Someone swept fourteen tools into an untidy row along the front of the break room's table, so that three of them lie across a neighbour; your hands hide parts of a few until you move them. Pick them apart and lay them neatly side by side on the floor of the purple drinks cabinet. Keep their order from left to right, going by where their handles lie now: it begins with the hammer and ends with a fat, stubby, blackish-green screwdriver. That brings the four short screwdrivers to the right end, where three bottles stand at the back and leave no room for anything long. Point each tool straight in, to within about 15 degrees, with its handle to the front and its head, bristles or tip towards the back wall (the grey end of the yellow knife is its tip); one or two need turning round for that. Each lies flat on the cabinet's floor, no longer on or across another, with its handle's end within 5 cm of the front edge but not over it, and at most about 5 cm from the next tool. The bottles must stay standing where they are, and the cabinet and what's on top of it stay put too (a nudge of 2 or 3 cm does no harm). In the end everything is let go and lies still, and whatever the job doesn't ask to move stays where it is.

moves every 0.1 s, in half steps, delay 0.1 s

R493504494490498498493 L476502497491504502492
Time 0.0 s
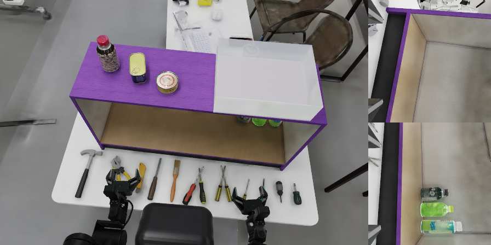C560 R570788342493506600600506507107e553747214 L439789361504506600599485497107e424749230

R486506489480496497493 L452506493483506504492
R473508473463492493476e551468440 L407506487469510511474e380458479
R461514464447490490480e572460435 L379512481456514514478e350438482
R446512457440486486465 L363506479454518522465
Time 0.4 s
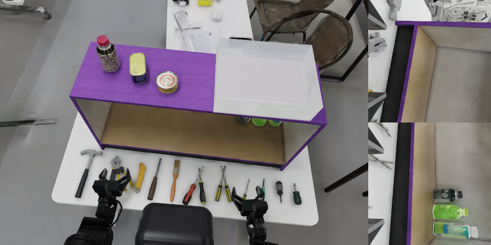C560 R566792338491533594600504508084e559744208 L423792359509529595599488494082e409743228

R444510456437486488475 L361506478452518520477
R455502465445488487471e557500521 L367504482457514519470
R463498473456492488483e551512545 L376502486461512520481
R472492489471492491484 L412502490472508514482
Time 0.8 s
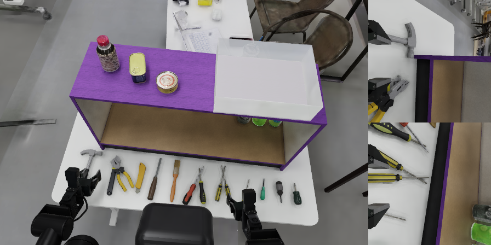C560 R557796329490570571599500514049e568742208 L397796354514560579599496486046e387730231

R480494497482494496492 L437498496483504511490
R491494502492498498495 L470504495490502506494
R495494503 L488500499
R498496502
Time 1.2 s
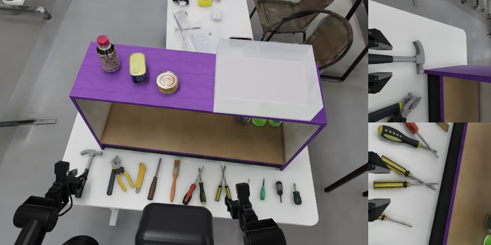C560 R555796328490576564599500516041e570745213 L389795354512566574599500484037e381725234

hold
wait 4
R498512510 L499510514
R497522520500498500500 L500520529
R495540530 L501532548500498498500
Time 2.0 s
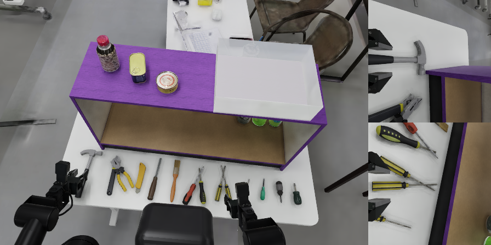C560 R554798330489576564599500516041e570745215 L389798356512567573599500484037e382726237

R496550536502498498500 L505542561
R497552522e515504524 L504546546
R498548508e518500512 L504544526
R502536498498498500488 L502536509500498500488
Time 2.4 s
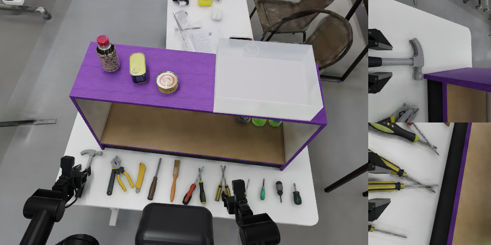C560 R553807335489575565599500517041e571747219 L389807363511567574599500485037e384731245

R500524498498498500488 L503526505500498500488
R502512500500500500471 L501510504500500498473
R502504500500500500477 L502504502500500498478
R502502500500500500487 L500498502502500500487
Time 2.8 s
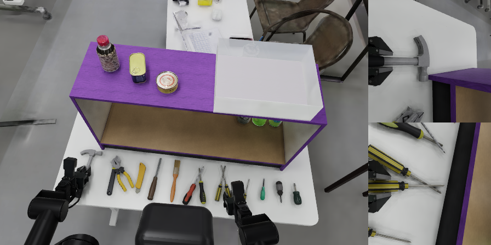C560 R553810335489575565598500517020e572746220 L390811364511567573599500485020e386733247

R502502500500500500488 L500498502500500500487
R502502498500500500488 L502498502500500500487
R502502498500500500488
R503484497 L500480500
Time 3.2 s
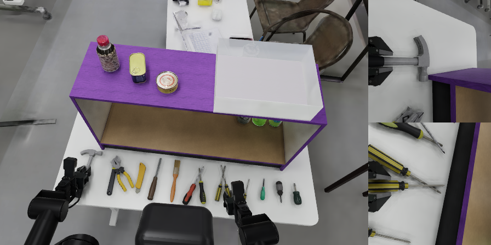C560 R553810335488575565598500517020e572746219 L390811364511567573599500485020e385733246

R502468492 L500460500
R496432491502506500490 L517428498
R493410486502514498490 L536404494
R481400492506528501490 L574412490504500499490
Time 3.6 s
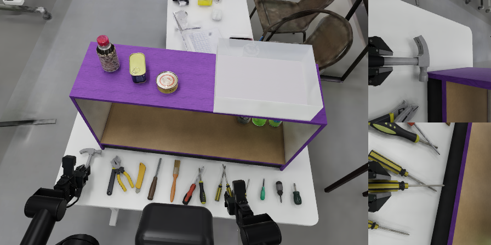C560 R553798333492575565599499513020e568747218 L394799362511568573599499486020e384731243

R475404492508540502490e413512486 L597430487
R474426496507534504490e432506491 L610442486500500498490
R480452497505520503490 L603440491
R490478498502510500490 L577452497
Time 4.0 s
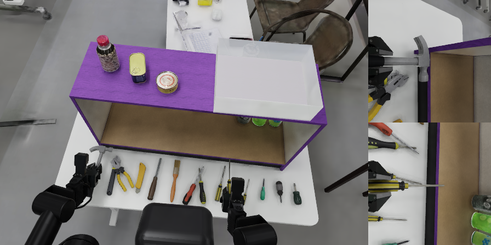C560 R550783332508572569599499489020e557748216 L412787359509568573599500488020e385731240

R495492497 L553464500504500499490
Re521498497 L524482501
Re521498497 L513488505
R504502501 L501494504
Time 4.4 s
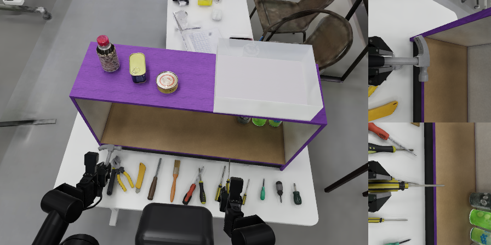C560 R549782331508572568599500488020e556748216 L419784358509567573599500488020e388734240

L501494504
L502494502
L502494502
L500496502
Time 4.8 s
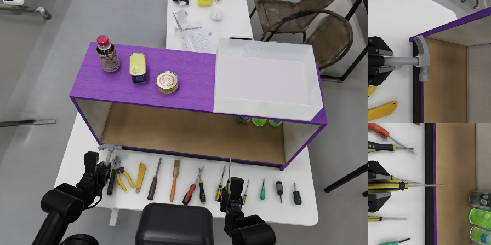C560 R549782332508572568599500488020e556748216 L419783359509567574599500488020e388734240

hold
hold
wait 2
R502500519 L502500525
R506502538 L507500549
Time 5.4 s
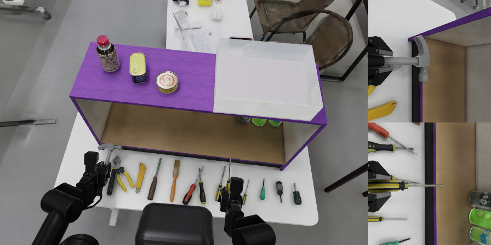C560 R549783333508572568599499488020e557749220 L419783360509567574599500488020e388735244

R509502576498500502490 L513498595
R513502604496500501490e514524626 L516496629
R516494627498502502490e524514645 L519490650
R523494631496500499490 L522486655
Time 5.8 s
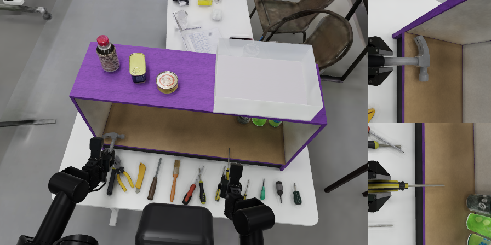C560 R551784351508575566599500488020e558752238 L421785381509568573599500488020e393737263

R520494628496500499490 L522488653
R517494625496500501490 L521488650
R510498607e526470609 L520486638
R509496594498500500490e534466594 L520484626
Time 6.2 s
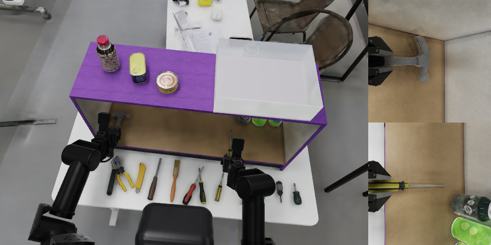C560 R553785374507577563599501488020e561750262 L425786409509567573599500488020e403735287

R513512567 L517498596
R506524546498500500490 L512512573
R502530519 L506524536
R501522506e525492506 L505522513
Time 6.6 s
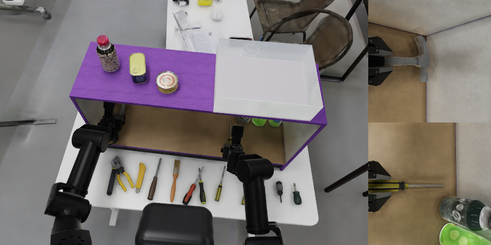C560 R555789384507578562599500488020e566746272 L427788424509567574599500488020e412730301

R502514500500500500514e531492501 L503514503500500500514
R506508499498500498510 L502506500500500500510
R502502500500500498507 L500500500500500500507
L500506498
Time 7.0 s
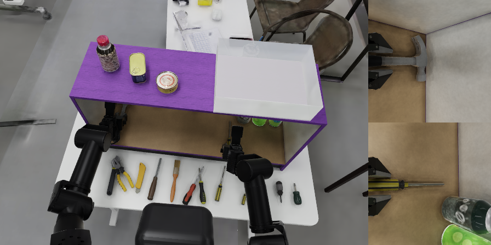C560 R555790385508578562599500488029e569745272 L427789425509566575599500488029e413729303

L500506498
L499506496
L498504498
hold
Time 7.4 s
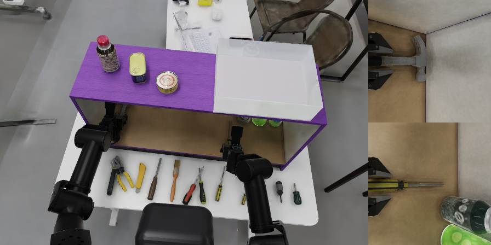C560 R555790385508578562599500488029e569745272 L427789425509566574599499488029e413729303

L500504498
hold
hold
R499486496 L498480491
R498474491 L497460485
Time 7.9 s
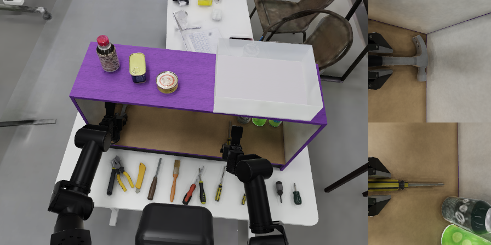C560 R555790384508578562599499488029e569745272 L428789424509567574599500488029e411730301

R496454474 L491450449
R491444457504500501500e515508469 L488454411
R487468431506502501500e523516436 L480482381
R490500409504502499500 L479500368
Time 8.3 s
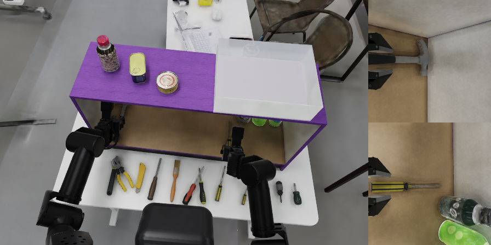C560 R554780376509576564599500487029e569747265 L426778410510566575599499488029e404735288

R478526399502506500500 L485518361496494501500
R476534400500510500500 L489524360494486501500
R467542400498510502506e498510403 L509536363492470500516
R465542402498510502506e503502406 L525546366488456499516
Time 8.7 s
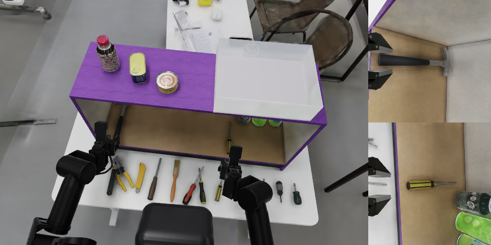C560 R549785357513575565598500481031e569750246 L423781383498567574600502501033e403743266

R469544403498510500507 L546554369485448493526
R469542405498510502500 L549554376486442491518
R470536417498508502500 L549550386488446491522
R475530431498506502500e507488444 L546546398488452491514e572508428
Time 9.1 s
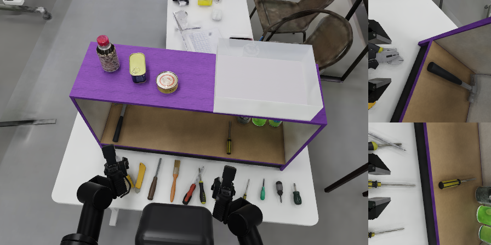C560 R544792340518575564597499474037e569750230 L430791359473574562592501540062e421751248

R482522453498504502500e514490466 L535534426492466492513e527498453
R489516467498502500500 L524526450493480494507
R493506484 L510514474497490497500
R497502493 L507506489e497498495
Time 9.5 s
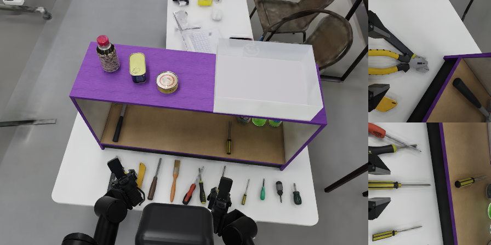C560 R542795332518576563596500472037e570748224 L435795348465578553583499556075e429752240

Le489498502
hold
hold
hold
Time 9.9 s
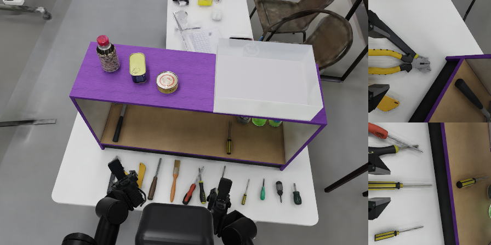C560 R542795332519576563596500472037e570748224 L435796348465578553583499556075e427752240

hold
R503520513 L493520511500504502500
R507540524 L488540524502508502500
R506558526 L487556522502506502500e455496525
R505564524 L493564515e455494525
R499552512498502500491 L496552507500504502489
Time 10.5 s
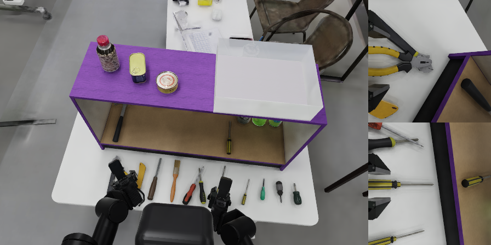C560 R543806337519575563596500472037e570749226 L433806351467577554585499553075e423752242

R497534505498502500491e511500517 L499534504500502502489
R495514503500500502473e514498511 L500514502500500502468
R502506502500498500478 L502504502500500500474e486498507
R499500504502498500487 L502498502502500498483e485498505
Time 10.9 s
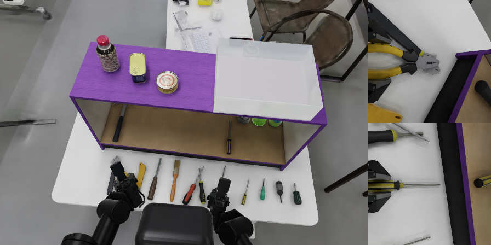C560 R543810337519576562596500471020e571749229 L433811351467577554585500553058e421751244

R500500502500500500489 L499498504502502500483
R500500500500500500489 L500498502500500500483
R498500502500500500489
R498484500 L502476502
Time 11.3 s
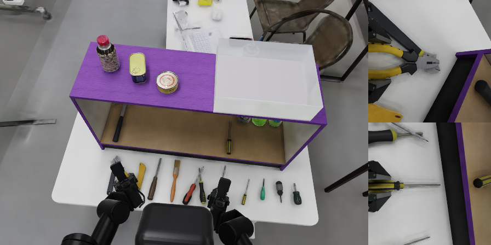C560 R543810337519576562596500471020e571749228 L433811351467577554585500553058e419751244

R499466496 L502454502
R495432495502496500490 L521418505506524501490
R492410490502492498490 L545396502507548504490e419474506
R485398494507484497490 L568398497509572504490e394460517
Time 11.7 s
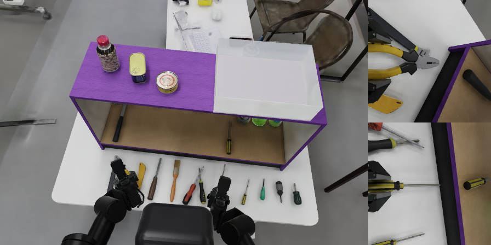C560 R542798336517576563596500474020e573748228 L439797351476576560593499538058e412748245

R478402497509476498490 L583414496512586503490
R484428498508480500490 L563438496510568502490
R491450504506486499490 L537456498507544504490
R496476501502494498490 L518476500504522501490
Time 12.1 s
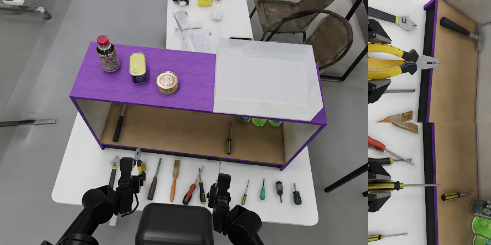C560 R538784335508573568599500488020e578747228 L453784350507573568600499490058e396741249

R501488504 L505488503502506500490
R500498500 L500496502
hold
hold
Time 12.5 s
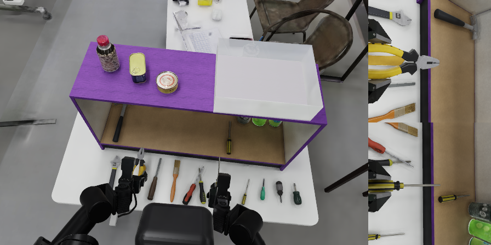C560 R538782335509572569599500488020e578747230 L453783350509572569599500487058e394740252

hold
R502500527 L504500528
R506500553 L506500553498500500490
R513500597498500502490 L513502597494500501490
R517500631 L517500631492498500490
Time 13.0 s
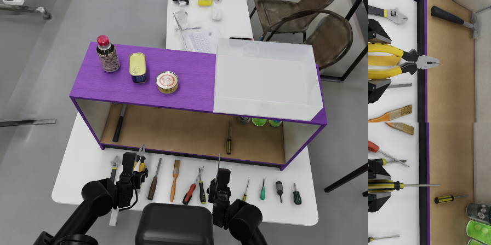C560 R538784344508574567599500488020e576748239 L454785359509575566599500487058e399741262

R520496652498500500490 L518492652494498501490
R520496652 L520490654494500501490
R517494639500500500490 L519492642494500501490
R515494624498500500490 L518490629494498501490
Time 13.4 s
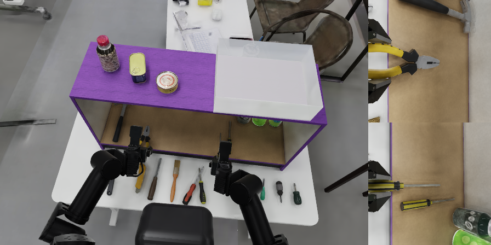C560 R542785373508575566599500488020e573747262 L457787387508579561599500488058e410740285

R511508595 L515502598496500501490
R508516574 L512514573498500502490
R504526536 L506524536
R501524515e513488515 L505524513
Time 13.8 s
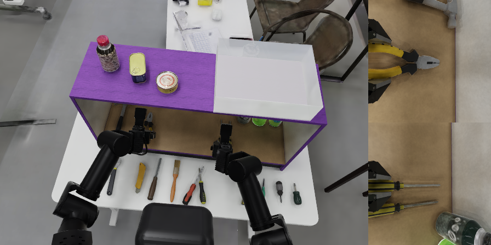C560 R544788388508575565599500488020e571742276 L459790402507581558599500488058e417734299

R500518502498500500514e517490508 L502516502498500500514
R506508499498500498510 L500508498498500500510
R502500502500500500508 L502502500500500500508
L502504498
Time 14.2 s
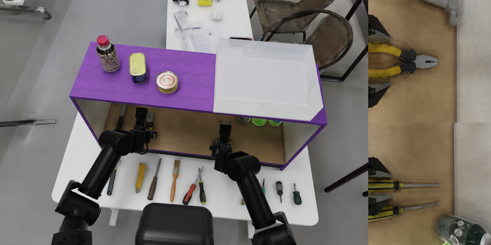C560 R544790388508576565599500488029e573741277 L459791403507581558599500488067e418734300

L503504497
L501504496
L500504498
L500504498
R501482494 L498476489502500498500
R501466488 L498450483504500499500
R496454456 L489444440511500498500
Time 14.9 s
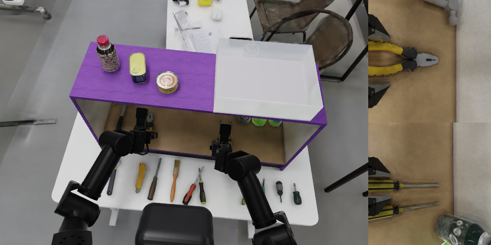C560 R544786387508576565599500488029e573742275 L460787401507580559599500488067e416736296

R493452424 L486450398513500497500
R505484399500504500500 L509494364508508500500
R520512386500506500500 L537520359506514501500
R538536379498510500500e539516384 L570534364500518500494
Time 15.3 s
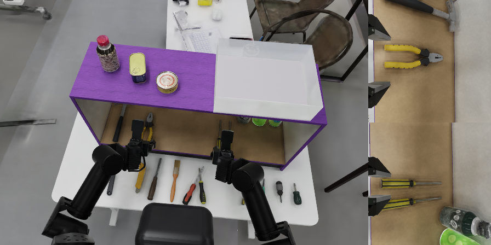C560 R544781370509575566599500486029e577745262 L462780378511575566599500484067e409742281

R553538385498514500500 L588538375498522500494
R558542388496514499500 L599534383498524500491
R560542389496514499500 L603534384498524500494
R562540389498514500500 L603532384498524498493
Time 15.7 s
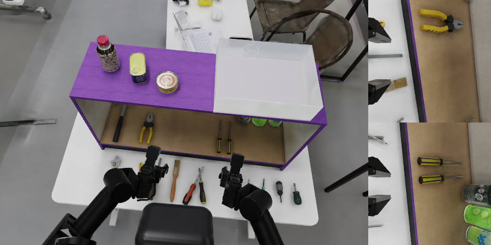C560 R556787349516575564597500476029e584745240 L481787355521575563595501468058e409746268

R560540389498514500500 L603532382498524498495
R554538399496512499505 L595530388498524500493
R545534410496510499505 L592526396498522500495
R534524434498508500500 L566518425498516500500
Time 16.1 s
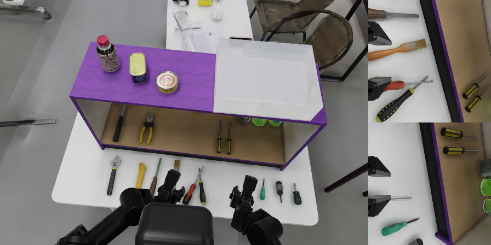C560 R566793331521575563595501468033e589739221 L500793334530575559589501454051e412749261

R523518452496506499500 L547512447498510498500
R511508478 L519504478
R504502493 L507504489
hold
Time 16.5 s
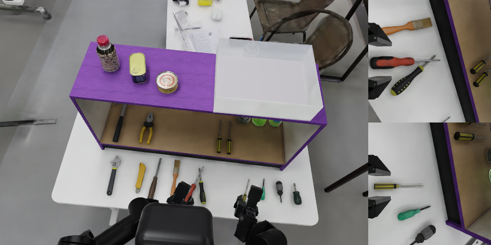C560 R569796325523576561594500465034e590736215 L506794327534575557587499450050e415750259

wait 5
R506520512 L509518512500498502500
R509540525500498500500 L519538525500496502500
R508556528 L523554526
R506562526 L516564520500496500500
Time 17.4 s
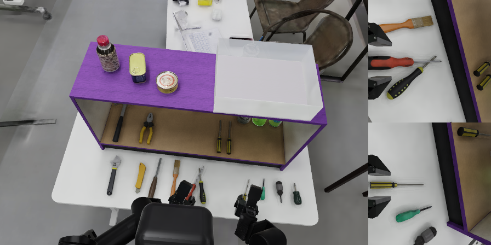C560 R571802328523576561594499466034e589738217 L508801331532575558587500452050e417751260

R503550515500500500489 L508554508500498500486
R499536506500500500489 L504536499498500500486
R497518503502498502470 L502516500500500500468
R498506502500498502475 L502504502500500500475
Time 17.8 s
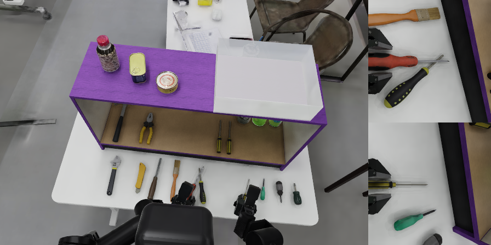C560 R571810330522576562594500467014e587740219 L509810332531575558588500453030e419751261

R500500502500500500487 L504498501500500500484
R500500502500500500487 L504498501500500500484
R500500502500500500487 L502498500500500500484
R500480502 L502482500
R500462502 L502464500
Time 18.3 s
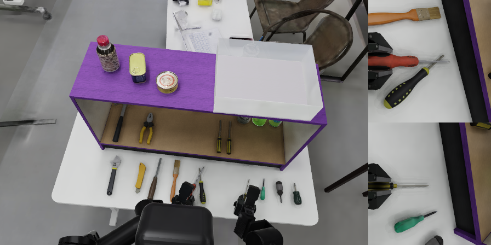C560 R571809330522576561594500466014e588740220 L509809331531576557588500452030e420751261

R488426508502494498490 L503430503503492497490
R477404509502488498490 L503406503503482497490
R458400521506476499490 L513398499505464495490
R446408529509468498490 L515400497507450495490e573514459
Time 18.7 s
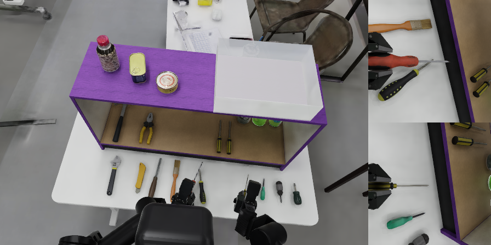C560 R566793332517575564597500475014e592738221 L508792333521574564594502466030e424752258

R455432525509476498490 L519430490504460493490e560508471
R469452520506484499490e508500518 L518452492503474495490
R482480506502492500490 L507478495502486498490
R495490505 L509492496
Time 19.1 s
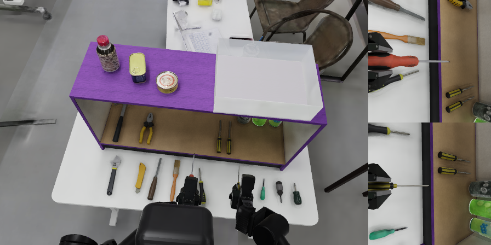C560 R559783335509572569599499488014e595736224 L511782332509571569599500488030e434754253

R498498502
hold
hold
R500498518 L501500521498500500490
R502500535 L505502542
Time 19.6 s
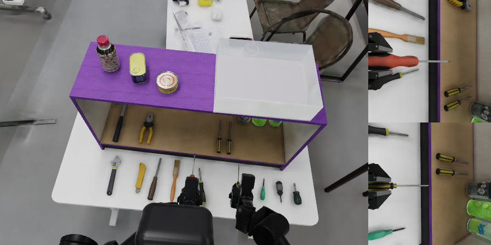C560 R559782336509572569599500488014e595737227 L511782332509572569599499487030e436754255

R509502568498500500490 L509498588498500502490
R512502593 L514500618
R517496615498500500490 L512494642498498500490e529478624
R514498620 L515494641496498501490e523466631
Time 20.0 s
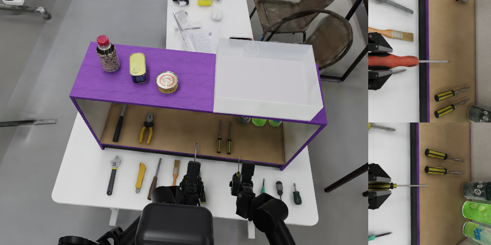C560 R562784352509574567599499488014e592740241 L514784351510575565599499486030e442751269

R514494618500500502490 L511490648
R514496610 L514488643500498500490
R513496595498500500490 L512490626498498502490
R510500582 L511490613e512428607
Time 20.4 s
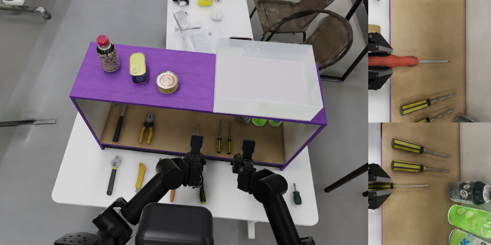C560 R564785373508575565599500488014e589741259 L517785378509577563599499488030e447743290

R505512557 L509502586502500502490
R504526536 L499516566
R501528515 L499522531
R501520506 L499520512
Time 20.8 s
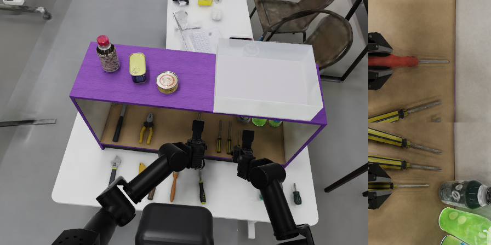C560 R565789381508575566599500488014e587739268 L518788390508577563599500488030e448734303

R500512502498500500514 L502512502500500500514e493486515
R498506500498500500510 L500504500498500500510e490486518
R498502500500500500508 L495498505502502502508
L495498505
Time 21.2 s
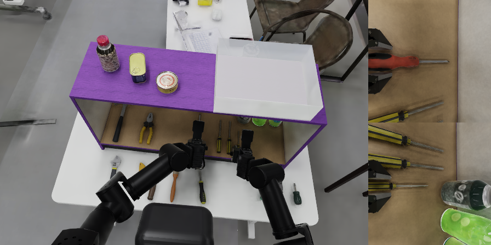C560 R565790382508575565599500488023e586739268 L518790390509577563599499488039e448732305

hold
hold
hold
R499490494 L499478494
R500478492 L497456485
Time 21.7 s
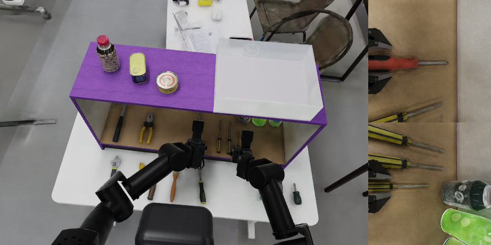C560 R565789381508575565599500488023e587739267 L518789390508577563599500487039e446733304

R499456477 L491452442502500498500
R500444463 L481460405504500499500
R489464440 L440496402e402538453
R480492419500498500500 L401520424e378526451
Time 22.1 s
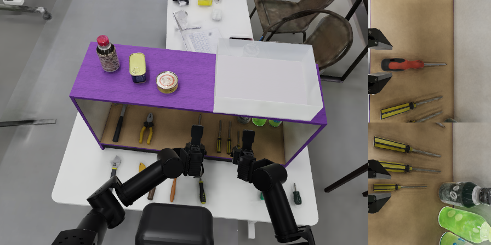C560 R564780375508575566599500488023e588740262 L514780376510575565599498487039e434737299

R459518413498494502505 L366530449502498502500
R447524418498492500505 L364528457
R437528424498490500508 L361528462498496502500
R435530426498490500506 L361528464
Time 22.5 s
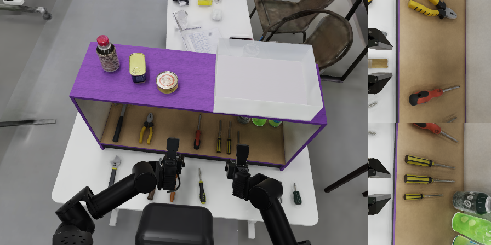C560 R553783359505575566600500493029e588743250 L487784367508575566599499488039e410738288

R437528426498490500508 L362528464
R433528425498490502505 L361528462
R433528427500490502507 L361526462500496502500
R433528427498490500505 L359528462e409440432
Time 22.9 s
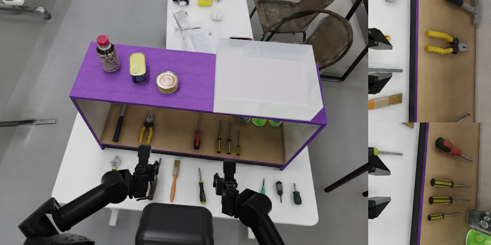C560 R541788345501575566600500499037e586744240 L460788361508575566599498490039e388729277

R433528427498490500507 L359528460
R436524432500490502505 L360528458497496503500
R446522440498492502506 L369526462497496505500
R456518449498494502500e485502468 L381526463
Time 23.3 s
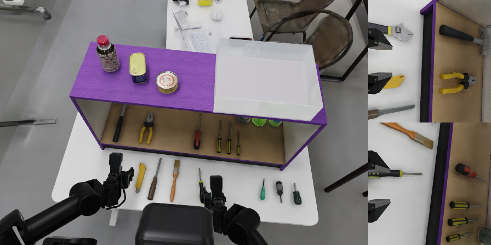C560 R528793332497575566600499506045e584745233 L434792355507574566600499491039e373715267

R469512466 L414520472
R477510474498496502500 L437516477
R488504489 L472508487
R497500497 L487506495
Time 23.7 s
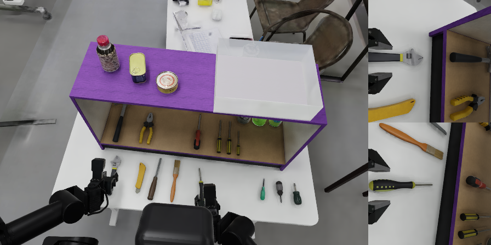C560 R524795327495576565600500508047e582745229 L421795351505575566600500492039e368706264

L498504498
L498502500
R499520512 L497522512
R500540525 L498542526
R502556527 L500558529
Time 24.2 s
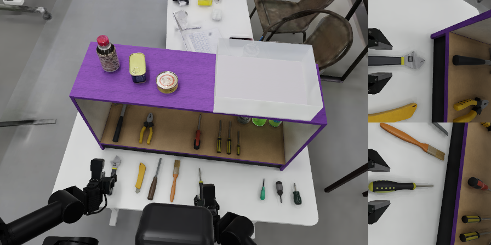C560 R524799329494576565600500508047e582746230 L420799353505576565600500491039e370709264

R500564525 L500564525
R499552512500500498489 L502554511500500498490
R499536506500500498489 L503538505500500498490
R499516504500500500470 L500518502500500500472
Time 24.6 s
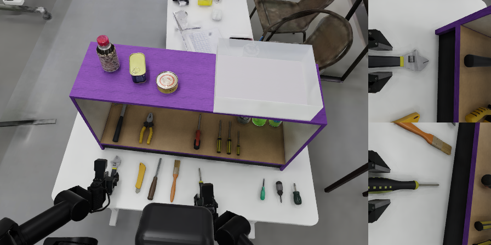C560 R524809332495576565600499508038e580747233 L420810356506575566600500491031e374717264

R500504502500500500475 L502506500500500500477
R499498504502500500484 L502500500500500500486
R500498502502500500486 L500500500500500500487
R502500502500500500486 L500500500500500500487
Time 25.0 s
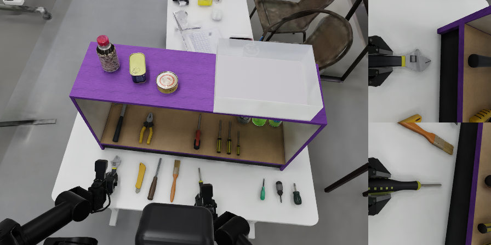C560 R523810332495575565600499508028e580747233 L421810356506575566600500491021e374718264

R502500500500500500486 L500500500500500500487
R502484500 L502480500
R502466502 L500460500
R501432504502506500490 L516420504
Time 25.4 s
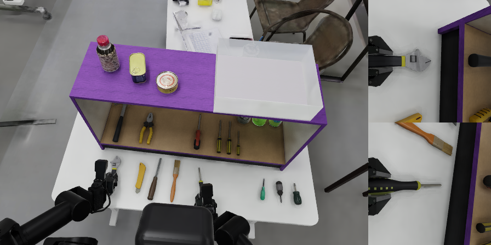C560 R523807332495576565600499509028e579747233 L421807355506576565600499491021e373716264

R503408507502510500490 L530396503504502501490
R501400515506518501490 L558392505509506498490
R502402519510528502490 L571406502511506498490
R497428512507522504490e448516492 L561432502509506498490
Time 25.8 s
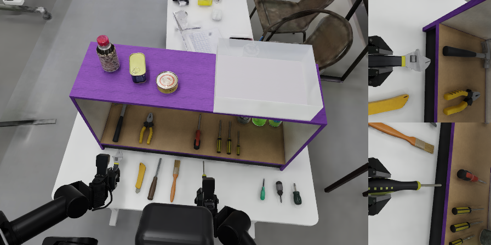C560 R525788334505573568600498495028e576748232 L430788355507573567599500490021e370710265

R496452507503514503490 L542450504505504497490
R501478504502508500490 L519474504
R498492502 L509486506
L501494504
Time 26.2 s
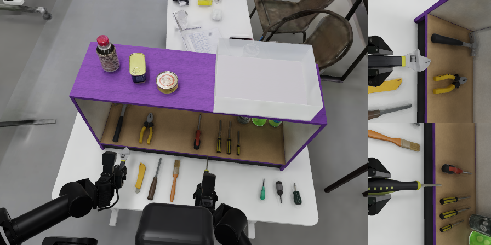C560 R525782335508572569599500488028e570750232 L436783355509572568599499488021e370709266

L501496504
L499496504
L500496502
L500496502
hold
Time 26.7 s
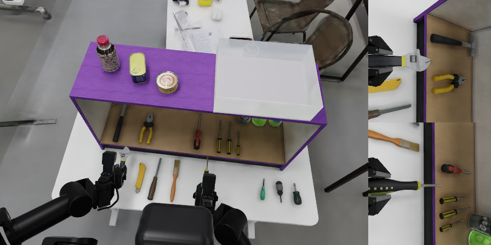C560 R525782335508572569599500488028e570750232 L436782355509572569599499488021e370710267

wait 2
R502500519 L503500521
R506502538 L505502542
R511502578498500500490 L511498585500500500490
R514502608 L517498615
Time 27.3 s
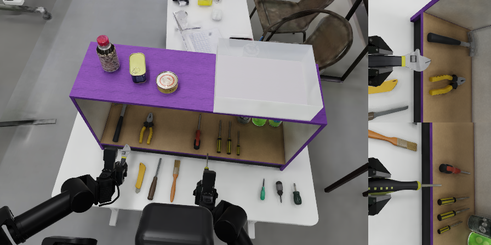C560 R525784342508573568599500489028e569750239 L436784363508574567599500487021e374714271

R518494627498502500490e497496620 L520492636500500498490
R518496629e502486626 L519492640
R521494632500502498490 L519490640500498500490
R517494625 L523492634
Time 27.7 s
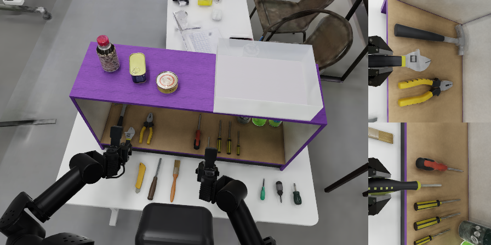C560 R528785366508575566599500488028e567749260 L439785388508575566599500487021e387722286

R514494608498500500490 L522490620
R513494595e504462589 L519490607498500498490
R511508570e512468564 L515508577
R509522549 L512518556
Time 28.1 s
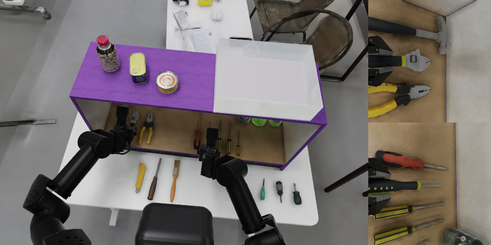C560 R530785385507575566599500488028e566744275 L442785409509575565599499488021e399723300

R507528522 L509526525
R503522507 L504524509
R500510502498500500514 L502512502500500502514
R500504502498500502510e516490510 L502506500500500502510
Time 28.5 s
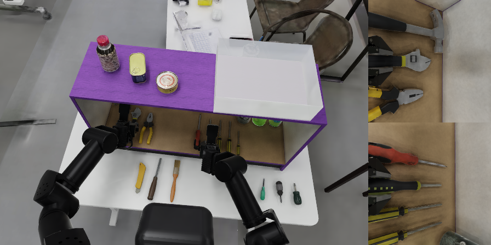C560 R531790387508575565599499488029e567742279 L442790412508575565599500488023e404723304

R500500502500500502507e516490510 L504500501500500500507
R507500504 L502504498
L502504498
R503498503 L502504498
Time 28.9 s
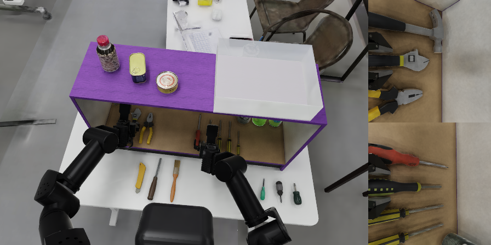C560 R531790387508576565599500488037e568741280 L443790413508575566599500488030e405723304

hold
hold
hold
hold
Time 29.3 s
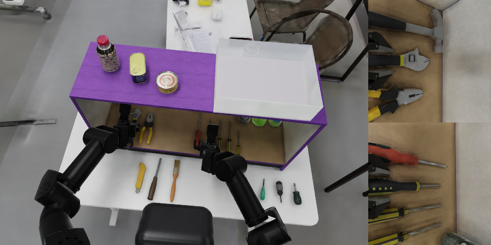C560 R531790388507576565599500488037e569741279 L443790413508575565599500488030e403723303

hold
R500480492 L498478491
R500458484 L498456483
R496452444500496500500 L490448444
R495460405500494500500 L485454402
R519490383492462500500 L480484370498512502500
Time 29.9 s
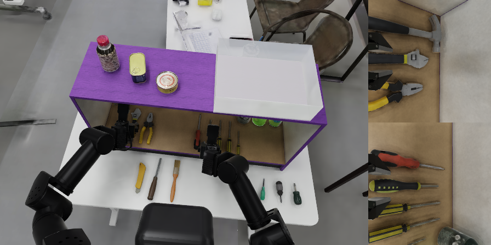C560 R530781377507576565600499490037e576740274 L443780402508575566599499488030e395721297

R545512377484432500500e647454441 L481504360496520501500
R588516387483420492500 L486518355491548504500
R580516401486420489500 L495524353486576507500
R562510434491448488500 L485516414492546508500
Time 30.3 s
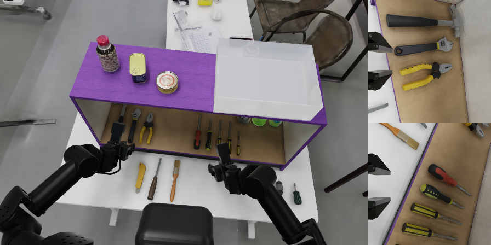C560 R540784354474583550590502544037e599731265 L442781374530578555589498454030e379715283

R552508450492450488500 L490514428491554510504
R538508459492454492500 L503510451494544507500
R555506457492448488500 L496510436491556510500
R540506462494454492500 L502506453495544505500
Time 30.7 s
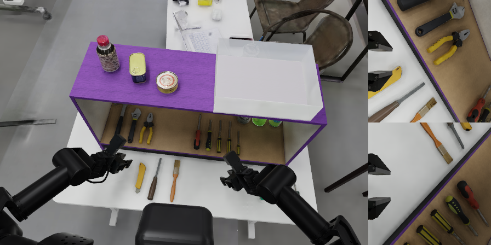C560 R548786344464587533568501573037e613716264 L443784361542583537567499426033e373707280

R556510478494448488505 L500508463496556509500
R542508487496454491505 L505506479496544507500
R571512487493442484500 L508508475495556511500
R582514490494414480500 L515514479496588516505
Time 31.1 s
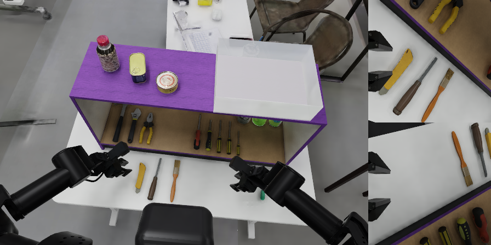C560 R558787340460591515535500594041e617706265 L443786354547587517535500406033e374705283

R607520498498406475500 L519518488498600518505
R604520501501408476500 L520516503502598517506
R595518505503412478500 L521516509505598515500e557534562
R558510505503446486500 L514508511504556509500e539526538
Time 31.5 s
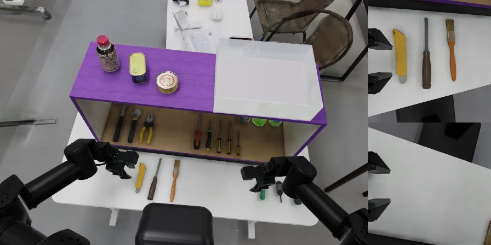C560 R579791338475597491466500594041e617703269 L446790351535593484461499408040e380708292

R558510507507448489505 L516510510505554507500
R541508501504456493505 L509506506505542505500
R561510504505446487500e482510527 L516510510506556508500
R575514505513420487500e477508540 L515514507512586511500
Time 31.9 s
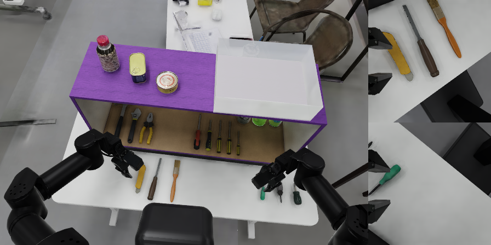C560 R590793339487598488434500575046e614704275 L448792352523595477430499428040e389712300

R554510504510448494500 L517508508509556506500
R558506505510444492500 L516506512509556504500
R571512504514422491500 L512514509513582505506
R577508505514422493500 L524514512516592504506
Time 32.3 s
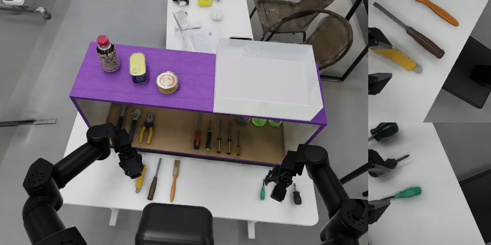C560 R604797339498600494405500533046e612703280 L451795352505597477403500475042e399712308

R554502506511444496500 L518508510514570501505
R538500503509458498500 L515504507510550500500
R518500500504480499500 L507502506504524501500
R504500499 L505498503500506500500
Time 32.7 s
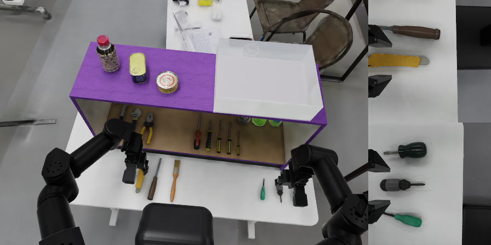C560 R612798340500600500400500503046e612700282 L453797354497599484401499513046e408711314

hold
hold
hold
R499520514502500498500 L498522508
R498538528506500499500 L498544516502500498500
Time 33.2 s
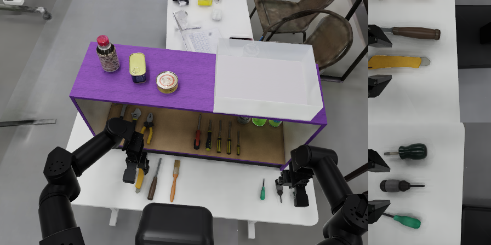C560 R613799341500600502400500503046e611701283 L453798355498599484401500514046e411711315

R493558521 L501558513
R497572505 L503566507502500500500
R497560497500500500491 L504552501500500502489
R497542493500500500491 L503536497498500500489
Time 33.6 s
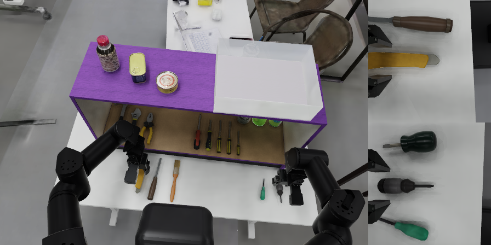C560 R612810345500600504400500503043e607704286 L453810358498599486401499513044e417713317

R501520494498500500471 L500518498500500500469
R499510496498500500475 L498506498500500502475
R498504498498500500484 L501502496500500500484
R498502498500500500489 L501502496500500500484
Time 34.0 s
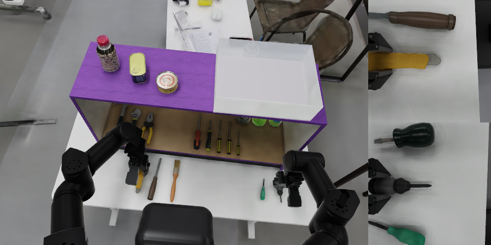C560 R612812345500600504400500503026e605706287 L453812358497599486401499513029e420714317

R498502498500500500489 L501502496500500500484
R498504498500500500489 L501502496
R496478481 L501478488
R495452466 L498452481
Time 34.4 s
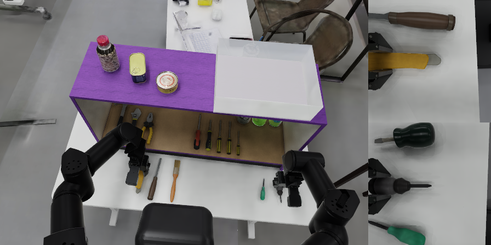C560 R611811343500600504400500503026e607705284 L454810356497599486401499513029e417714316

R500440463 L496442483
R497442467 L496442483
R499466479 L496466489
R501488494 L496490499
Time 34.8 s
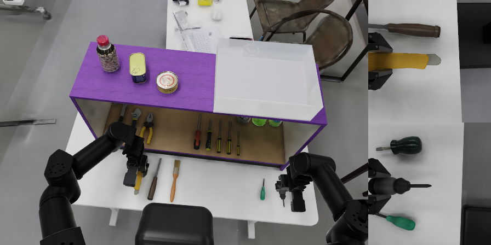C560 R612801337500600504400500504026e614701277 L453800353497599486401499513029e409713314

hold
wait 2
R490494498494520501490 L505492497492472500490
R483492494487540501490 L510486492482446500490
R475490494482560506490 L513482487474422496490
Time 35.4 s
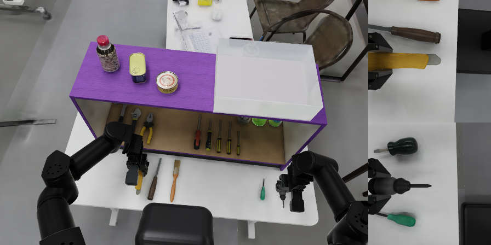C560 R609799336500600499402500518026e614701277 L455798352501598479400500494029e406713312

R483492494484548507490 L507490489484448496490
R481492494484558507490 L507488485482442496490
R483492494487548505490 L510490490486456497490
R481492485483562511490 L509488488486442491490
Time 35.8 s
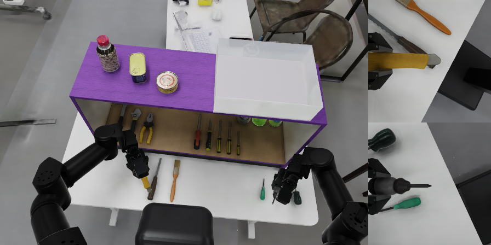C560 R604797335492599489416499554026e613704276 L457796351515594471412499453029e399715306

R468484489479590518490 L519478488481410483490
R465484484482602523490 L516474485482398479490
R467484484486602524490 L517476481485398478490
R469482485492600527490 L517476481490398479490e440512412
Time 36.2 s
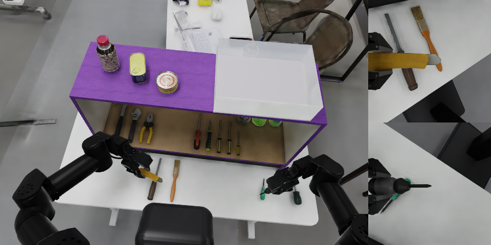C560 R596793335468594493474499597026e618702265 L463790351548586483466501406029e388716294

R468480489496600526490e531466419 L516478483494398480490e455518412
R472480489501602523490e528456422 L521478482498398481490
R471482491505602522490 L520480484501404486490
R486494482500556510490 L514486483500442492490
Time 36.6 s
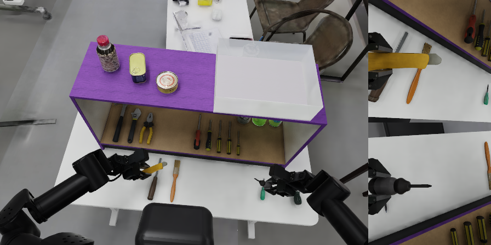C560 R590788337456586528551498586026e624695251 L466785352555579526541502409029e382721279

R485492486502554509490 L520486486500446490490
R489490502506544508490 L511488498503452495490
R488490491505556507490 L521484488502436490490
R482482508514582509490 L519478506506404491490
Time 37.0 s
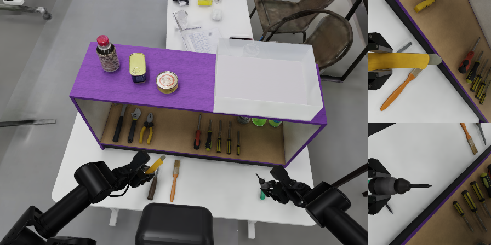C560 R588786337466582546579499561026e626689246 L467782352542577549573503432029e392734268

R481488494509558506490 L526484496503434488490e632598426
R482492490507564506490 L528484496503426488490e665580425
R487488528509584504490 L523490552499432496490
R475492546507586506490 L543500590487452493490
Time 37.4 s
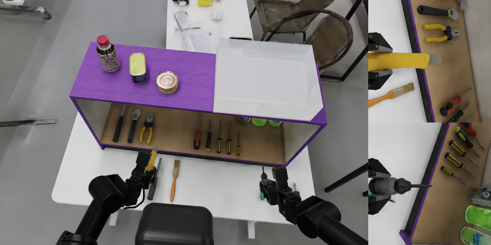C560 R587783340496577564600498508026e625691247 L470781355514575565597502477029e417749262

R480500594491546504490 L530500636482476498490
R494508634474510506490 L531502651478494499490e555454679
R518492654468502505490e438584629 L522498647473498500490e527426685
R514488645464502506490e419558656 L509496638470500505490
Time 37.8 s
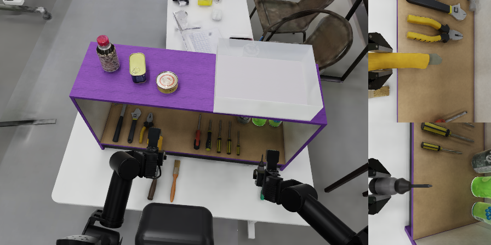C560 R587787359507588548599498490026e617706262 L475785381507586551599500488029e437745285

R509498613472504506490 L513500606477500503490
R505508587479502503490 L512506581485500503490
R502520546487500501490 L507518543491500502490e489446557
R497518524 L502518519e477472528
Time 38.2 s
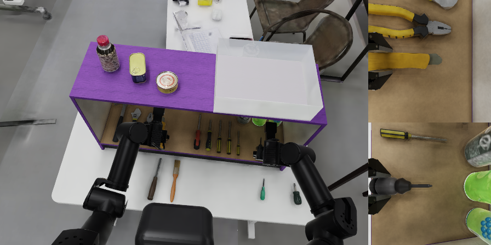C560 R587790375504595532599500489026e605712283 L478788396507592539599498488029e440731306

R503514505500500500514 L488514508501500504514
R500504502500500500510 L492508500500502502510
R500502500500500500507 L496502499500500500508
hold
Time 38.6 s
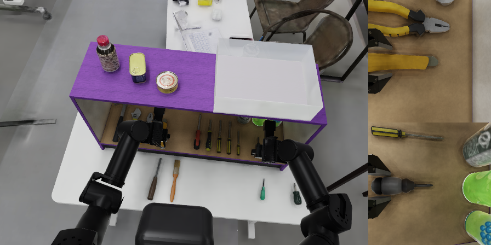C560 R588792376504595532599500488035e603712286 L477790397505592539599499488038e437729309

Le493496505
Le493494505
L495500503
hold
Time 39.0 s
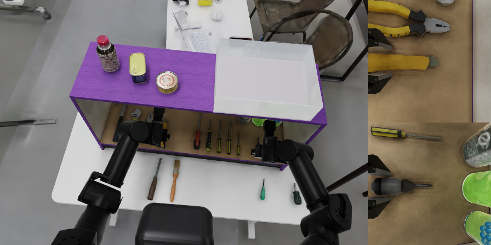C560 R588792376504595532599500489035e603712286 L476791397505592539599500488039e437729309

hold
hold
hold
hold
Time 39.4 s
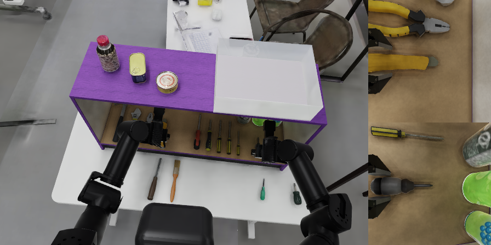C560 R588792376504595532599500489035e603712285 L477790397505592539599499488039e436729309

hold
R499480494509500498500 L500474492510500500500
R498460489517500498500 L498448481519500498500
R499456459538500496500 L494456429534502494500
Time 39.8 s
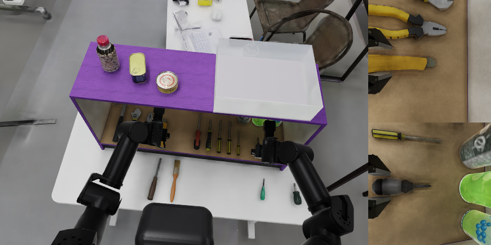C560 R588788376505592538599499488035e607711279 L477784396505589546599500488039e433733304

R497472458531500497500 L490488436524502495500e432558419
R495484425534498494500 L488504401525502498500e412556390
R500496410536502496500 L477512378527502500500
R507540364515502497500 L481542342515508499500
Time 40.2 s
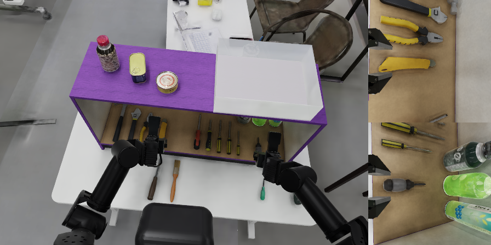C560 R588780365509576564599500486035e617708260 L474779380509576565599499488039e419743284

R511562361500504498500 L475562338502510500500
R512562365496504499500 L477560343496510501500
R513554382496504499500 L476558353496510501506
R510550394496504501500 L480552362496508501506
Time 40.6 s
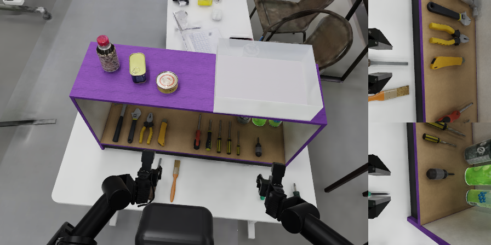C560 R591790341512574566598500483035e623701245 L470789351513574566598499482040e405745260

R505536423496504501505 L485542394496506501506
R505526444496502499505 L493530424496506499500
R502510474 L494514464
R501506488 L498506483
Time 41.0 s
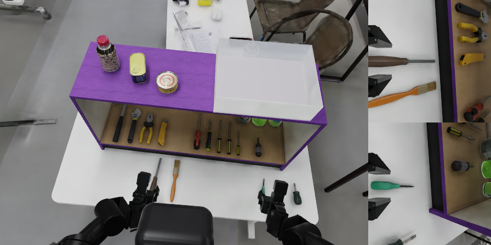C560 R592795330513575564598499481039e624698242 L467795336515575564598499479045e397742248

hold
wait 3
R501518515500504500500 L504520511
R504538528500508500500 L505542524
R501554531500506502500 L504560526500498502500
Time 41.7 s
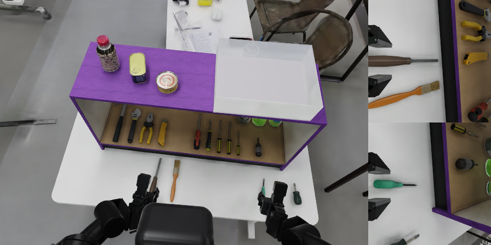C560 R592799331515576564598499478039e623702242 L468799338515575564598499478046e398742247

R502562525500504500500 L505564522
R503552515500504500488 L506552510500498500488
R499538504500502502488 L503536503500500500488
R500516502500500500472 L502518500498500500468
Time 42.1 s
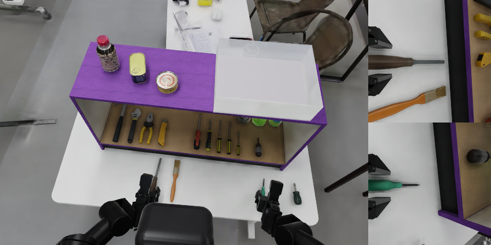C560 R593810334516576563597500476030e619711243 L468809340514575565598500479036e401744249

R500504502500500500478 L500506500498500500475
R499500504500500500487 L502500502500500500484
R499500504500500500487 L502500502500500500487
R500500502500500500487 L500500502500500500486
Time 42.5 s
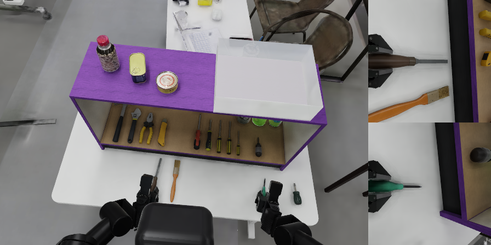C560 R593810335516576563597500476021e619711243 L468810340514576564598500479025e401744249

L500498502500500500486
R500478502 L500478498
R500454502 L501458496
R475416513502496498490 L518422494504496499490
R447396519504490499490 L533400489504494499490
R417400530508486500490 L565398486507492495490
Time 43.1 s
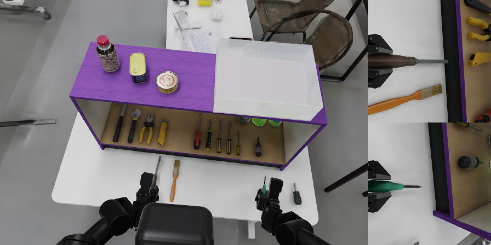C560 R587796336514576564598499479021e621706244 L471797338512575565598501482025e403745249

R406414534508484500490 L578410491509490496490
R420438529508486502490 L570436489505494495490
R444454522506492501490e493518505 L553452494505496495490
R473478510e494514499 L525476498
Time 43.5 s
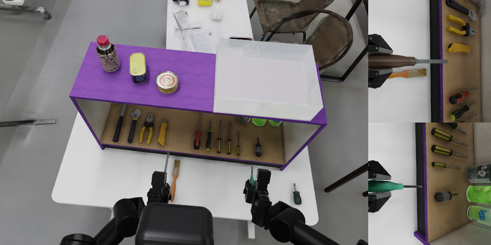C560 R573783341509573568599499487021e621705246 L483783337508572569599500488025e412749248

R489492504 L511490498
L500498502
hold
R501502513 L503500523
R502502527 L506500546
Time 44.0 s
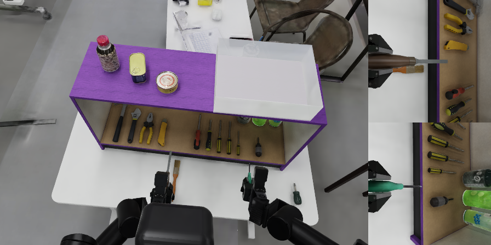C560 R571783342509573568599499488021e620708247 L484783337509572569599500487025e416750252

R507498559 L510498589498500500490
R509498584498500500490 L516498619
R511494603 L517494641500498500490
R511492611500500502490 L519494642
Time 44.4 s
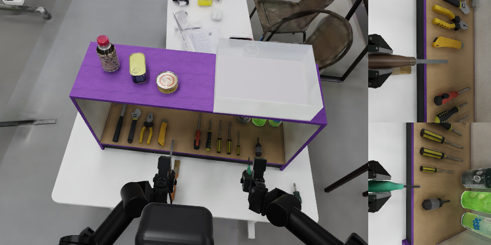C560 R573784355509574566599499489021e616713254 L487784357509574567599500487025e422750266

R511494603 L519492642500498500490e533468626
R513492597 L517492641498498502490e528456628
R508498580500502500490 L514492628
R507502567 L513490614
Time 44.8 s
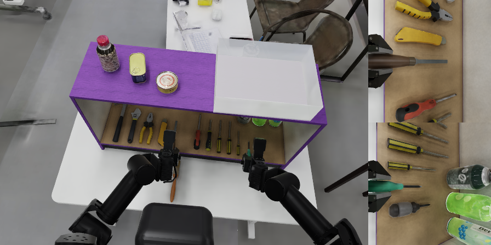C560 R575785374508576565599499488021e610719265 L490785384508575565599500488025e429744287

R504512546 L512506581
R503524530 L509520560500500500490e513466552
R501524513 L506526528e501476533
R501516506 L497522514
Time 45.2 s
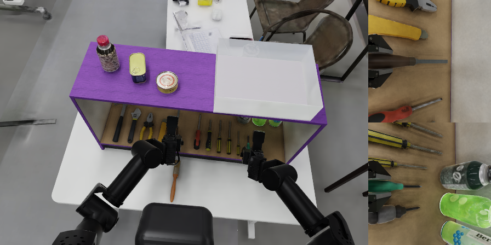C560 R576789380508576565599499488021e606721270 L492788396509575565599499488025e433739298

R502506502500500500514 L499514504500500502514
R500502502500500500510 L498506500500500502510
R500500502500500500508e494508499 L502500500500500500508
Le490494506
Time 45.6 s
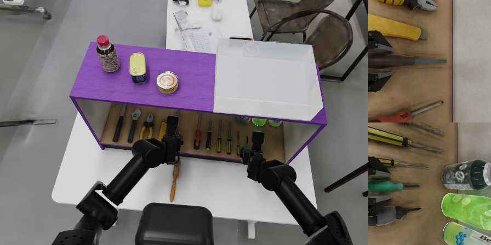C560 R576790380509575565599499488030e605722271 L492790397508575565599500488034e433737299

Le490494506
L494500501
hold
hold
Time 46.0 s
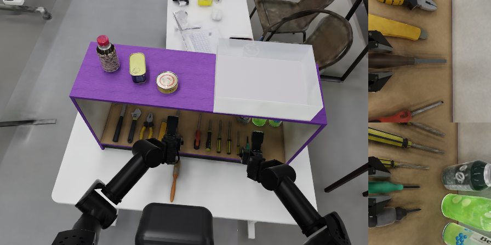C560 R575790380508576565599499488030e605723271 L492790397508575566599500488034e432737300

hold
hold
hold
hold
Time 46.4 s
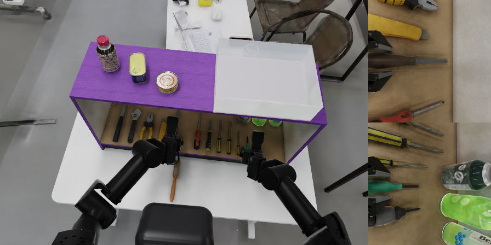C560 R576790380508575565599499488030e605722270 L492790397508575565599500488034e432737300

hold
R498480491 L501484496
R498458483 L500468492
R502452445 L497452467
R505458409 L493448441
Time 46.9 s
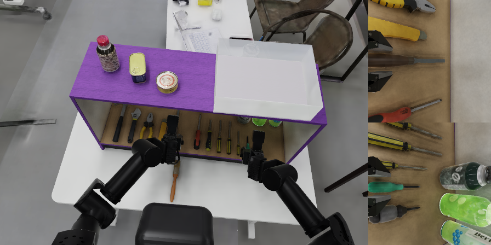C560 R575783376508575565599500488030e609719266 L492784394508575565599500488034e429738298

R545494395498496500505 L491474412e451524454
R580520401498494500505 L489502395e446530438
R607532408498496498508 L493530386
R607532410498496498506 L502538384
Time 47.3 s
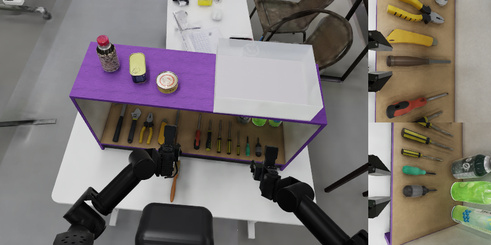C560 R588784357505575566600501491036e620706251 L490781375508575566599500488034e422743288

R611532411497498497508 L504544384
R609534410497496497505 L506544384
R611536409497496497508 L508546385
R611538409495496497506 L507546387
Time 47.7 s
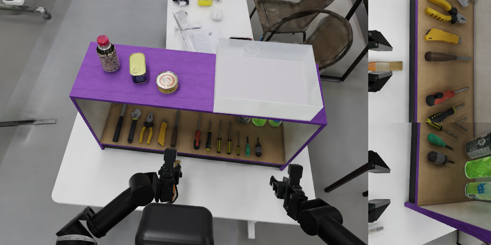C560 R609789341503574567600501494045e625690243 L491788354508574566599500488034e416747273

R604534415495498497507 L507540399
R593528425497498497500 L506534413
R568522444 L504524439498502500505
R548516462 L502518457e499504461
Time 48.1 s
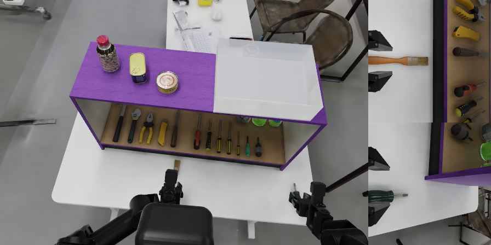C560 R627794327502576565600500497051e627682241 L492794337508575566599500488036e414749263

R521506482 L501508480e504504474
R508502492 L503504488
hold
hold
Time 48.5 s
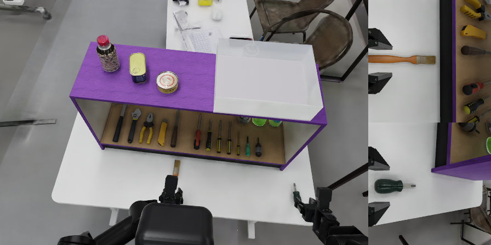C560 R630795324503576565600500496052e626684241 L492795335509575565599500487038e414750259

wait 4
R501520513 L498520516
R502540525 L495540530
R500554529 L491558531
R502560527 L495566523
R500548516502500500490 L498554508500500502488
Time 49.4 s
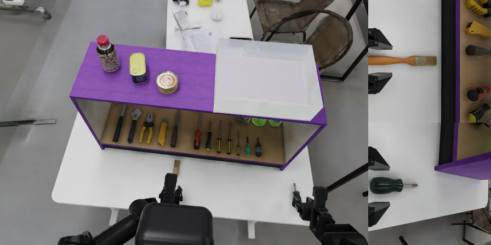C560 R630806328503576565600499497052e625693241 L492806340509575566599499487038e415750260

R500532510502502500490 L500538502500500502488
R503514507502502500470 L500518500500500500472
R499504504500500500475 L500506500500500500478
R501498504500500500484 L500500500500500500487
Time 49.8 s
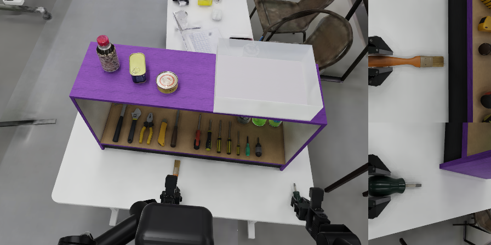C560 R630810329503576565600500496034e623700241 L492810340509575565599500487019e416750260

R501498504500500500486 L500500500500500500489
R501498504500500500486 L500502500500500500489
R501498504502500500486 L500500500500500500489
R499478504 L498488500
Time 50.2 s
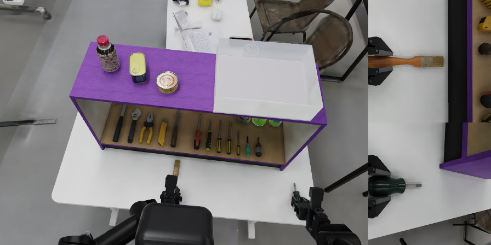C560 R630810329503576565600500496034e624698241 L492810340509575565599499487019e416750260

R500458502 L498478498
R478430505 L501454496
R453412510502502498490 L501436494
R415420520504504499490 L513418495504500499490
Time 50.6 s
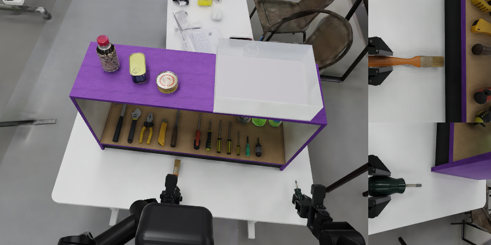C560 R626797331504575566600500494034e626690241 L492802339509575565599500487019e415750261

R392438522504506501490 L522412493506500499490
R384446525505504503490 L530420493507500497490
R393444529506504501490 L530430497507500497490e530510493
R421458523 L523450497e529508490
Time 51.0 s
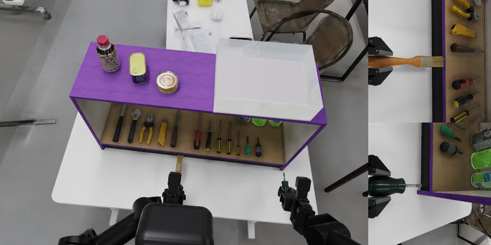C560 R606786335509573568599499489034e626684242 L497787337508573568599501487019e417751261

R441470517503502503490 L517466498503498497490
R473486508 L506484499
R487496503 L502496498
L500500500
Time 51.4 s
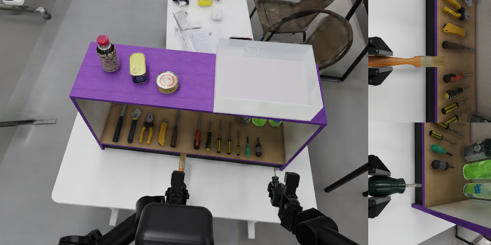C560 R598782337508572568599500488034e626686242 L499782337509572569599500488019e421751261

hold
R500500516 L503500523
R503500531 L506502545
R508498561 L508500590498500500490
R510498582498500500490 L514500620
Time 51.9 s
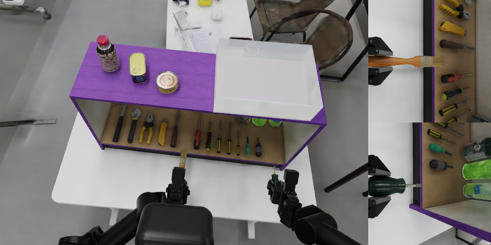C560 R599783342508573567599499489034e625691244 L500784345510573567599499486019e424751267

R511496603 L511494642500498502490
R511492613502500502490 L514496643
R511492605500502502490 L514494645500498500490
R510492599 L512494642
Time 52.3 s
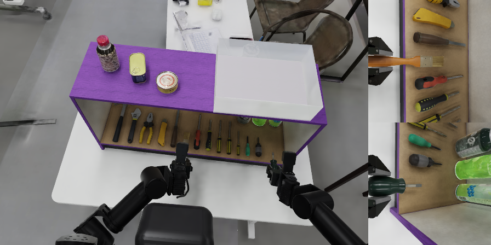C560 R601785361508576565599499488034e621705251 L503785372509574566599499487019e433746285

R507496584 L512492626500498502490e532440602
R506502571500500502490 L511492613e530436595
R506516546 L507504588502500502490
R503522531 L504516563
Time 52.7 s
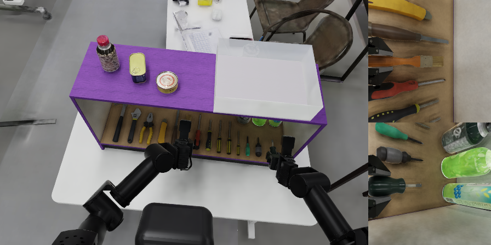C560 R603785375508576565599500488034e616712261 L505786394509575566599500488019e439737300

R500526510 L503524530
R499520504 L501522513e500484516
R502510500500500500514 L502514502498500500514e493486515
R500506500500500500510 L495504505500500502510
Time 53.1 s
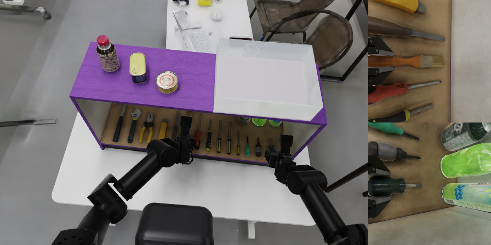C560 R603789376508576565599500488035e613715263 L507791397509575565599499487020e442733304

R500502500500500500507e495510497 L495502503502500502507
L498500502
R498504498
R499506496
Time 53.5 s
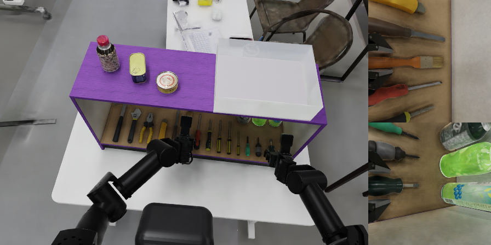C560 R603789376508576565599500488043e613716263 L506791398508575565599500487028e441733305

hold
hold
hold
hold
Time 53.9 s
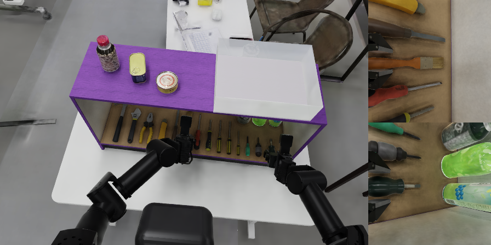C560 R603790376508576565599500488043e613716263 L506791398508575565599500488028e441733305

hold
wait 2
R497486495 L499480494
R498470489 L499462487
R498452463 L497452452
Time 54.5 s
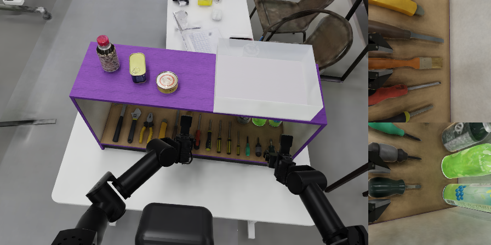C560 R602787375507576565599500488043e615714260 L506787397508575566599500487028e438734304

R495446439 L490454418
R491470412502500498517 L487478386498500498512e436538448
R490492393505500497517 L484500373500500498512e434540438
R487512378500498498536 L483512367502502500538
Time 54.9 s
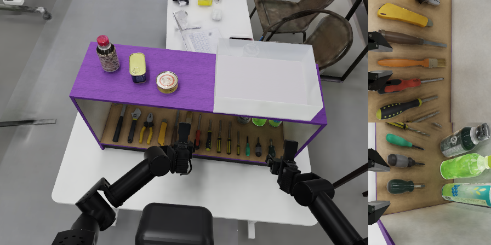C560 R601779360508573568599500487056e621703251 L503779377508574567599500489037e429739296

R487512378500498498527 L486512363502502498532
R490510393498498498534 L487510376502502498540
R489514405496498499521 L489512389500502498532
R493510433498500500519 L492508420500502500532
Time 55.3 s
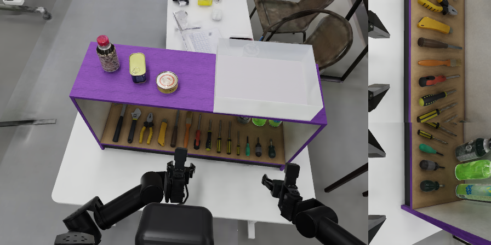C560 R598779341508572569599500488098e626688243 L500779354509572569599499488087e420745282

R495508452498500498510 L495508443500500500519e491516451
R499504477500500500505 L498504473500500500509e501512467
R500502492 L501506486
hold
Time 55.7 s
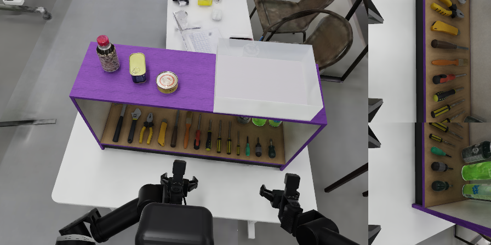C560 R598780335508572569599500488107e627682243 L499780347509572569599500487107e418747276

hold
hold
hold
hold
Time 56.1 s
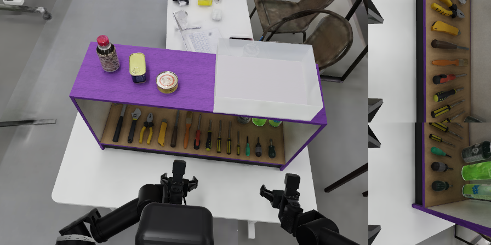C560 R598780335508572569599500488107e627682243 L500780347509572569599500487107e418747276

hold
hold
hold
hold
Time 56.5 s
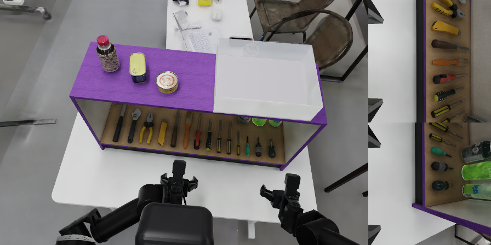C560 R598780335508572569599500488107e627682243 L500780347509572569599500487107e418747275

hold
hold
hold
hold
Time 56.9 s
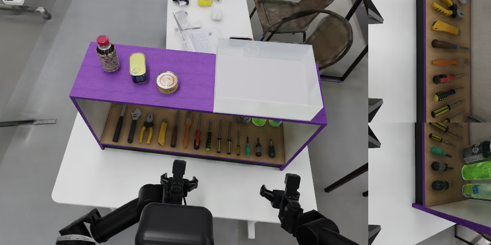C560 R598780335508572569599500488107e627682243 L500780347509572569599500487107e418747275

done
